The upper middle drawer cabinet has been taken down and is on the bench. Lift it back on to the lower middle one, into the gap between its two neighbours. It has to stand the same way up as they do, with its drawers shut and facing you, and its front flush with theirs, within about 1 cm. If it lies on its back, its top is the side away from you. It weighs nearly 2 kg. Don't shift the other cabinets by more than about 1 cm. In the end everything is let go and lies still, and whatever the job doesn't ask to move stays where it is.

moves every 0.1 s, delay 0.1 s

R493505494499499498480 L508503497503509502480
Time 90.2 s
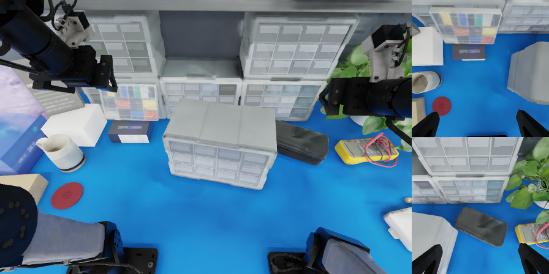C548 R576565342504558581600499496092 L440562347508588547600494496092

R486510488498498495480 L517506495505517504480
R471518479498492488489 L529513490512531507489
R461518470501486480500 L538513489519542509500
R456515466506479472500 L541515490526548509500
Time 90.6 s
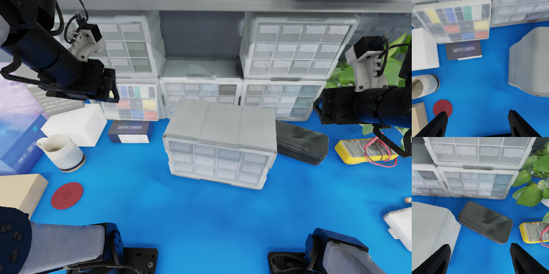C548 R569571339501560580600493504072 L445568344511588546598498480072

R458513467509474467500 L542514495530551509500
R463513472514472464500 L542514500534551509500
R468511476518471463500 L544512502537550509500
R472511482523473464500 L547508501542549509500
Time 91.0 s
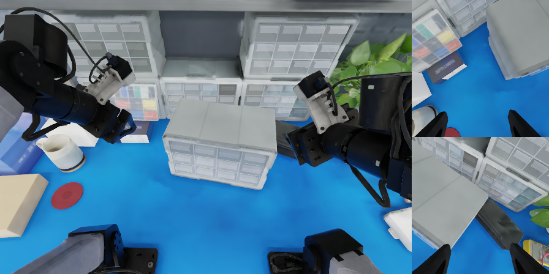C548 R550577327487554583585463537072 L456578337527579555579514441072

R474506487527474467500 L549503500545549508500
R478504492530478471500 L549499499548547509500
R481503496531482474500 L548496498550545509500
R484504500532487476500 L545496497552542510500
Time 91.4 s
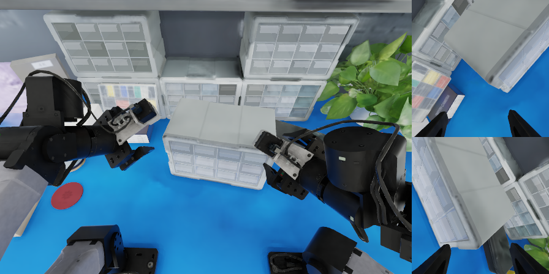C548 R537586320472544585549431553072 L469587333548561563546544423072

R486504503532490478500 L542495495554539511500
R492504506533496478500 L537494495557535513500
R496503507533500478500 L533495494559531515500
R501498508529504481500 L525491495554523514500
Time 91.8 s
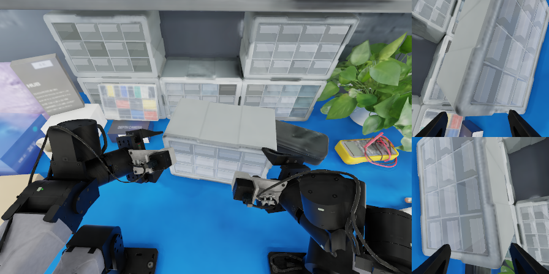C548 R531596318466530589517409538072 L480595329566539565514578439072

R506494508525508485500 L519486495549517512500
R509485508518508493500 L512479498537512507500
R508482505512506499500 L508478498526508504500
R506480504508505504500 L506479498517506502500
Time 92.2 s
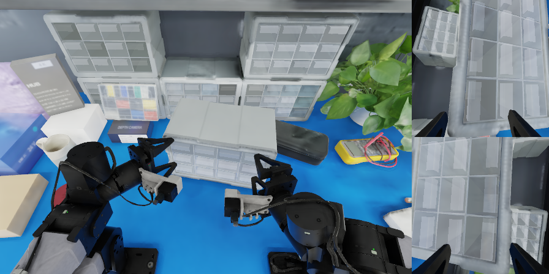C548 R531600320472519594498402519072 L484597327572522566497596472072

R505485503506504504500 L505485497510504501500
R504488502504503504500 L504490497507504500500
R503491501503502504500 L504492497506503500500
R502493501502502503500 L503493497504503500500
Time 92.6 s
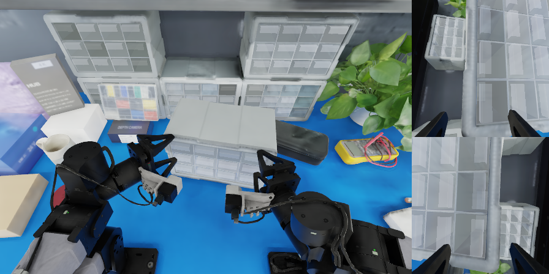C548 R532597321474514595499401514072 L484594327573517566495598480072

R501496501501501502500 L502497498502502500500
L502500498
hold
hold
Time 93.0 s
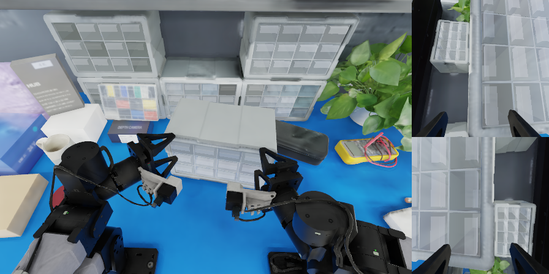C548 R532595321475512596501401513072 L485593326575515565495598484072

hold
R500501502 L500501503
R500501504500500500500 L500501506
R498501506 L500502509
R496501506500499500500 L500501510499501500500
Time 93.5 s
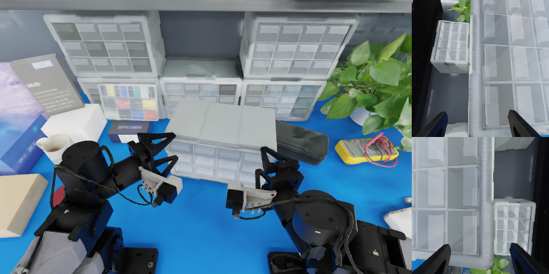C548 R533595322477511597502401512072 L485593327575515564495598483072

R494502506 L500499511
R492502506499497499500 L500496511
R492503505499497499500 L499493510
R491502505499496499500 L498492510503500499500
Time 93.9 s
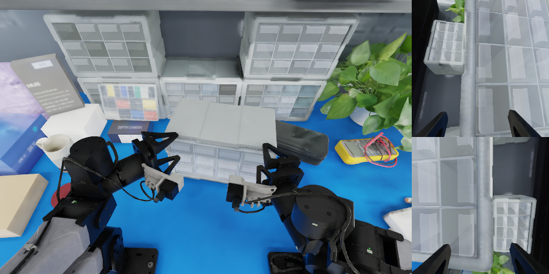C548 R534595324480511597503401511072 L486595329576517562494598480072

R493502506499495500500 L499491511503499499500
R494502504499495500500 L498492510
R493502504499495500500 L498491511
R491502505499494500500 L498490512503499499500
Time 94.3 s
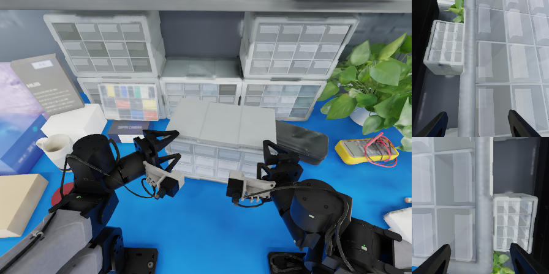C548 R535595326481511598503401512072 L487596331577517562494598481072

R491503504499494500500 L499491511
R500500500500500500500 L500500500500500500500
R500500500 L500500500500500500500
hold
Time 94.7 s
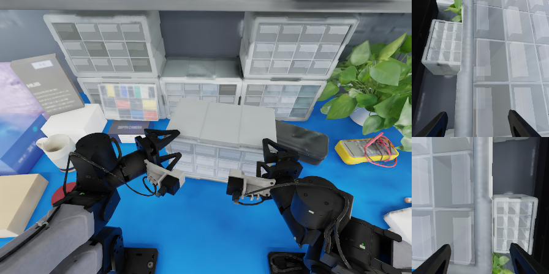C548 R535594327481511598503401511072 L487596332577516562494598481072

L499505501
R497502501499498500495 L498503502498499500495
R494503502499496500495 L496501503498498500495
R492505504499495500494 L495499504498498500494
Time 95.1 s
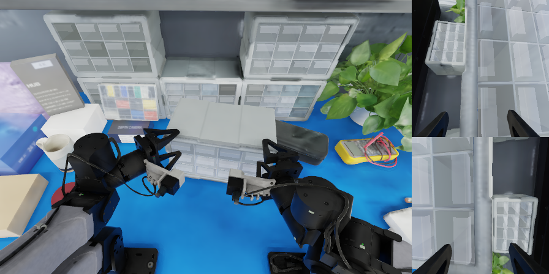C548 R535595327481511598503401511069 L487595332577515562494598483069

R491504504499494500494 L495498505498497500494
R490503503499494500494 L496499504498498500494
R490502501499494500494 L496499504498498500494
R490502500499494501494 L496499504498498500494
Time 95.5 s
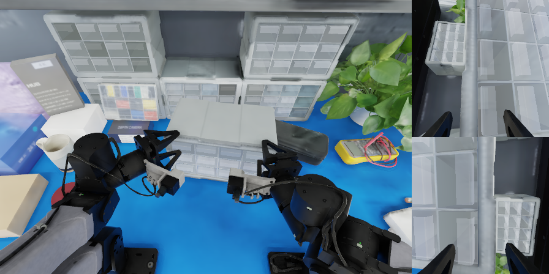C548 R535596328481512598502401512060 L487595332577515562494598483061

R490500500500494501494 L496499504498498500494
R490500500500494502494 L496499504498498500494
R490499500500494502494 L497499504498498500494
R490498500500494502494 L498498503499499500494
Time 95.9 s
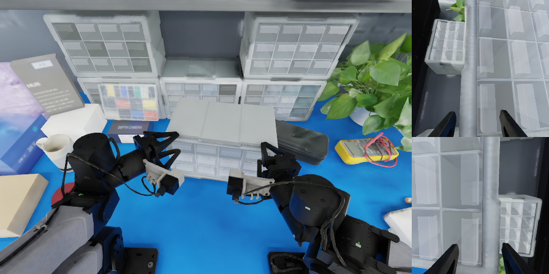C548 R535597328481512597501401513052 L486595332577516562494598482052

R490496499500494502494 L499498502499499500494
R490496499500494503494 L499499502499499500494
R490495499500494503495 L499500501499499500494
R490495499500494503495 L500499501500499500494
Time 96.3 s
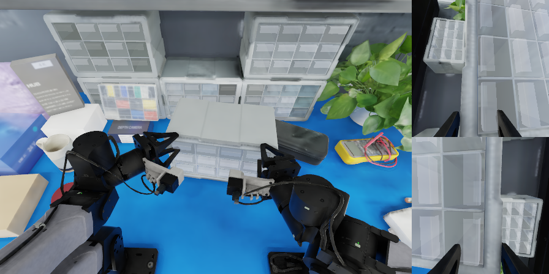C548 R535597329481513597500401513048 L486595333576517563494598480043

R490495499500494503507 L500498501501500500494
R490496499500494502500 L500498501501500500495
R490496499500494502500 L500498501501499500495
R490496499500494502500 L500498501501499500507
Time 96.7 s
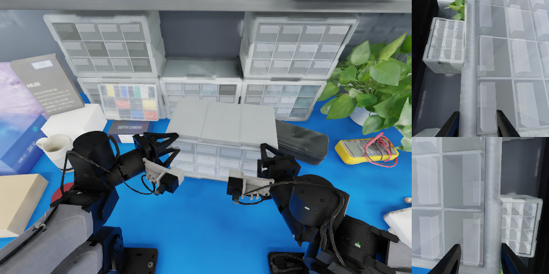C548 R535597329481513597500401513048 L486595333576517562494598480042

R490496499500494502500 L500498501
R490496499500494502500 L499499501
R490496499500495502500
R490496499500494502500
R490496499500495502500
R492496499500495502490 L499499501500500500490
R494496499500495502490
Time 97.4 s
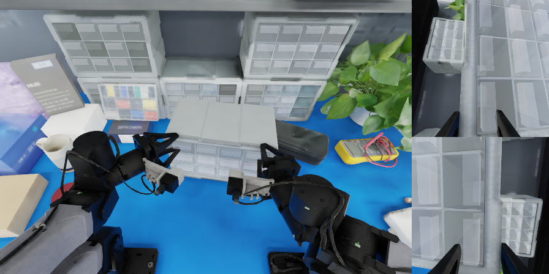C548 R535597329481513597500401513047 L486595333576517562494598480042

R494495499500495502490 L500498501
R494496499500495501460 L500496500
R494486499500495501460 L500486500
R494476499500495501460 L500477500
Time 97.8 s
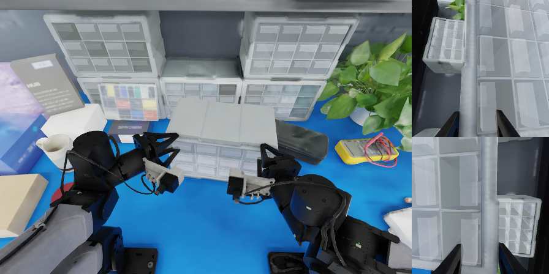C548 R535596329480512597502401512042 L486595333576517562494598480042

R494465499500495501490 L500467500
R494456498500496501490 L500458501
R495460499502496501490 L501462501505500499490
R495465499504496501490 L501467501508500499490
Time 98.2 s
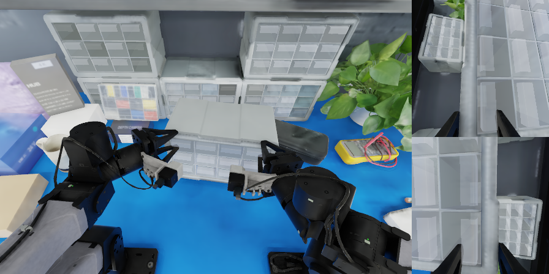C548 R535593329479516596502401517042 L486592333575523561493596472042

R496469499505497501490 L501471501511501498490
R496470499506497501490 L500471503511501498490
R496470499506497501490 L501472503511501498490
R497470499506497501490 L502471502511501498490
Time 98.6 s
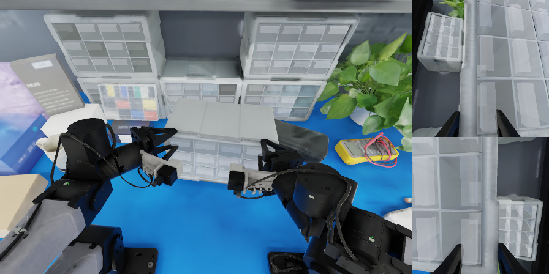C548 R535592328479517596502402518042 L485591333575525562493595470042

R497471500506497501490 L502472502511501498490
R497473500506498501490 L502474502512501499490
R497477500506498503490 L501475503513501500490
R497480500506498504490 L501476503513502501490
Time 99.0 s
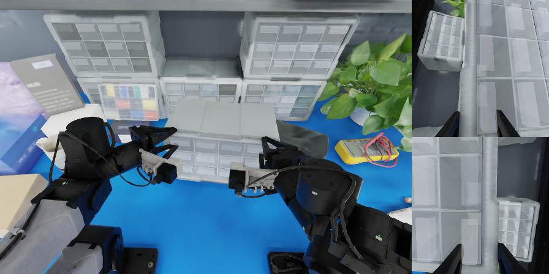C548 R535590328478518596499402518041 L485590332575524561496595468042

R498483501505499505490 L501478503513502501490
R498484500505499505490 L502479502513502501490
R498486500504499505490 L502480502512502501490
R498487500504500505490 L502481502512502501490
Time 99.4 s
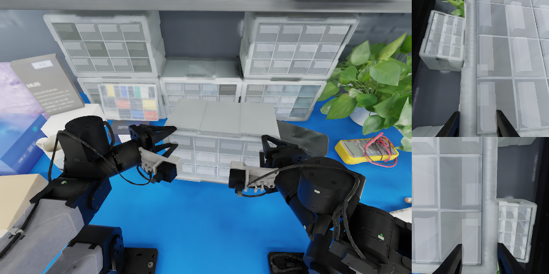C548 R535588328478517596498401517041 L485589333575524562496595469042

R498489501503500504490 L502482501511502501490
R498491501503500504490 L502484501510502501490
R499491500503500504490 L502486501509502500490
R499492500502500504490 L502488500508502500490
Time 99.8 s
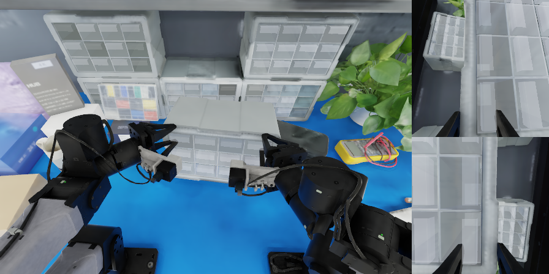C548 R534587328478515596498401515041 L485587333575522563495596472041

R499495500501500503490 L502490500507502500490
R499496500 L502491500506502500490
R499495500501500503490 L502491500506502500490
R496488502501499503490 L498484500506501500490
R493480504502498503490 L495476500506499500490
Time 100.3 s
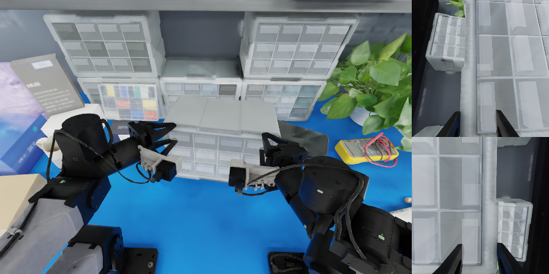C548 R534586328477514596499401515040 L485587333575521563495596474041

R488466507503496503490 L490463501507498500490
R483458510504495503490 L485455502506496500490
R481454512504494502490 L483453502504495499490
R480455512504493502490 L482455502503495499490
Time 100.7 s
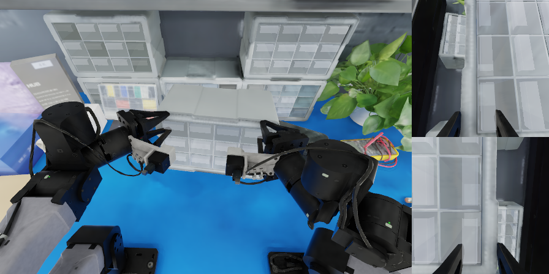C548 R531576331475512596500401513040 L482576334573517566495598481040

R481457513503493501490 L483458502502495499490
R480461514503492501490 L484460503501495499490
R482464517502492500490 L487461506501495499490
R484465519503493500490 L489462510500496498490
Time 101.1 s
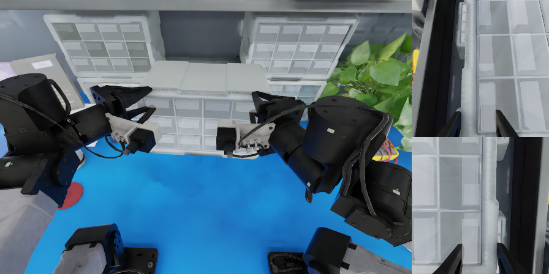C548 R525561335469509595499400509040 L475561335568513572496599486040

R486467524503494500490 L491465518501498498490
R488469528503496500490 L492467525501500498490
R491472534504497500490 L496470533502501498490
R494472537506497500490 L499470536503501497490
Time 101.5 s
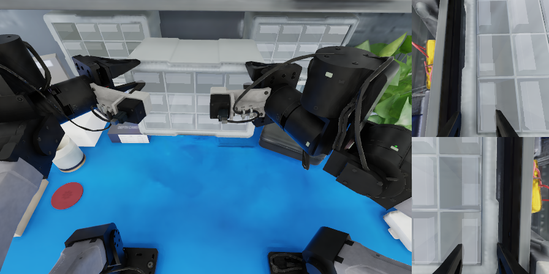C548 R521550343465508593499400508040 L472550342565512575496599487040

R497474533507497500490 L502472532505501497490
R499475527508498500490 L504473528506501497490
R500479515508498500490 L504477516506501498490
R500483507507498500490 L504480508505500498490
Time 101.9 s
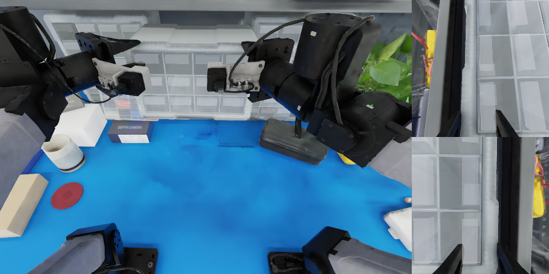C548 R520546354465508593499400508040 L471545352566512574496599488040

R500486503507498500490 L504484503505500498490
R500489502506498500490 L504486502504500498490
R500490502506498500490 L504487502504500498490
R499490501506498500490 L504488502503500498490
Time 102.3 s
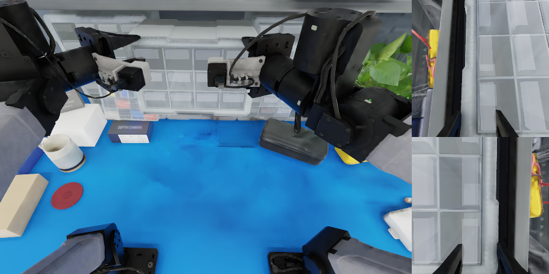C548 R520545355465506593500400507040 L471544352566511574496599489040

R499490501505498500490 L503488502504500498490
R499490501505499500490 L502488502504500498490
R499491500505499500490 L501489501504500498490
R498491500505499500490 L501489501503500498490
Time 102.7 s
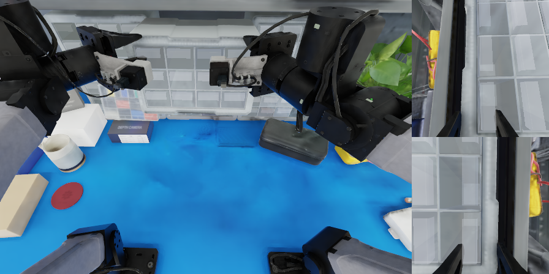C548 R521544355464506593499400506040 L472543353566511575496599489040

R498492500504499500490 L500489501504500498490
R498493500504499501490 L500489501504500499490
R498493500503499501490 L500490501504500499490
R498494500503499502490 L500490501504500499490
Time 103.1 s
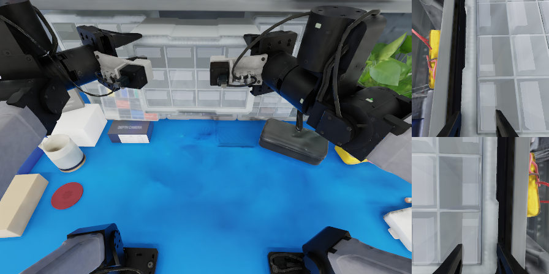C548 R521544355464505593498400504040 L472543353566510574497599489040

R498494500503499502490 L500490501504500499490
R498494500503499502490 L500490500504500499490
R498494500502499502490 L500490500505500500490
R498495500502499502490 L500490500505500500490
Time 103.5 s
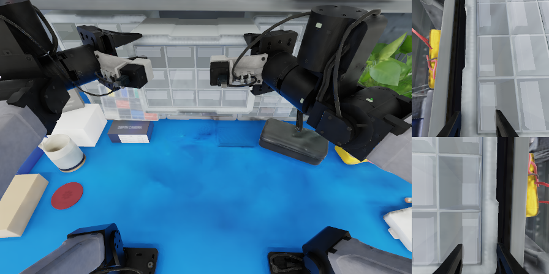C548 R521543355464504593498400504040 L472543353566510574498599488040

R498495500502499502490 L500490500505500500490
R498495500502499503490 L500490500505500500490
R498495502502499503490 L500489503505500500490
R498494505502499503490 L500488506506500501490
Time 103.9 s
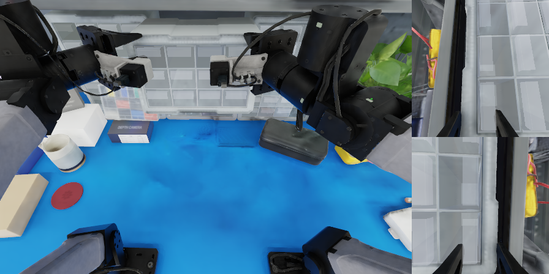C548 R521543355464504593497400503040 L472543353566510574498599487040

R498493507502500503490 L499487508507500501490
R498492507502500503490 L500486509507500501490
R498490507502500503490 L500484508508501501490
R498488506503499504490 L500481507509501501490
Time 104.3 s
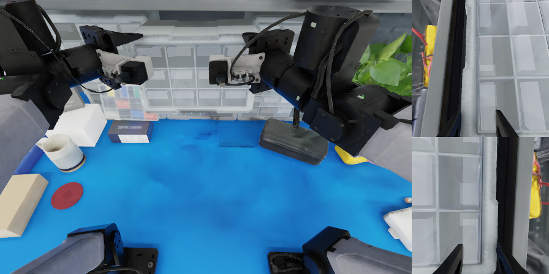C548 R521544358465504594496400503040 L472544356566512574499599485040

R499487506503499504490 L500480507510500502490
R499485506503499506470 L501480506512501503490
R500485507502500507483 L502481506514502505490
R501485507502501507483 L504481504514503505490
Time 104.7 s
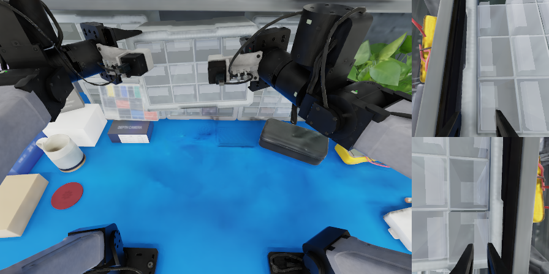C548 R520544360463504593494400502017 L471543359565512575503598482040

R502484507502501507483 L505480504514503505490
R503484508503501507490 L505479504514503505490
R502484509503501507490 L505479507514503506490
R502484508503502507490 L504480508514502506490
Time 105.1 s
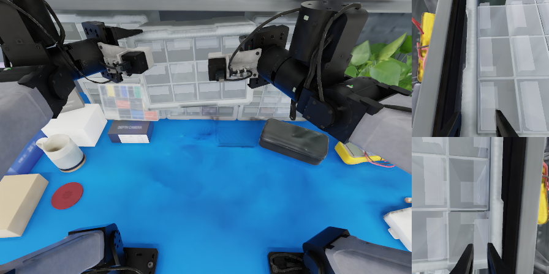C548 R520544362463505593493400503018 L471544361565512575503598481040

R502485508503502507490 L504481509514502506490
R502486509502501507490 L504482509514502506490
R502487510502501507490 L504483510514502505490
R501487509502501507490 L504484510514502505490
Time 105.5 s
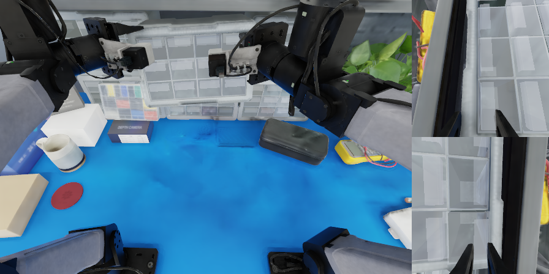C548 R520543365463504593494400502018 L471543363566512574503598481040

R501489509502501507490 L503486510514501505490
R501490509502502507490 L503487511514501505490
R501491510501501507490 L503488511513501505490
R500500500500500500490 L500500500500500500490
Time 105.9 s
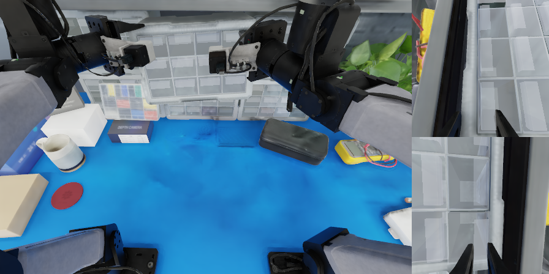C548 R520543368463503593494400501018 L471542365566511574503598483040

R500500500
hold
hold
R501499501500499500490 L501500501
R503499504501498500490 L503499501501497500490
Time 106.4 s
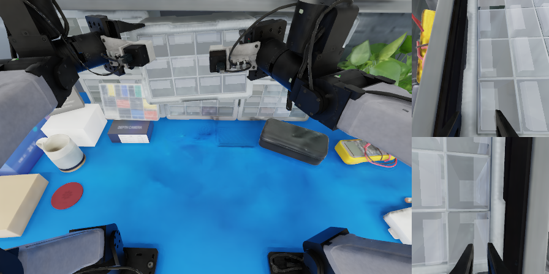C548 R521543369463503593494400501018 L471542364567511573503598482040

R505499505502496501490 L506499499502496501490
R506499507503496501490 L507499498504494501490
R507502504504496502490 L507500495505493502490
R506505501505496502490 L506502492507493503490
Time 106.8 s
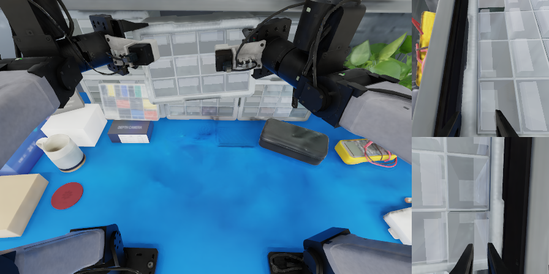C548 R523543370460502592494400500018 L474542365566511574504598482040

R504509495506496504490 L504505488509493504490
R503512492506496505490 L503508486510494505490
R504513490505497506490 L503508488510496506490
R504512488504498506490 L503507491509497507490
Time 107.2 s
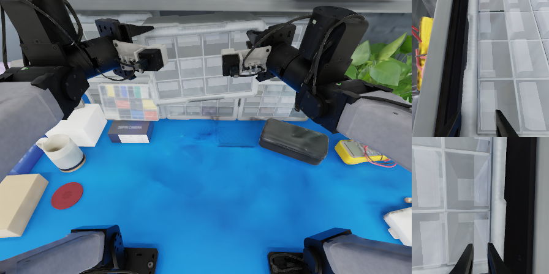C548 R525545371458496591496400494018 L476543362563510577503599484040

R504512489502498506490 L503507494509497507490
R503512490501498506490 L502508496508498507490
R502513491499498505490 L501509497507498507490
R502513492499498505490 L501510498506498507490
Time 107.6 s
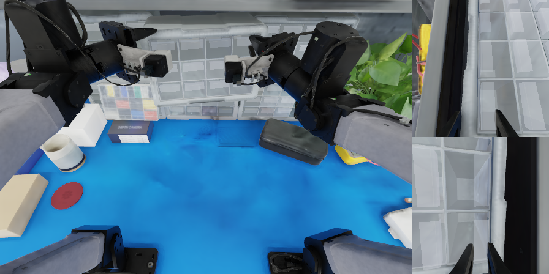C548 R527547370459491591499401489018 L478544361563510577500599487040

R501513492497498505490 L500511499505498506490
R500514493495498505490 L499512499503498506490
R499513493495498504490 L498512499503498506490
R499513493495498504490 L498512499503498506490
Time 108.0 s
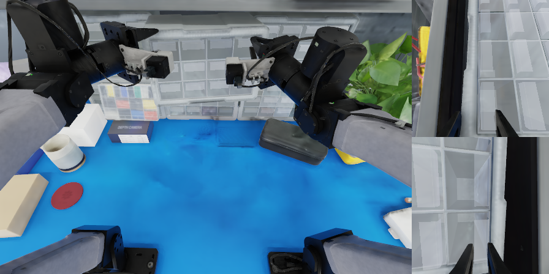C548 R527547370459489591500401488018 L479544361563510577499599488040

R499513493495498504490 L498511499503498506490
R499513493495498504490 L498511499503498506490
R499513493495498504490 L498511499503498506490
R499513494495498504490 L498511500503498505490
R498512497494498503490 L497511500502498505490
R498511500494498503490 L497510501502498504490
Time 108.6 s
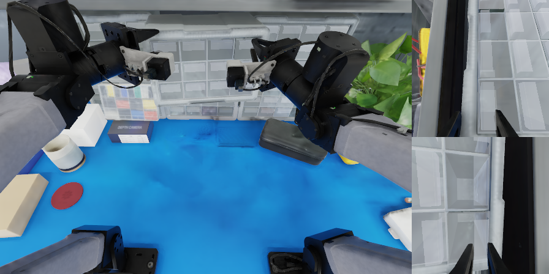C548 R528547368459488590501401487018 L479544360562509578498599489040

R498511501493498503490 L497509502501499504490
R498511501493498503490 L497509503501499504490
R498510501494499503490 L498508503500499504490
R498510501494499503490 L498508503500499503490
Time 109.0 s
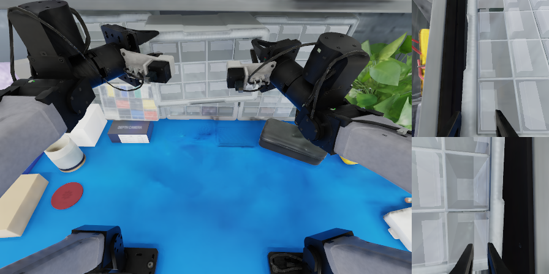C548 R528548368459488590501401487018 L479544360562508578497600491040

R498509501494499502490 L498508503499499503490
R499509501495499502490 L498508502
R499508501496499501490 L498507502
R499507501496500500490 L498508502497499501490
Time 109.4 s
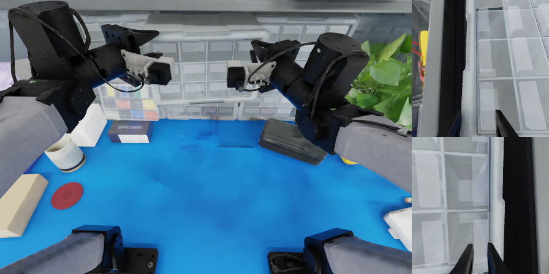C548 R528548368458489590504401489018 L479544360562508578495600494040

R499507501497500500490 L498507502497499500490
R499506501 L498507502496499500490
R499506502 L498506505496501500490
R498506503497502500490 L498505507496502501490
R496506505497504500490 L496504513496504501490
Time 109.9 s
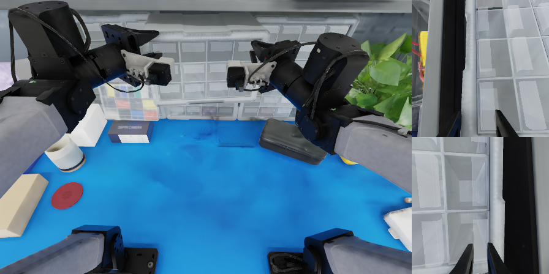C548 R527548368458489590504401490018 L479545360562508578494600494040

R496505506498505500490 L495504516496506501490
R497505507498506500490 L497504515496506500490
R498505510498506500490 L499505512496506499490
R500505513498507500490 L499505511495505498490
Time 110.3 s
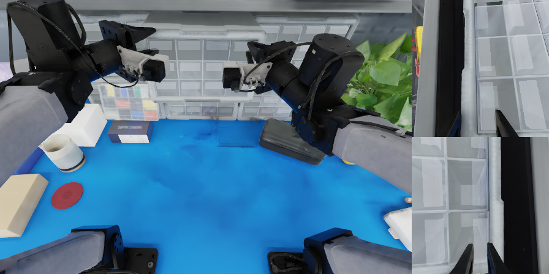C548 R525549367458489590505401490017 L476544363563509577492600495040

R501504515498507499490 L499505511495505498490
R501504516499507499490 L500506512495505497490
R501504516499507499490 L500506512494505497490
R502504515499507499490 L500506511494504497490
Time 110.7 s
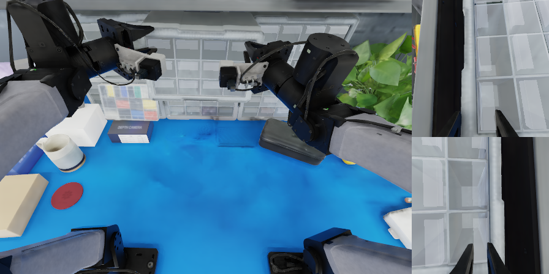C548 R524549368459490591505401491017 L475544365565508575491600497040

R502504514499507499490 L501506510494503497490
R503504513499506499490 L502506509494502497490
R503504513499506499490 L502506509494502497490
R503504512499506499490 L502506509494501497490
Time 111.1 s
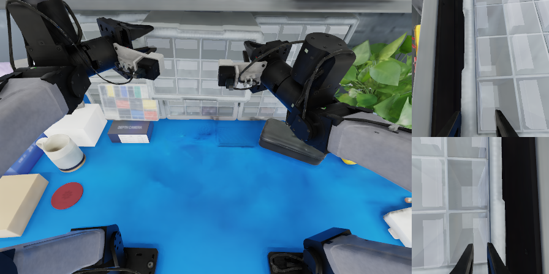C548 R524549369460490591505401491017 L475544366566508574491600497040

R503504512499506498490 L502506509494502497490
R503504512499506498490 L502506509494501497490
R503504512499506498490 L502506509494502497490
R503504512499506498490 L502507508493501497490
R503504512499506498490 L502507508493501497490
R503504512499505498490 L502507507493502497490
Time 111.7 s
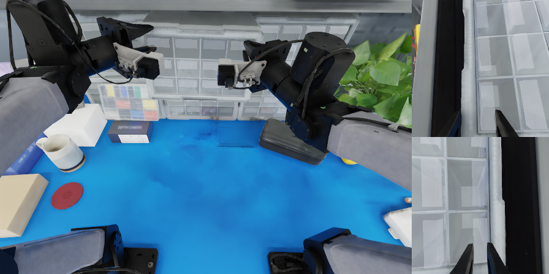C548 R524549369460490591505401491017 L475544366566508574491600498040

R504504512499505498490 L502507507493502497490
R504505511500505498490 L502507507493502497490
R504505511500505498490 L502507506493502497490
R504505511500505498490 L502507506493501497490
R507499506501504496490 L506504500495500495490
R511494500502503495490 L509501493496499494490
R511494500502503495490 L508501493497499494490
R514490498503502493490 L511501490498498492490
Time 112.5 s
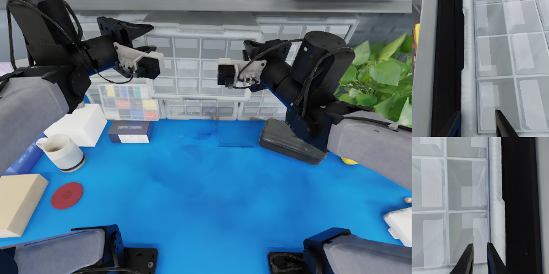C548 R524549369460490591505401491017 L475544366566508575491600498040

R517487497505503491490 L513501489499498490490
R517487498505503491490 L512500490499499490490
R517488500505504492490 L512499493500500491490
R517488503505505492490 L513499495501501491490
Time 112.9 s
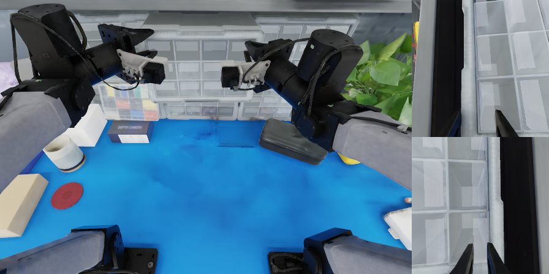C548 R524549368456492589503400492017 L475546364561506579494600498040

R515491505505504494490 L513499498501502492490
R514492507504504495490 L512499500500503493490
R513493509504505496490 L511499502499504494490
R511495510503504498490 L509500502498503495490
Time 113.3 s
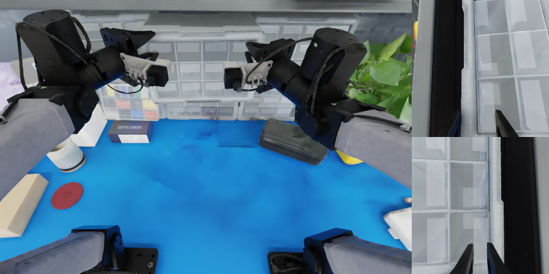C548 R525549368454493588501400493017 L476546364560504580495600500040

R509497511502503499490 L508501503498503496490
R508498511502503500490 L507502503498503497490
R508499510502503500490 L507502503498503497490
R508498509501503500490 L507502503498503497490
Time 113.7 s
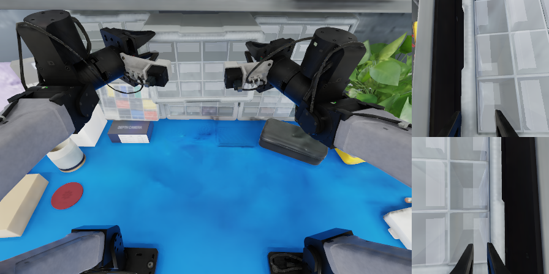C548 R525549368453493588501400493017 L476546364560504580494600500040

R508498508501503499490 L507502503497503497490
R508498508501504499490 L507502503497503497490
R508498508501504499490 L507502503497503497490
R508498508501504499490 L507502503497503497490
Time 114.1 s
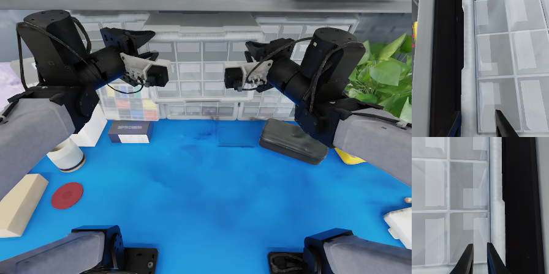C548 R525549369453493588501400493017 L476546364560503580494600500040

R508498507501504499490 L507502503497503497490
R508498506501504500490 L507502503497503497490
R508498506501504500490 L507502503497503497490
R507498506501504500490 L507502502497503497490
R504498507502503499490 L505502506498503496490
R502498509502503498490 L504501510499503496490
R502498511502504498490 L503501513499503496490
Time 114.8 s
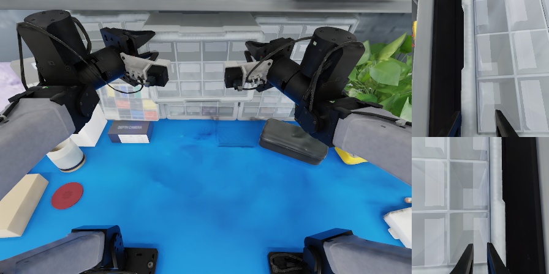C548 R524549369452493588501400493017 L476546365559503580494600500040

R503498511503504499490 L503500513500503496490
R503497510503505499490 L503500512500503496490
R503497510503505499490 L503499512500503496490
R503496508503505499490 L503499509499503496490
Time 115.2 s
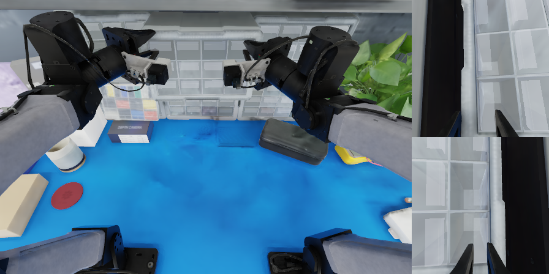C548 R524550371452493588501400492017 L475547368560502580494600502040

R503496508503505499490 L502498509499502497490
R503496509503505499490 L502498510498502497490
R504496508503505499490 L502498509498502497490
R504496507503504499490 L502498507498502497490
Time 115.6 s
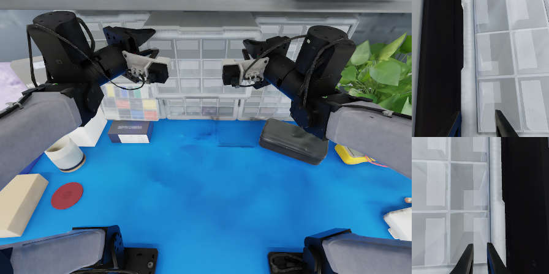C548 R524550373452493588501400492017 L475547370560501580494600503040

R504496505503505499490 L503498504498502497490
R504496505503505499490 L503498504498502497490
R505496505503505499490 L503498503498502497490
R505496505503505499490 L503498503498502497490
R505496505503505499490 L503499503498502497490
R505496505503505499490 L503499503498502497490
R503497508503504499490 L502499508499502497490
R502497512503504498490 L501500512499501497490
R501498518503504498490 L501500519500501497490
R501498523502504498490 L500500525500501497490
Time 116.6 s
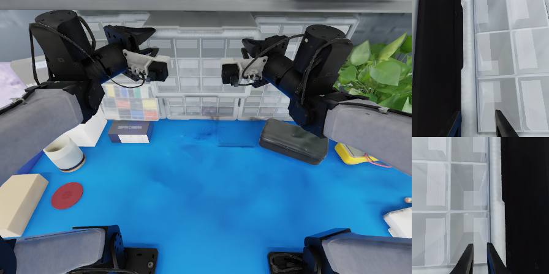C548 R523550374452492588501400492017 L474547372560501580494600503040

R500499525502504498490 L500501528500502497490
R501499525502504499490 L500501528499503497490
R502499518502504499490 L501501520499503497490
R502499516501503499490 L502501517498502497490
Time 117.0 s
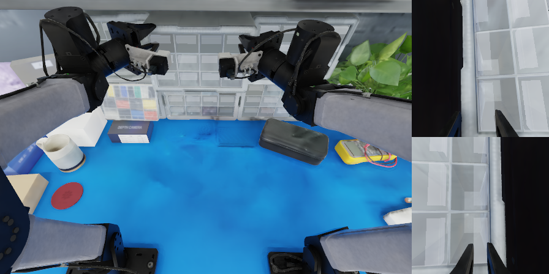C548 R522550381452493588501400492017 L473548379560500580494600504040

R500500500500500500490 L500500500500500500490
L500500500
R501500497 L500501498
R501500497 L501500497
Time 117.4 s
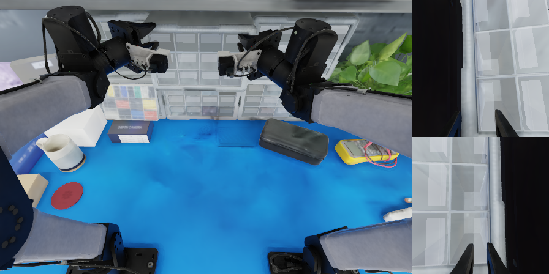C548 R522550382452493587501400492017 L473548381560500580494600505040

R503500499 L502500499
R505500501500501499490 L504500501499500498490
R507500503 L506500502
R507500506 L506501505
R506500508500502499490 L506501508498500497490
R506500511500503499490 L506501510498500497490
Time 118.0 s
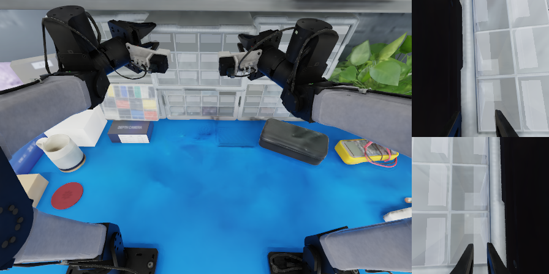C548 R522550382451493587501400492017 L473548381560500580494600505040

R506500511500504499490 L507501510498500497490
R507500512500504499490 L507501512498500497490
R508500513501505499490 L506502513498500497490
R508500515501505499490 L507502514498500497490
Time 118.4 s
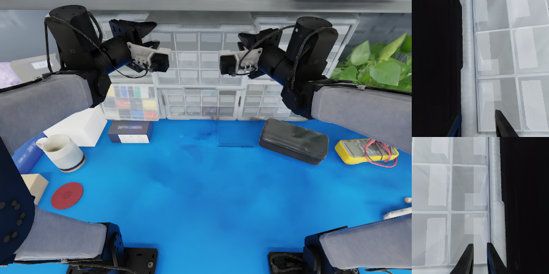C548 R522550384450493586501400493017 L473548382559500581494600505040

R500500500500500500490 L500500500500500500490
R500500500 L500500500
hold
L501497499499500497468
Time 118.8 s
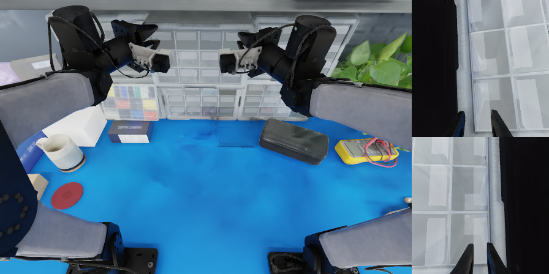C548 R522550385450493586501400493017 L473549384559501581491599506031

L501496499499500496470
L501492499500500495483
L501492499500500495483
R503501503500501498490 L503496502498500493514
R506500506499502497490 L506499505497500492514
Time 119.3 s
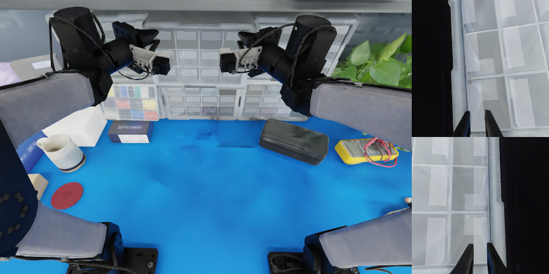C548 R522550385450493586502400493017 L473550384559502581489599505018

R506500511499502496490 L506501509497500492512
R507499515499503497490 L506505513496500492500
R507501515500503496490 L506507514495501493500
R507502516501504496490 L506509515494501493500
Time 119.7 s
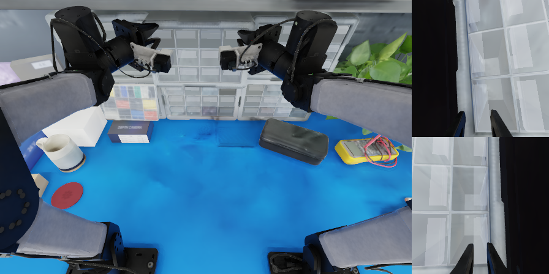C548 R522549386449495586501400494017 L474548385558498581490599509031

R508503517501504496490 L507509515492501493500
R508504517501504496490 L507510515491501493500
R508504515502504496490 L507511512491502494500
R506505514502504496490 L507510510490502494500
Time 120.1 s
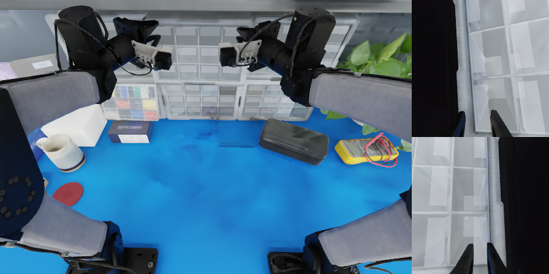C548 R521549388448495585501400495017 L473547388557496582491599511031

R506506513501504497490 L506509509490502494500
R506506513501504497490 L506510508490502494500
R508506512501505497490 L507510507490503494500
R508507512501505497490 L507510505490503494500
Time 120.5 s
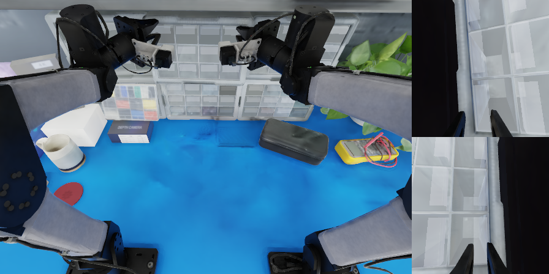C548 R521548389447495585501400495017 L473547389557496582491599511031

R509507512501505497490 L507510505490503494500
R509507512501505497490 L506510505490502494500
R508507511501505497490 L506510505490502494500
R508507511501505496490 L506511505491502494500
R508507511501505497490 L506511504491502495500
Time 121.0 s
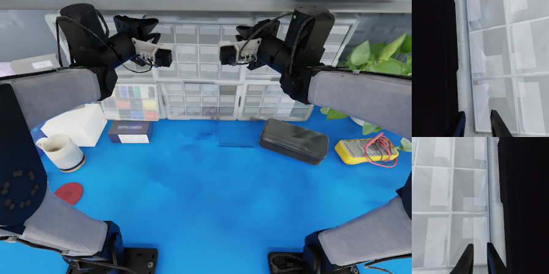C548 R521548389447495585501400494017 L473547390557496582492599511031

R509507511501505497490 L506511504491503495500
R507508507502504497525 L505512502493502495511
R506509504502503498525 L505514500495502496511
R505510502502503498521 L504517499495501496506
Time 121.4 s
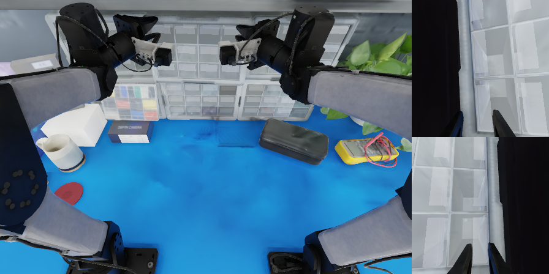C548 R521547389446493584501400493030 L473546390556495582492599511039

R505516500500503499500 L503519497496501496500
R505520499498503499500 L503520496497501496500
R506519500498503499500 L503519496496501496500
R507518499497504498500 L503518496495502496500
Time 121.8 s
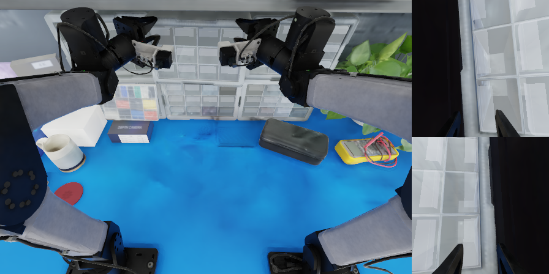C548 R520547388444490582503401490041 L473547389556492583492599514042

R507517499497505498500 L504518495494502496500
R508516500497505498500 L504518495493502496500
R508516500497506498500 L504517496493502496500
R508515501497506498500 L504517496492502496500
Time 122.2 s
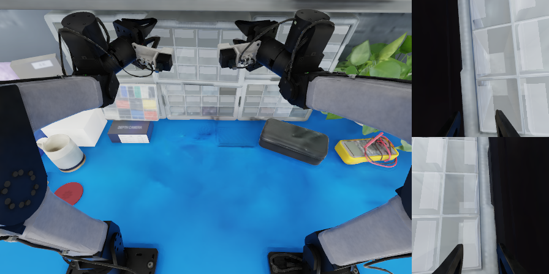C548 R519547388444489582503401489041 L473548389555491583492598516042

R508515501497506498500 L504517497492502496500
R508515501497506498500 L504516497492502496500
R508511501498505498500 L504516497492502496500
R508506502499505498500 L504513497493502496500
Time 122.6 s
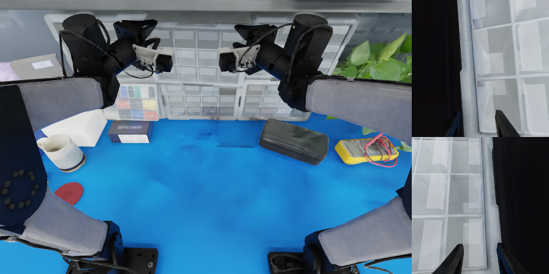C548 R519550387444491582503400491041 L473549389555491583493599515042

R507502502500505498500 L501513498493502497500
R506501502500504498500 L499513499494501498500
R504501502499503499500 L497513500494500499500
R503502502 L496512501495499500500
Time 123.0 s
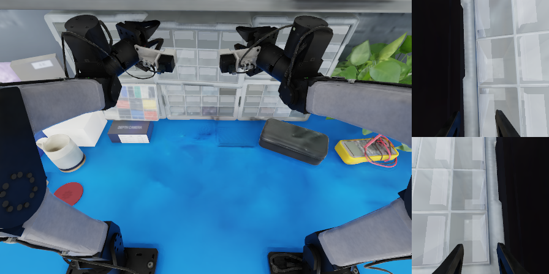C548 R521551387446491584502400491041 L475549387558491581496599514042

R502502502 L496510502496499500500
R502502502 L496508502496499501500
R501502502 L497508502497499501500
R501502502 L498506502497499500500
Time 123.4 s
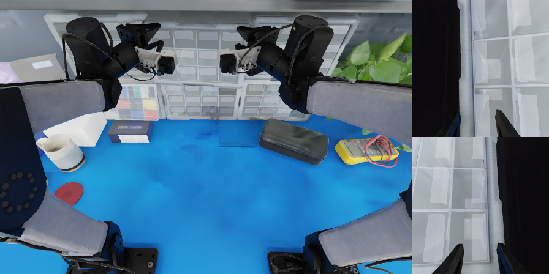C548 R521551387446492584501400491041 L475550387558492581497599512042

R501502502 L498504501
R501502502 L498502501
R501502502 L498501501
R501502501 L498500501
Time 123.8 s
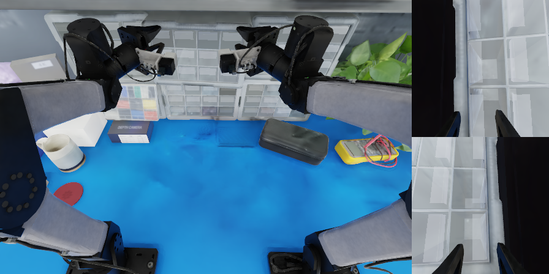C548 R521551387446492584501400491041 L475552387558494581497599509042

R501502501 L498499501
R501502501
R501502501
R501501501
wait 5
R500500495 L500497491500500498500
R500500489 L501494482499500495500
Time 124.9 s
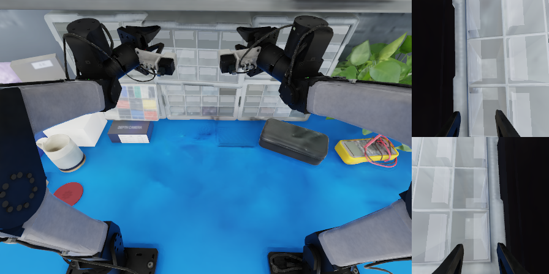C548 R521551387447493584501400492041 L474552387558494582497600509042

R500500479 L492498473497499495500
R499500470 L484501470496497495500
R496503467503497500500 L472511481493495496500
R494505469505496500500 L466520494490495496500
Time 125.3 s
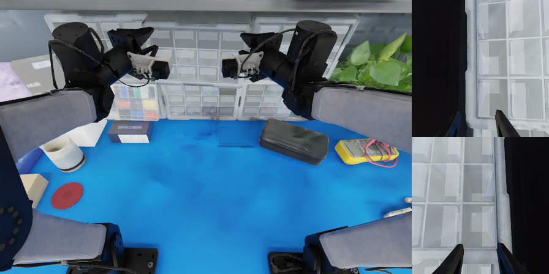C548 R524554383451496587500400496041 L471550379555493583499600509042

R493504479505495501500 L477520502490497497500
R496505489504497501500 L479525508490499497500
R499501494505498501500 L478528512490499497500
R498496494506498501500 L482525511491500497500
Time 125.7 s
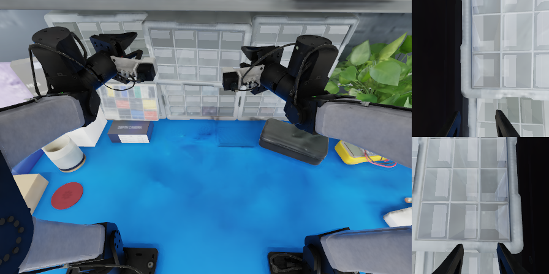C548 R524560379452500588499400500041 L462552379549496587500600505042

R501500496505499501500 L482525519491499496500
R503501498504500501500 L487520524493500497500
R502500498505499502500 L489515523494501497500
R501499499505498502500 L494506525497501498500
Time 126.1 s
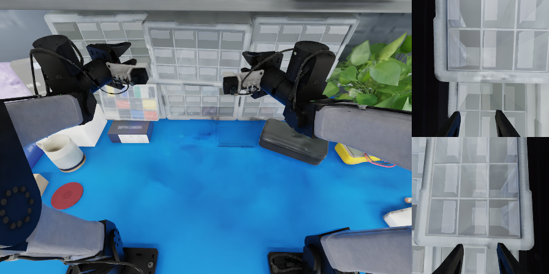C548 R526564379455503589498400503041 L454561384545503589502600496042

R501499500505498502500 L500500524
R501500500504498502500 L503499526
R500501500504498502500 L504501524
R499501500504498502500 L504501519
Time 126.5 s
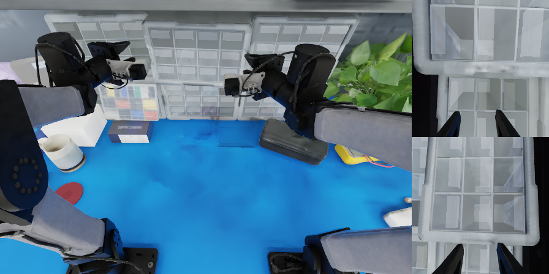C548 R528565379457504590498400503041 L451562391545504589502600494042

R499501501504497502500 L506499517
R498500501504497502500 L507499516
R498500500504497502500 L508498516
R497500500504497502500 L508499516
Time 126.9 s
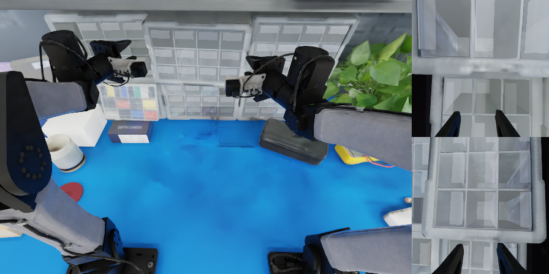C548 R529567380458505591498400505041 L451563394545505589502600493042

R497500500504497502500 L507499516
R497499500504496502500 L507499515
R497498499504496502500 L506499513
R496497499505496502500 L505498511
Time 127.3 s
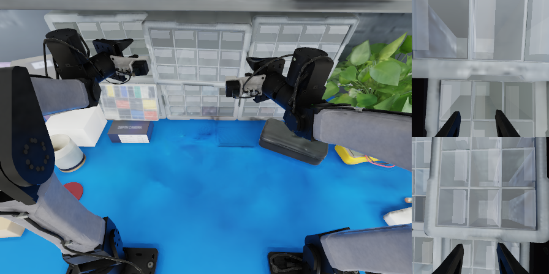C548 R529568380459506591498400505041 L452563396546505589502600493042

R495497498505496502500 L505498509
R494497498505495502500 L505499509
R494497498505495502500 L505499509
R494495498504496502500 L505499509
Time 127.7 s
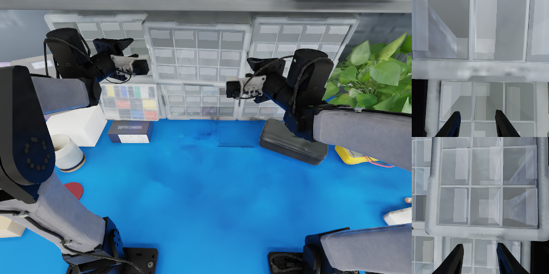C548 R530568381460505591498400505041 L452563397546505589502600494042

R495493498504496502500 L504499507
R495491498504496501500 L502498504
R496494498503497501500 L500497502
R497498499 L500496501
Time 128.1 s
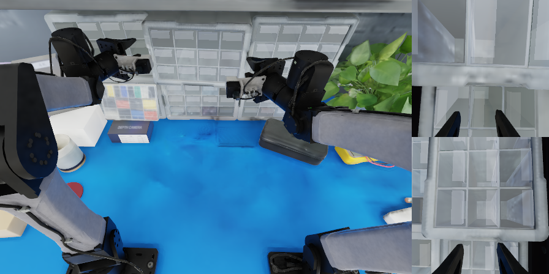C548 R529567380458502591500400502041 L453563399546505588503600493042

L500497500
R499502500
R500502500
R500502500
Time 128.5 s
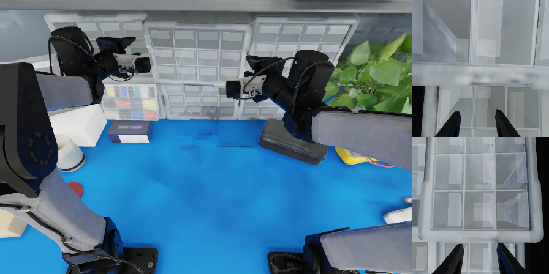C548 R529566380457500590500400500041 L453562399546504589503600494042

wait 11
L500502503
L499503505
L499504508
L499503509
L499502509
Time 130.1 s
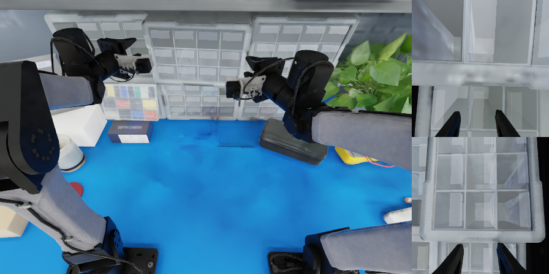C548 R529567380457501590500400501041 L453564400546505589503600493042

L499499509
L500498509
L500497509
L501498507
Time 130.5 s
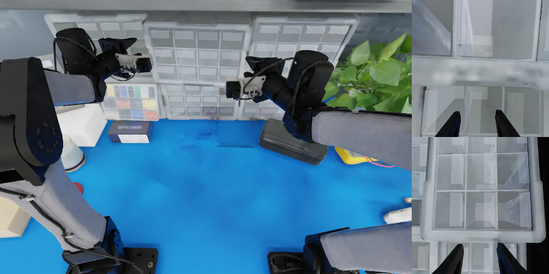C548 R529567380457501590500400501041 L452564403546505588503600493042

L501499506
L501499507
L501499506
L501499504
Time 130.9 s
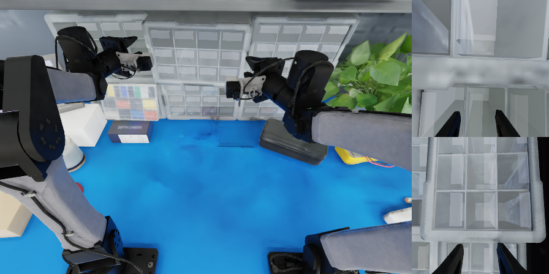C548 R529567380457501590500400501041 L453564405547504588503600494042

L501500502
L501500502
L500500502
L500500502
L500500502
L500500500
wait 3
L500500500500500500495
L500500500500500500495
L500501500500500500492
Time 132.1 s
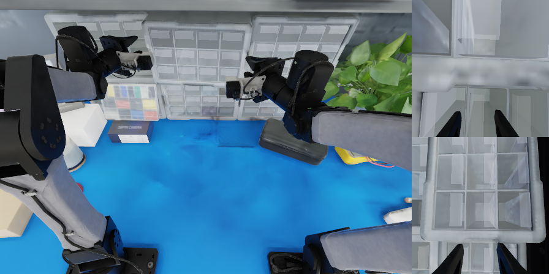C548 R529567380457501590500400501041 L453564405547504588503600494039

L499501500500500500492
L499501500499500500492
L499502500499500500492
L499502500499500500492
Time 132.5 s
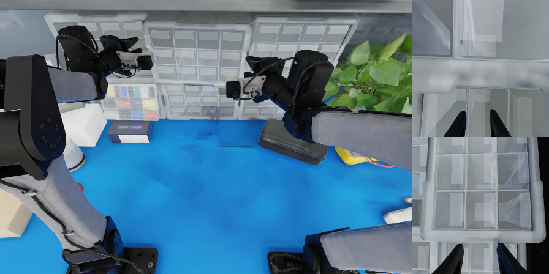C548 R529567380457501590500400501041 L453564405547504588503600494028

L499502500499500500492
L499501500499500500492
L499502499499500500492
L499503499499500500492
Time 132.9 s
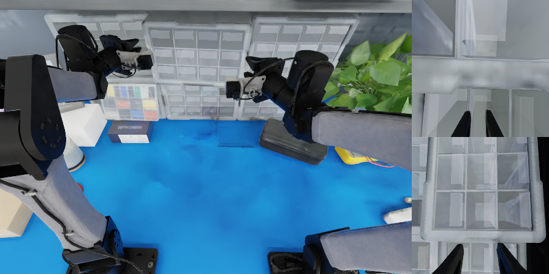C548 R529567380457501590500400501041 L453563405547503588503600495018

L500503499499500500495
L500503499499500500495
L500503499499500499506
L499503499
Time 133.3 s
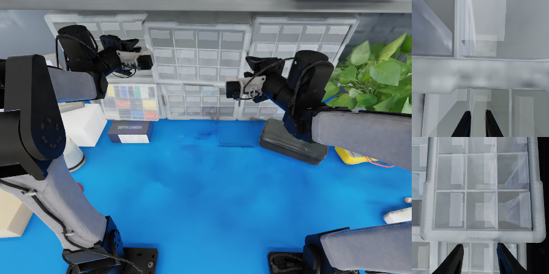C548 R529567380457501590500400501041 L453563405547503588503600495018

L500503499
L500502499
L499502500
L499502500
L500502500
L500502499
L499502500
L500502500
L500502500
L500502500
L499502500
L500502500
L500502500
L499502500
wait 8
L500501499500500500490
L500500498
L500500496500502500490
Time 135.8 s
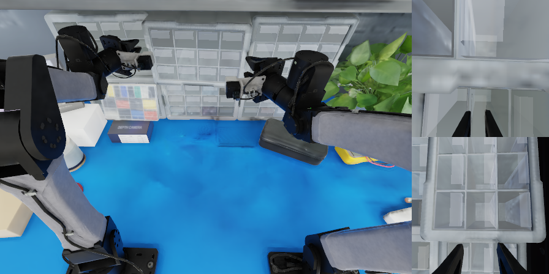C548 R529567380457501590500400501041 L453563405547503588503600495017

L500500493
L501500490500504500490
L500500488499505500490
L500500489499505500490
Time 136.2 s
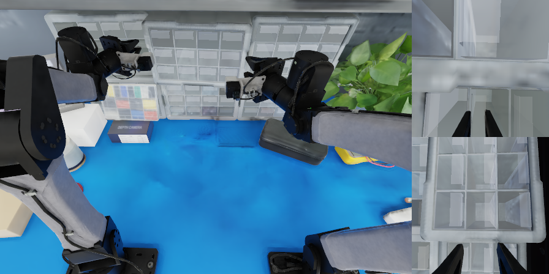C548 R529567380457501590500400501041 L453563405547502588502600497017

L500500488498505500490
L500500487498505499490
L500500488498505499490
L500500490497505499490
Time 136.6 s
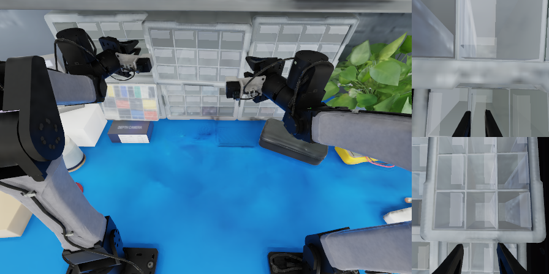C548 R529567380457501590500400501041 L453563403548501587502600498017

L500500492497504499490
L500500492497504499490
L500500492497504499490
L500500493497503499490
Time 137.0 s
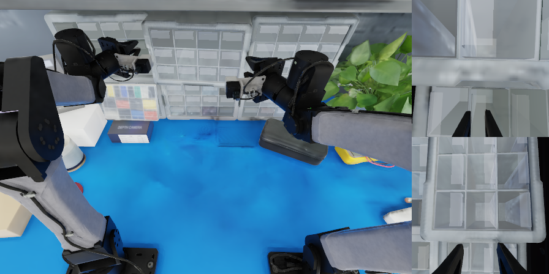C548 R529567380457501590500400501041 L453563402550501587502600498017

L501500495497502499490
L501499497
L501499498
hold
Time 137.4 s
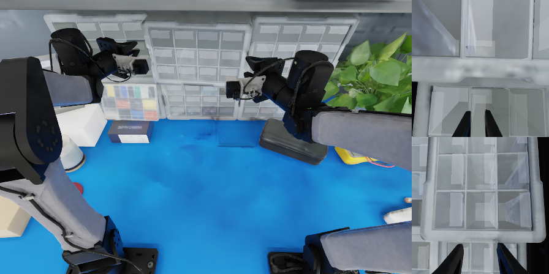C548 R529567380457501590500400501041 L453563401551502586502600496017

hold
hold
hold
L501499499
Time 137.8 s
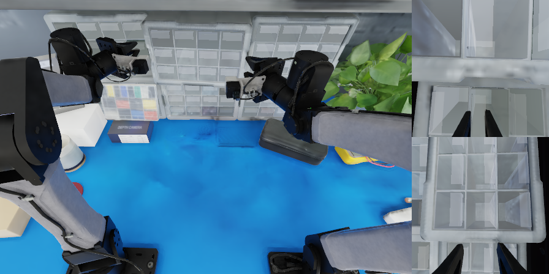C548 R529567380457501590500400501041 L453563401552503586502600496017

L501499498
L501499495
L501499492
L501499493
L501499493
L501499492
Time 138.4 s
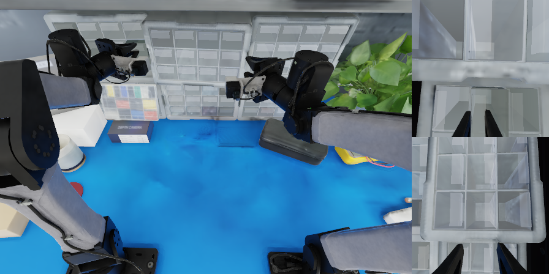C548 R529567380457501590500400501041 L453563399552503586502600495017

L501499493
L501499493
L501499493
L501499493
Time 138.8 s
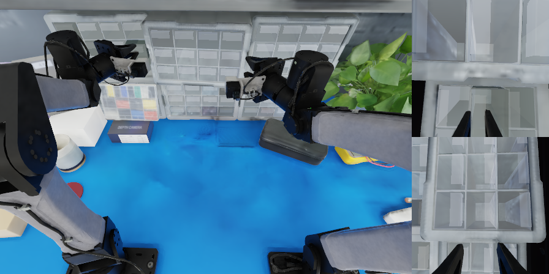C548 R529567380457501590500400501041 L453563396551503586502600495017

L501499493
L501499492
L501499493
L501499493
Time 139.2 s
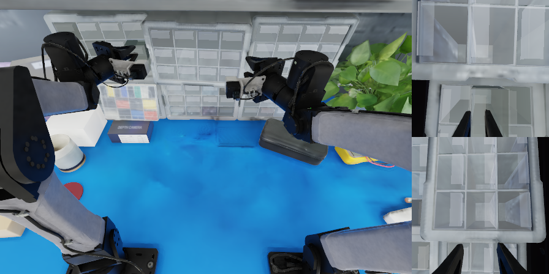C548 R529567380457501590500400501041 L453563394551503586502600495017

L501499493
L501499494
L501499493
L501499493
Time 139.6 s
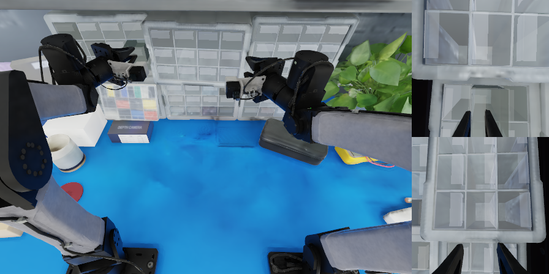C548 R529567380457501590500400501041 L453563392551503586502600495017

L501499493
L501499493
L501499493
L501499494
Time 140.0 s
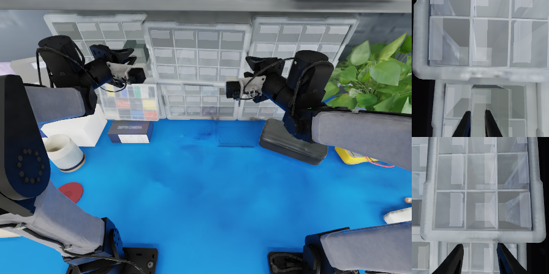C548 R529567380457501590500400501041 L453563389551503586502600495017

L501499493
L501499493
L501499493
L501499493
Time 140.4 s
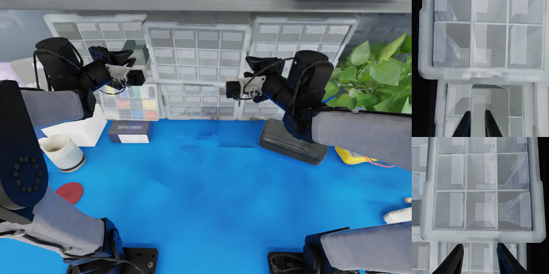C548 R529567380457501590500400501041 L453563387551503586502600495017

L501499493
L501499494
L501499494
L501499493
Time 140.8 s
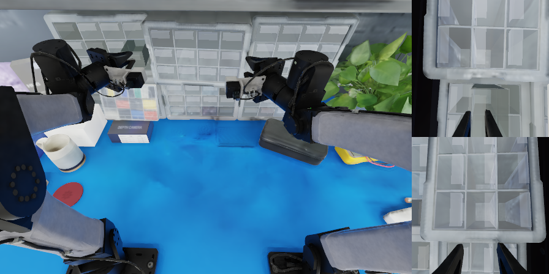C548 R529567380457501590500400501041 L453563384551503586502600495017

L501499494
L501499493
L501499493
L501499494
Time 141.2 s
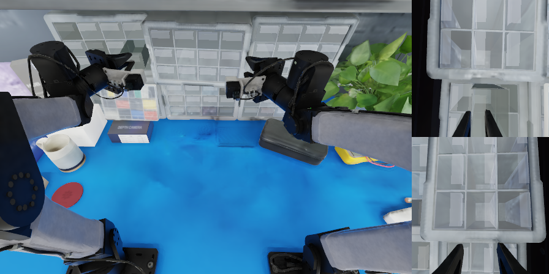C548 R529567380457501590500400501041 L453563382551503586502600495017

L501499493
L501499493
L501499494
L501499494
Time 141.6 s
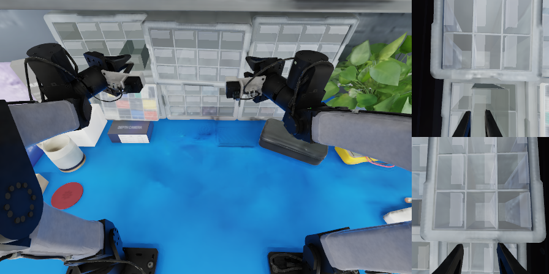C548 R529567380457501590500400501041 L453563380551503586502600495017

L501499493
L501499494
L501499496
hold
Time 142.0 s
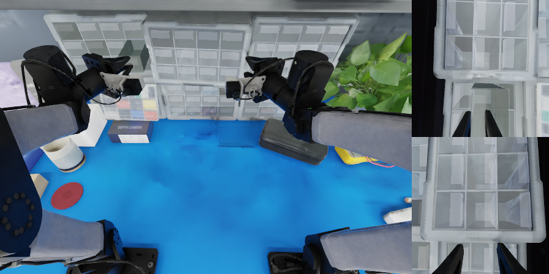C548 R529567380457501590500400501041 L453563377551504586502600495017

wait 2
L501499499
L501499498
L501499495
L501499494
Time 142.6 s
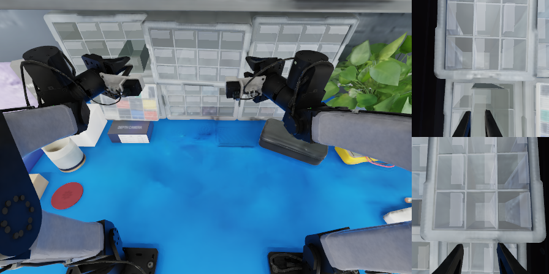C548 R529567380457501590500400501041 L453563377552503586502600495017

L501499493
L501499493
L501499494
L501499494
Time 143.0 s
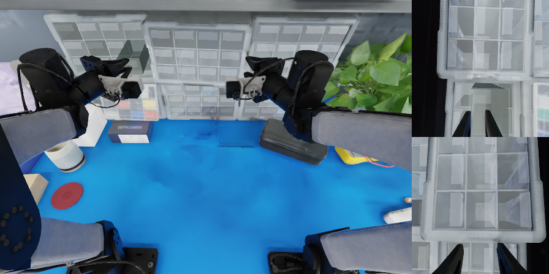C548 R529567380457501590500400501041 L453563374552503586502600495017

L501499495
L500500500
L500500500
hold
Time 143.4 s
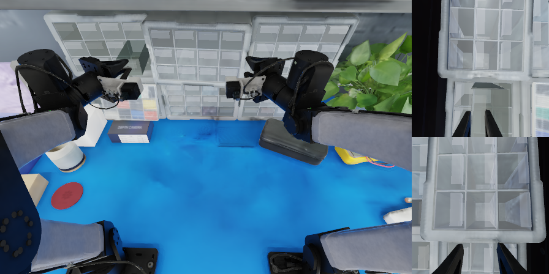C548 R529567380457501590500400501041 L453563374552503586502600495017

hold
L500499500
L499498499500501500490
L498498497500503500490
L497497496500503500490
L497497496500504500490
L497496496500504500490
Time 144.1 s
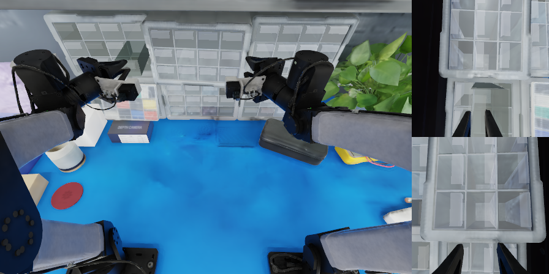C548 R529567380457501590500400501042 L453563372553504585502600495017

L497496497501504500490
L497496497501504500490
L498496498501504500490
L498497498500504500490
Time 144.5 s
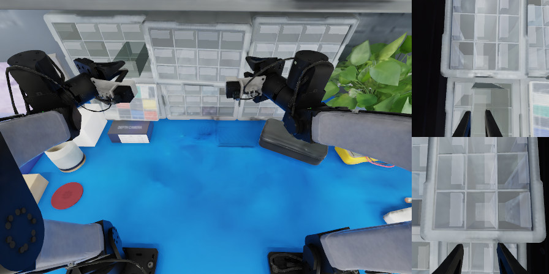C548 R529567380457501590500400501042 L452563371556504583502600494017

L499497500
L500497502
L500496503
L500496503
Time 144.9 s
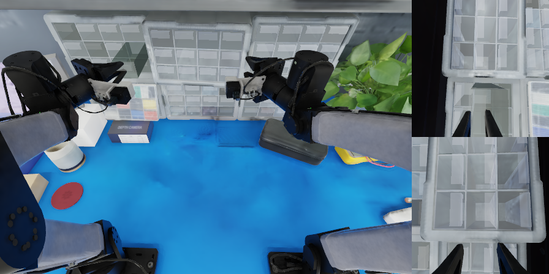C548 R529567380457501590500400501042 L451563370557504582502600494017

L500496503
L500496503
L501496502
L501496501
L501496500
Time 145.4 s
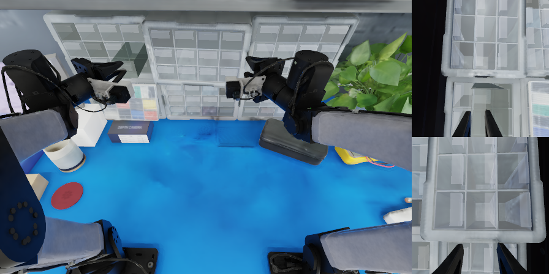C548 R529567380457501590500400501042 L451563370558504581502600494017

L501497500
L501497500
L501497500
L501497500
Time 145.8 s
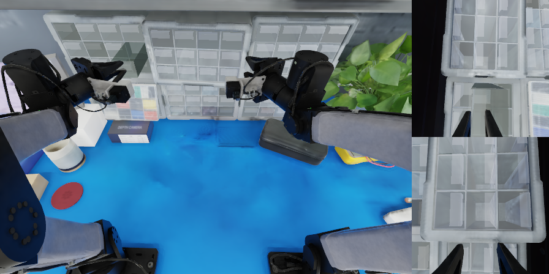C548 R529567380457501590500400501042 L451563371558504581502600494017

L501497499
L501498499
L501498499
L500498499
L500498499
L500498499
L501498499
L501498499
L501498499
L501500502501499500490
L500501505
L500501511
L500501516
L500501523
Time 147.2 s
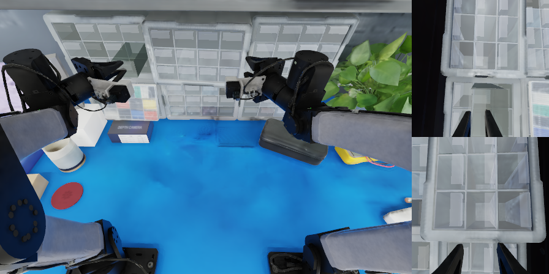C548 R529567380457501590500400501042 L450563372558504581502600494017

L501501527
L501501531
L502501532
L502501532501497500490
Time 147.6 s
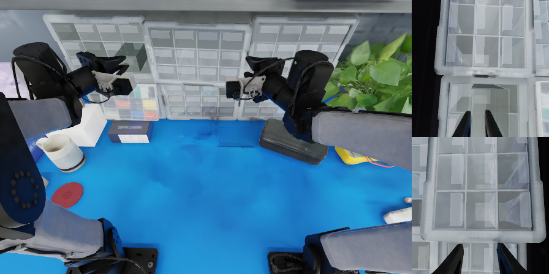C548 R529567380457501590500400501042 L450563379559504581502600494017

L502501531501497500490
L502501530501497500490
L501501528501497500490
L501501524501497500490
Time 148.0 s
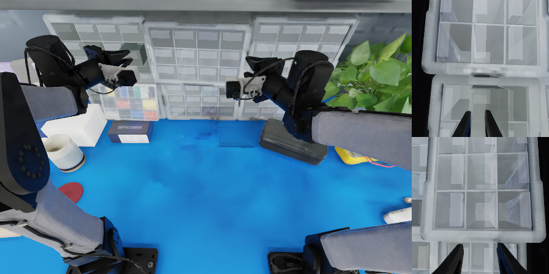C548 R529567380457501590500400501042 L451563387559504581502600494017

L501501520501497500490
L501502518501497500490
L500502516501497500490
L500502515501497500490
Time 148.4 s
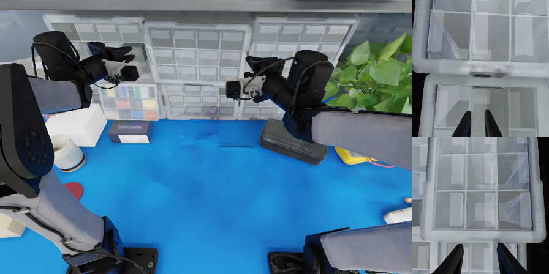C548 R529567380457501590500400501042 L451563392559504581502600494017

L500501515501497500490
L500502516501497500490
L500502515501497500490
L500502512500496500490
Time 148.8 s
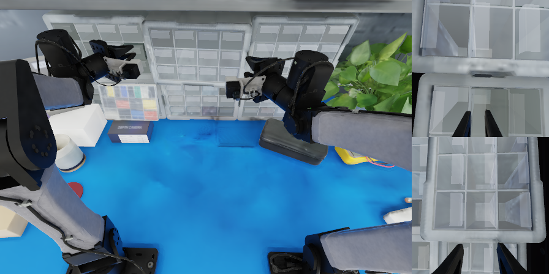C548 R529567380457501590500400501042 L451563395559504580502600494017

L500502509500496500490
L500502508500496500490
L500502508500496500490
L500502508500496500490
L500502508500496500490
L500502506501497500490
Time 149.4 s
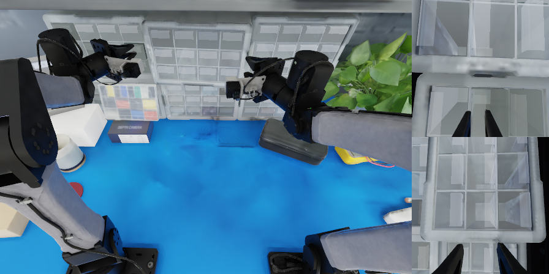C548 R529567380457501590500400501042 L451563396559504581502600494017

L500502505
L499502503
L499502502
L499502501
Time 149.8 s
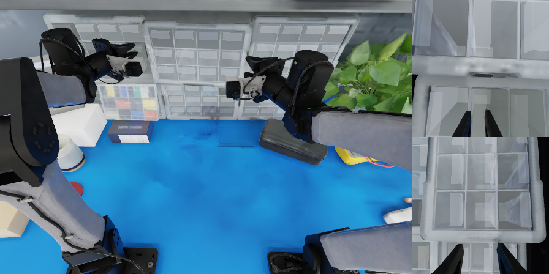C548 R529567380457501590500400501042 L452563397558504581502600494017

L498501501
L498502501
L498502501
L498502500
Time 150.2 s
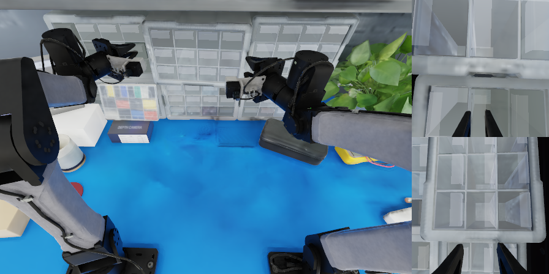C548 R529567380457501590500400501042 L452563398558503581503600494017

L499502500
L498502500
L499502500
L499502500
L499502500
L499502500
L499502499
L499501499
L499502500
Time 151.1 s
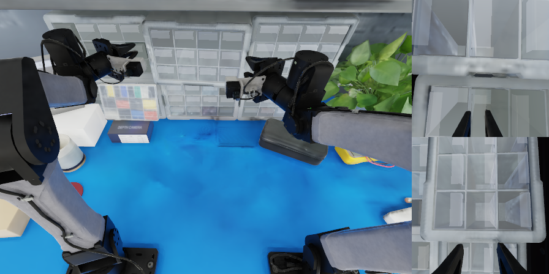C548 R529567380457501590500400501042 L452563398558503581503600495017

L499502500
L499502502
L499501504
L499502506
L499501508
L499501510
L499501511
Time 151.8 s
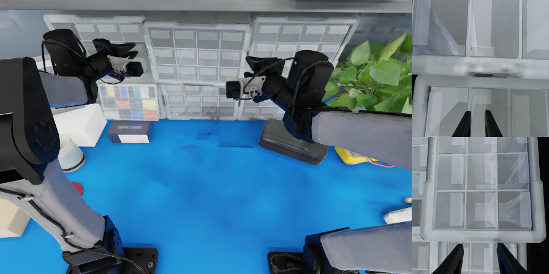C548 R529567380457501590500400501042 L452563398558502582503600495017

L499501511
L499501510
L499502510
L499501510
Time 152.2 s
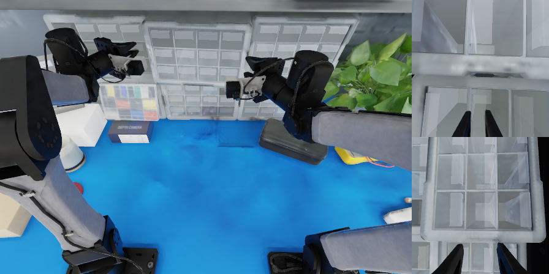C548 R529567380457501590500400501042 L452563400557502582503600496017

L500500500500500500490
L500500500
hold
hold
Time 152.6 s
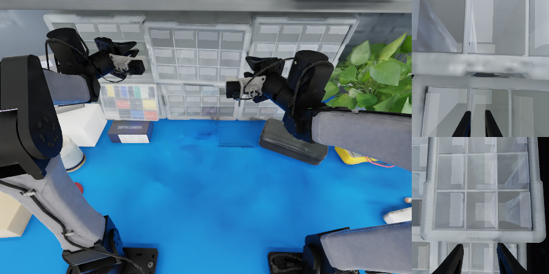C548 R529567380457501590500400501042 L452563401557502582503600496017

L500500500500500500526
L500500500500500500526
L500500500501501501518
L500497500503501504500
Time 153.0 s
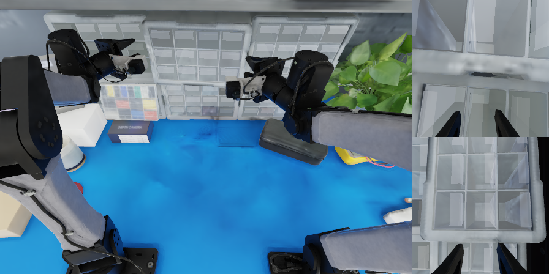C548 R529567380457501590500400501042 L452564401556502583506600493041

L500497500503501504500
L500497500503501504500
L500497500503501504500
L500497500503501503500
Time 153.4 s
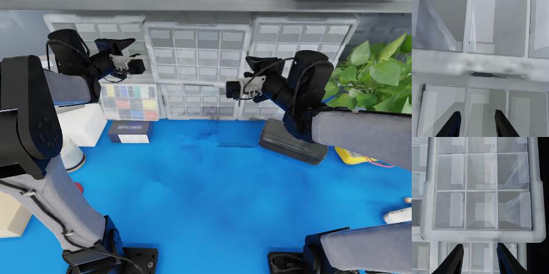C548 R529567380457501590500400501042 L452564401556502583506600494041

L500497500502501502500
L501497500
L501497500
L500498500
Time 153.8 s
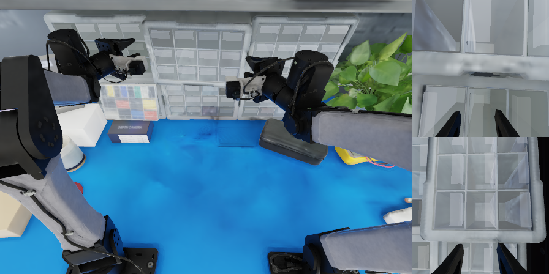C548 R529567380457501590500400501042 L452564401556502583503600495041

hold
L500500498
L500500497
L501500490
L501500484
L502501470500500501500
L502499456500499501500
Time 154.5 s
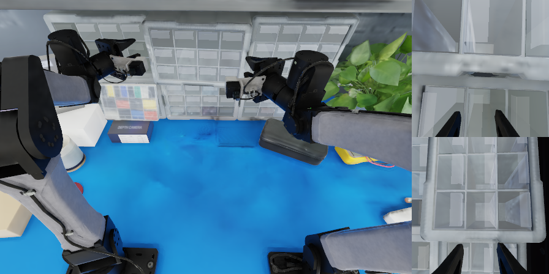C548 R529567380457501590500400501042 L452565400556503583503600494041

L506492449501495503500
L509493452501493505500
L508497466500493504500
L512505482498494502500
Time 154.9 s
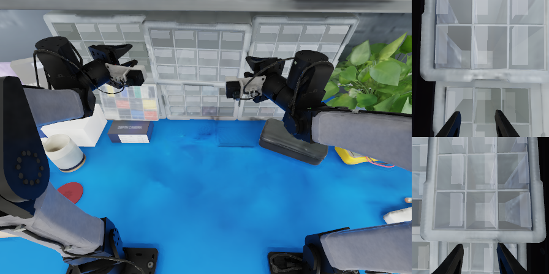C548 R529567380457501590500400501042 L454562386553502584500600498042

L517512493495496500500
L519515496494497499500
L516511495495497499500
L510508493497496499500
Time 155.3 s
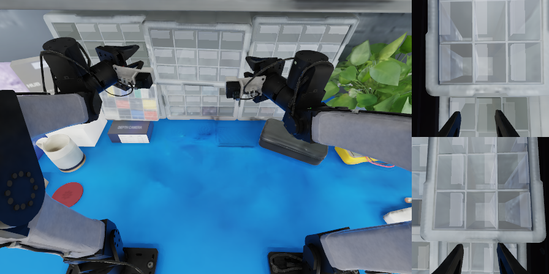C548 R529567380457501590500400501042 L459563385553503585498600498042

L508506493497496499500
L508506493497497499500
L509504494498497500500
L509505494498498500500
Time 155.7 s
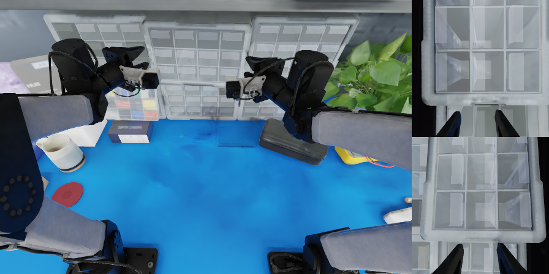C548 R529567380457501590500400501042 L462563385551503586499600497042

L509505494498498500500
L506505494498498499500
L504505493497498499500
L501505493497498499500
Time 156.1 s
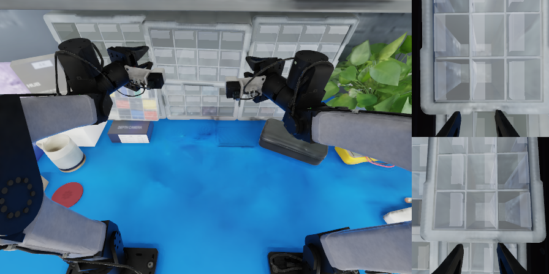C548 R529567380457501590500400501042 L465563385551503586498600497042

L501505493497498499500
L501504492498498499500
L501504492
L501503493
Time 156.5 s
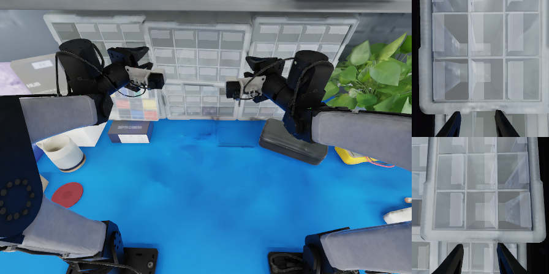C548 R529567380457501590500400501042 L465564385551504586498600496042

L501502497
L500502499
L500503500
hold
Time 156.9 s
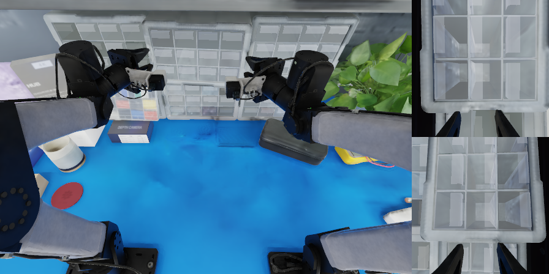C548 R529567380457501590500400501042 L465564384550504587499600496042

hold
hold
hold
R499499503500499500538 L500500500500500500538
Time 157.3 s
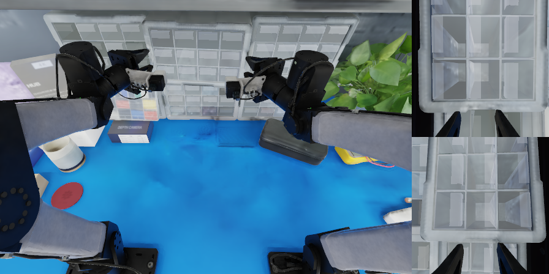C548 R529567380457501590500400501042 L465565384550505587499600495042

R498498505500499500538 L500500501500500500538
R496498508500499500519 L500500502500500500520
R496498508 L500500502
R496497510 L500500503
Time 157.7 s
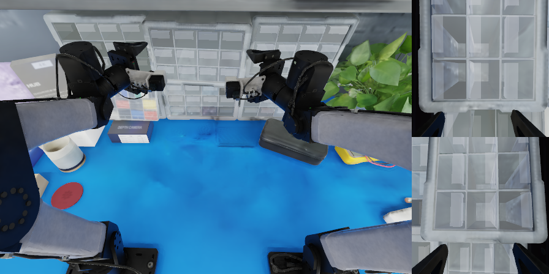C548 R528567381457502590500400502079 L465565384550505587499600495079

R496495510 L500500505
R496494512 L500500506
R496495512 L500500507
R496495513 L500500509
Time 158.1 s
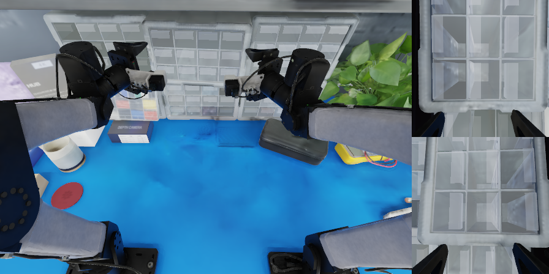C548 R528568383457502590500400502079 L465565384550505587499600495079

R496495513 L501500511
R497494512 L501500513
R498494512 L501497514
R499494512 L500494515
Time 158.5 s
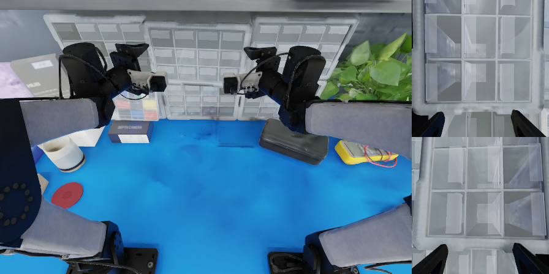C548 R528568386457503590500400503079 L466566385550506587499600493079

R499494511 L500493513
R499495513 L501494513
R499495513 L502494513
R500495513 L501494513
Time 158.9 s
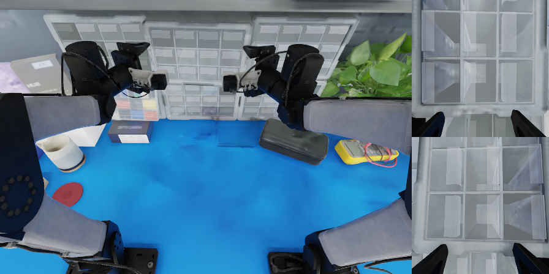C548 R527568387456502590500400503079 L466566387550506587499600493079

R502496514 L501494513
R503496514 L500494513
R503497514 L501494513
R502497514 L501494514
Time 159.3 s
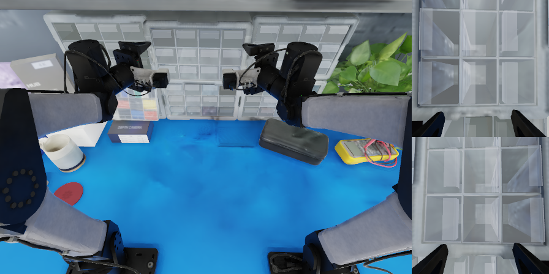C548 R527567390456502590500400502079 L466566388550506587499600493079

R502498515 L501494515
R502498515 L500493515
R502499516 L500493516
R502499516 L499494517
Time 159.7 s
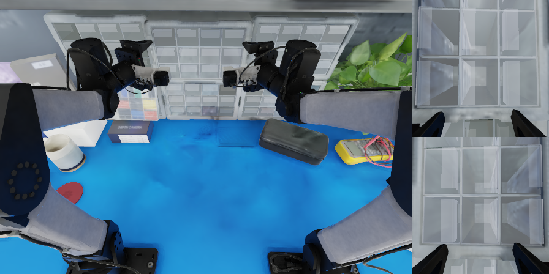C548 R527567392456501590500400502079 L467566390550506587499600493079

R502500515 L499495517
R502500515 L499495517
R503500515 L499496517
R503501515 L499496517
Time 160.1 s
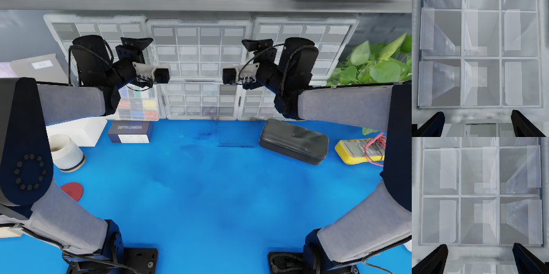C548 R527566395455501590500400501079 L467566393550506586499600493080

R503501516 L499497518
R503501516 L499497518
R504501514 L499498516
R504502513 L499498515
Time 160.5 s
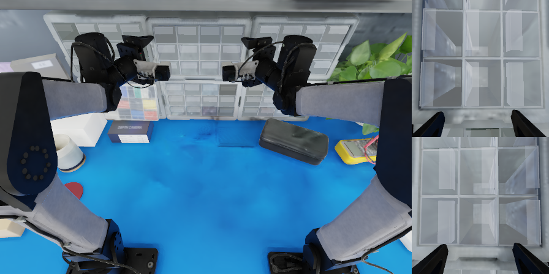C548 R527566397455500589500400501079 L467565395550506586499600494080

R504503512 L499498514
R504503512 L499498513
R504503510 L499499512
R503503509 L499499511
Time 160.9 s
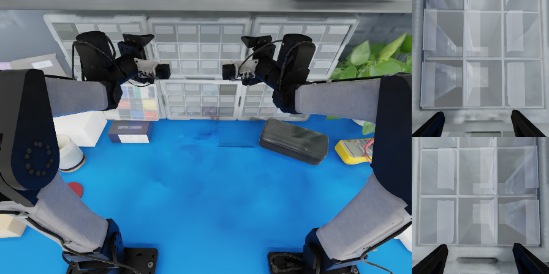C548 R527566399455500589500400500079 L467565397550505586499600494080

R503503508 L499499511
R503503508 L499499510
R503503508 L499499510
R503504507 L499500508
R503504504 L499500505
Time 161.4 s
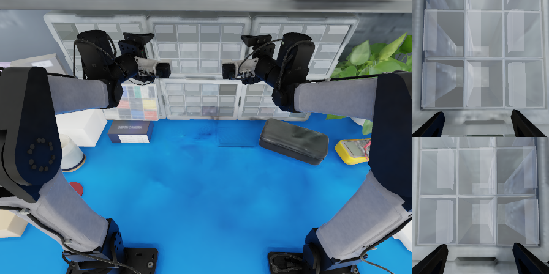C548 R527566400455500589500400500079 L467565398550505586499600495080

R502504502 L499500503
R502504501 L498500501
R501504501
R501504501
R501503501
R501503501
R501503501
R501503500
R501503500
R501503500
R501503500
R501503500
R501503500
R501502500
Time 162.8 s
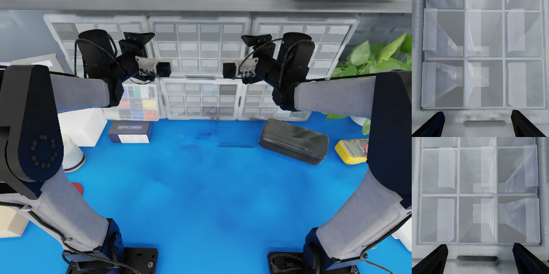C548 R527566401455500589500400501079 L467565399550505587499600495080

hold
hold
hold
R500499499 L501500499500501500460
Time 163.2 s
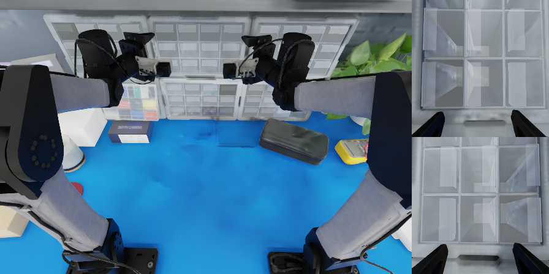C548 R527566401455501589500400501079 L467565399550505587499600495080

R499497498501499500500 L501500497500501500460
R499497492 L502501491500501500460
R499496486 L502501485500501500460
R503497475501495500500 L497503480500501500469
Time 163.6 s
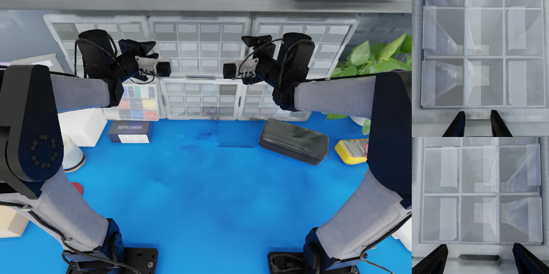C548 R528567401455501589500400502079 L467565399549505587499600494019

R506496464502490500500 L491500476501500500493
R507485455505485501500 L482494478503498500500
R501474452508481501500 L476492482504497500500
R492473459508481501500 L482492487505498501500
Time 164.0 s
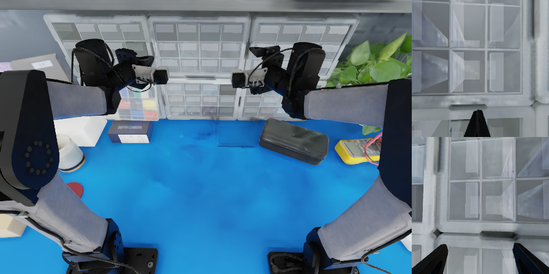C548 R534572395455507589500400507079 L462570396545509589500600491000

R487478462507481501500 L487494490504498501500
R486484464506482501500 L491494492504499501500
R489488465505483500500 L490494493504499501500
R489485469506485500500 L491495494504499501500
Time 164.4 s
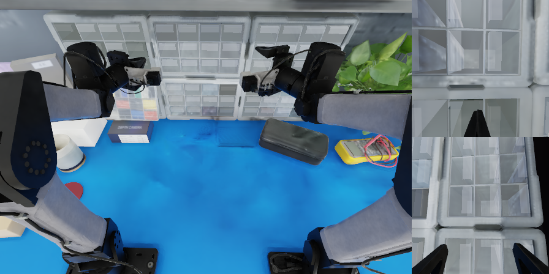C548 R536569388446504584501400506079 L457570396541508591500600491000

R488483471506486500500 L494497496503500501500
R488485471506487500500 L497498497
R489486471506488500500 L497500499
R489487473506489500500 L497500500
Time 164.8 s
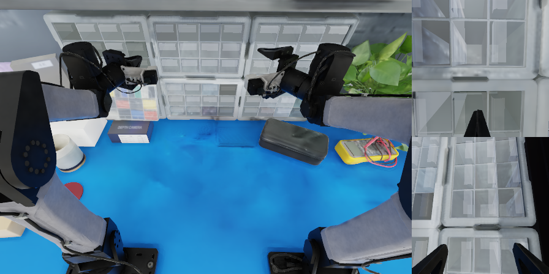C548 R536569385441504581501400505079 L454570396540506592500600493000

R489486475506489500500 L499500503
R489486475506489500500 L500496504502502501500
R489486477506490500500 L501493503503502501500
R489486479506491500500 L501490501504502501500
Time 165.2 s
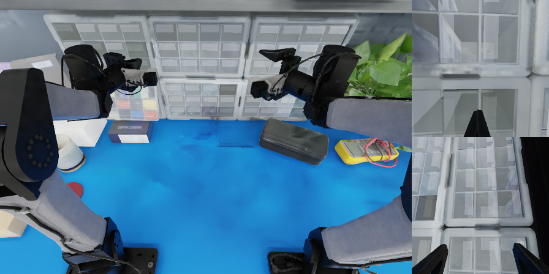C548 R537569383438503579502400505079 L454572398539508592500600491000

R488486481506492500500 L502490499504502501500
R489487481506492500500 L502490499504502501500
R489487482506493500500 L502490499504502501500
R489487482506493500500 L502491499503502501500
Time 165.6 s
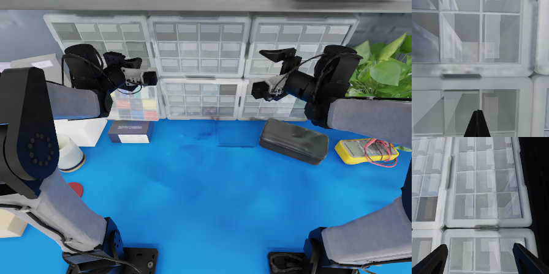C548 R537569382437503578502400505079 L454572398539508592500600492000

R490486485506494500500 L502492499503502501500
R492488490505495500500 L501493499502502501500
R495493495503497500500 L501496499
R498498499 L501497499
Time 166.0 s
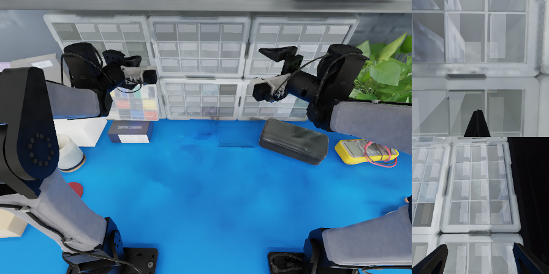C548 R535565378433500574501400501079 L453570398539506592500600494000

L502499498
L502499498
hold
hold
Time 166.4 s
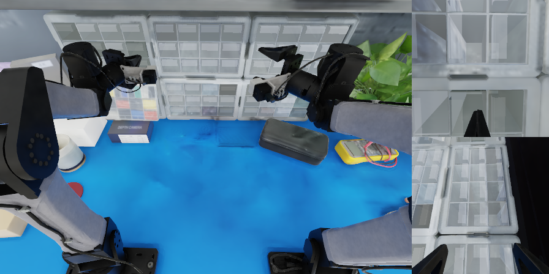C548 R534565377432499574501400500079 L454570398540505591500600494000

hold
hold
L500500502
L500500505
L500499506
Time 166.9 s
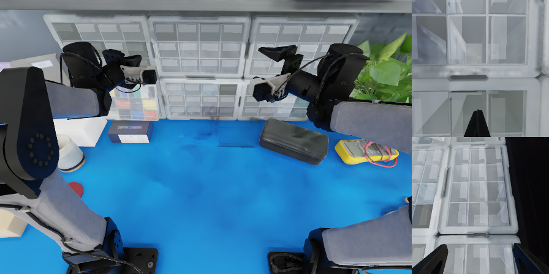C548 R534565377432499574501400500079 L454570398541505591499600495000

L500501508
L500506508
L500510508
L500511508
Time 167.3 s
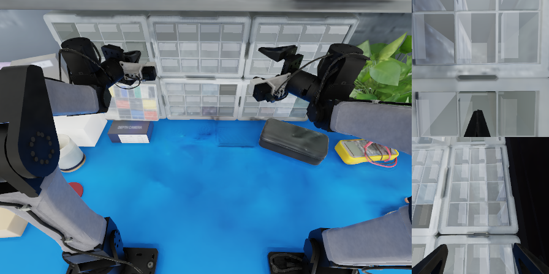C548 R534565377432499574501400500079 L454567399541503591499600497000

L501509507
L501508507
L501508507
L501509507
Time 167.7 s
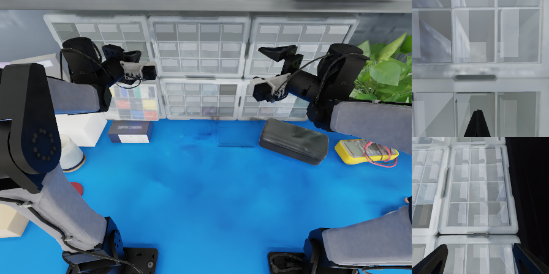C548 R534565377432499574501400500079 L454568400541503591499600497000

L501509506
L502509505
L502509504
L502509504
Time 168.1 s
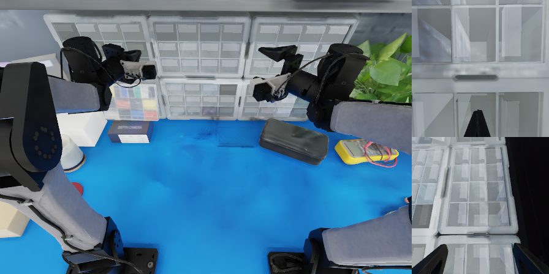C548 R534565377432499574501400500079 L453567401541503591499600497000

L501510504
L500509504
L500508503
L500507502
L500500500500500500500
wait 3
L500501499
L500502499
L500503496
L500504493
L500504486
L500504481
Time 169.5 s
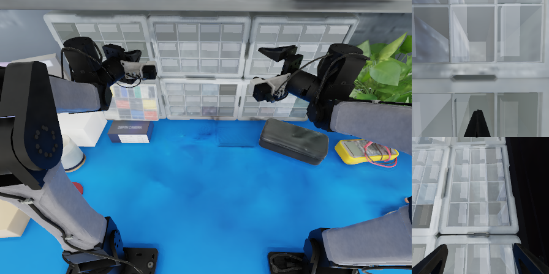C548 R534565377432499574501400500079 L453568401541504591499600496000

L500501479
L500490479503500501500
L500483479505500501500
L499485479504500501500
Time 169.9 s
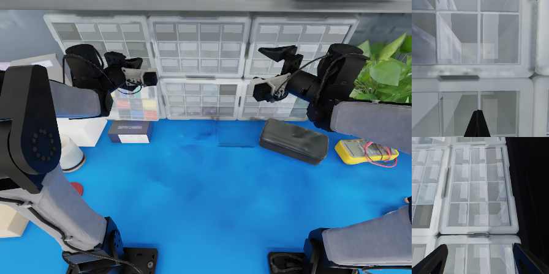C548 R534565377432499574502400500079 L454572399541507591499600493000

L499489480504500501500
L498490480503500500500
L499491480503501500500
L499489482503501500500
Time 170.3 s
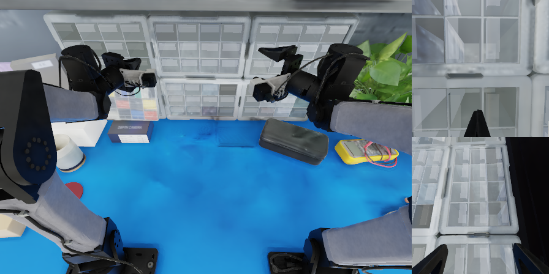C548 R534565377432499574502400500079 L453571395540506591499600493000

L500489485504501501500
L501490487503501500500
L501492488503501500500
L501491488503501500500
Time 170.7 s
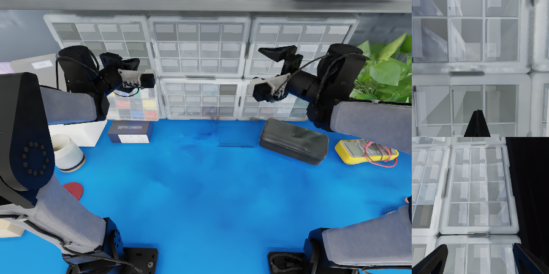C548 R534565377432499574502400501079 L453571394540506592499600494000

L501491488503501500500
L501490490503501501500
L501492495
L501497498
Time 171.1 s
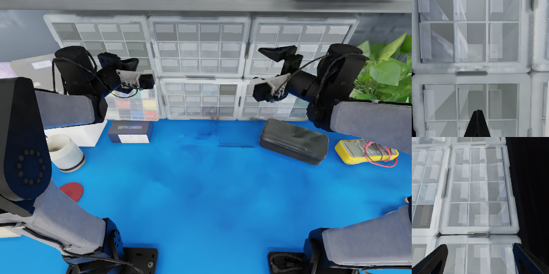C548 R534565378432499574502400501079 L453569392540505591499600496000

hold
hold
hold
L498499492500503500540
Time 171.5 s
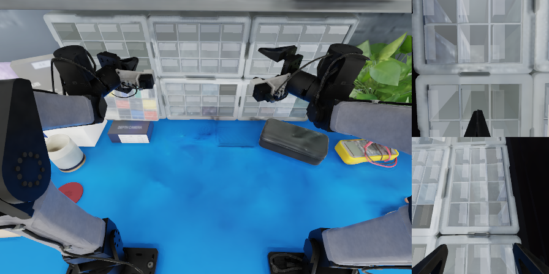C548 R534565378432499574502400501079 L453568391541504591499600496000

L497497484500506500540
L496496478500509500540
L498493477501510500540
L501496479500510500533
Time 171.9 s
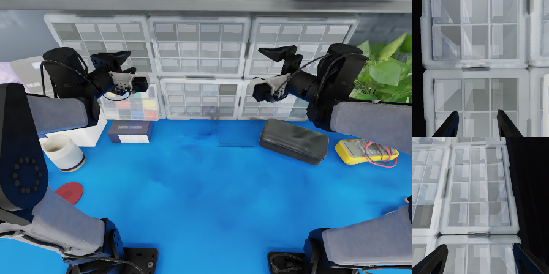C548 R534565378432499574502400501079 L451567387544503590498600497056

L503499482499510499514
L504500487498508499500
L503500490498507499500
L502500490498506499500
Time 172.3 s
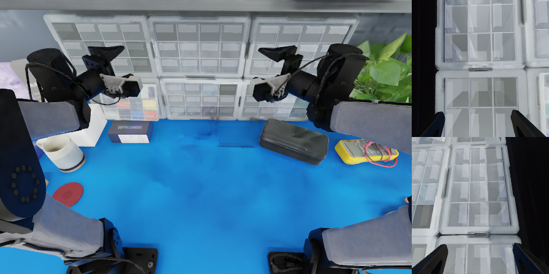C548 R534565378432499574502400501079 L450566381551503586497600499079

L501502490498505498500
L500502490497505498500
L501502490497505498500
L501501493497504498500
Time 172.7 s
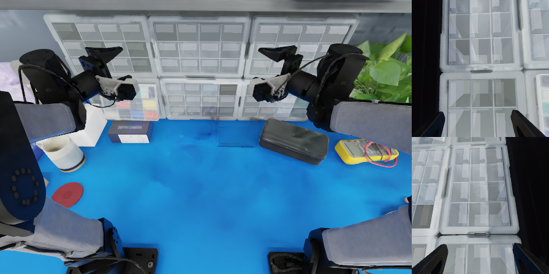C548 R534565378432499574502400501079 L450566379555502584497600499079

L502502496497503498500
L502504499497502497500
L501504500497501497500
L500504500497500497500
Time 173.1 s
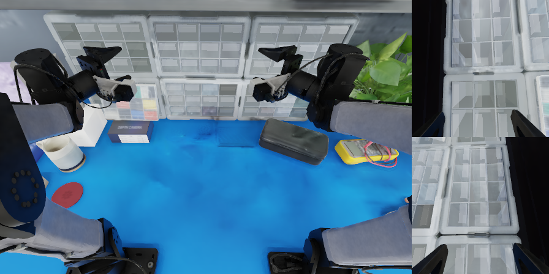C548 R534565378432499574502400501079 L450565377557502582496600500079

L500505501496500497500
L499505501496500498500
L499504501497500498500
L499504501497500499500
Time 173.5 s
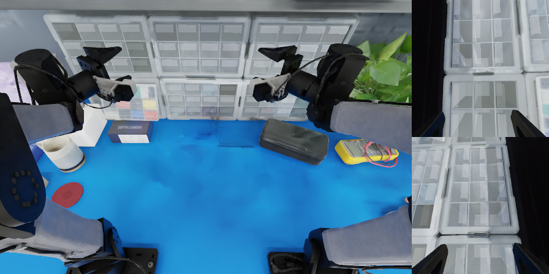C548 R534565378432499574502400501079 L450565377558502582497600500079

L499504501
L500504501
L499502501
hold
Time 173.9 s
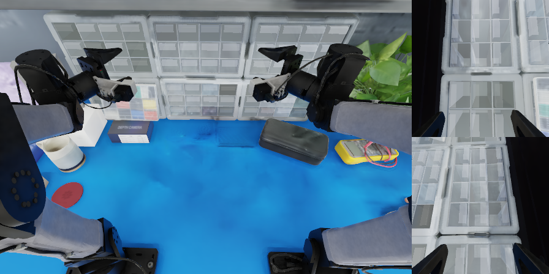C548 R534565378432499574502400501079 L450566377558503582499600497079

hold
hold
L500498501
L500498501
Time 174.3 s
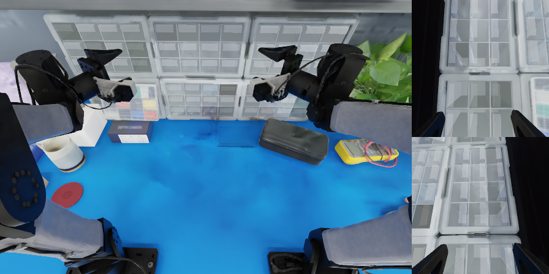C548 R534565378432499574502400501079 L450566377558504582499600496079

L500498501
L500498501
L500498501
L500497501
L500498501
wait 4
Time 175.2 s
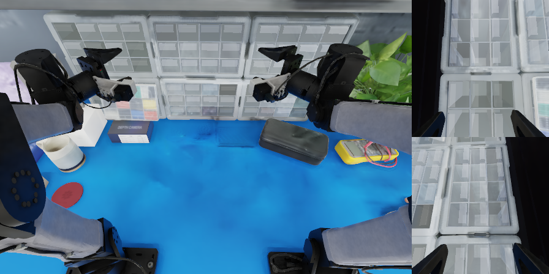C548 R534565378432499574502400501079 L450566377558504582498600497079

hold
hold
hold
hold
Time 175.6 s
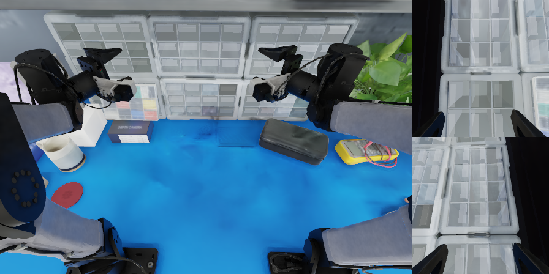C548 R534565378432499574502400501079 L450566377558504582498600497079

hold
hold
hold
hold
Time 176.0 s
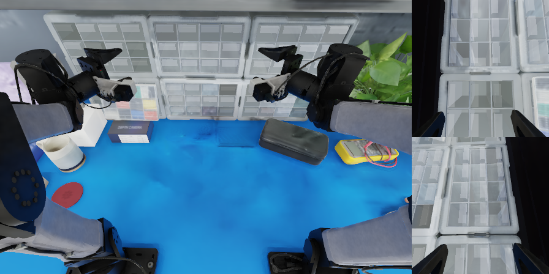C548 R534565378432499574502400501079 L450566377558504582498600497079

hold
hold
hold
hold
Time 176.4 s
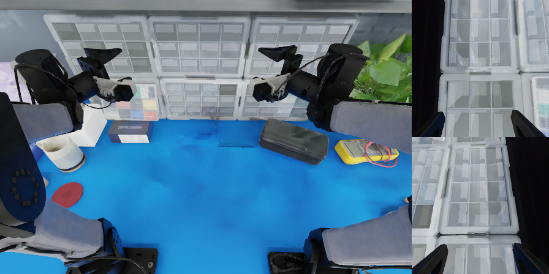C548 R534565378432499574502400501079 L450566377558504582498600497079

done
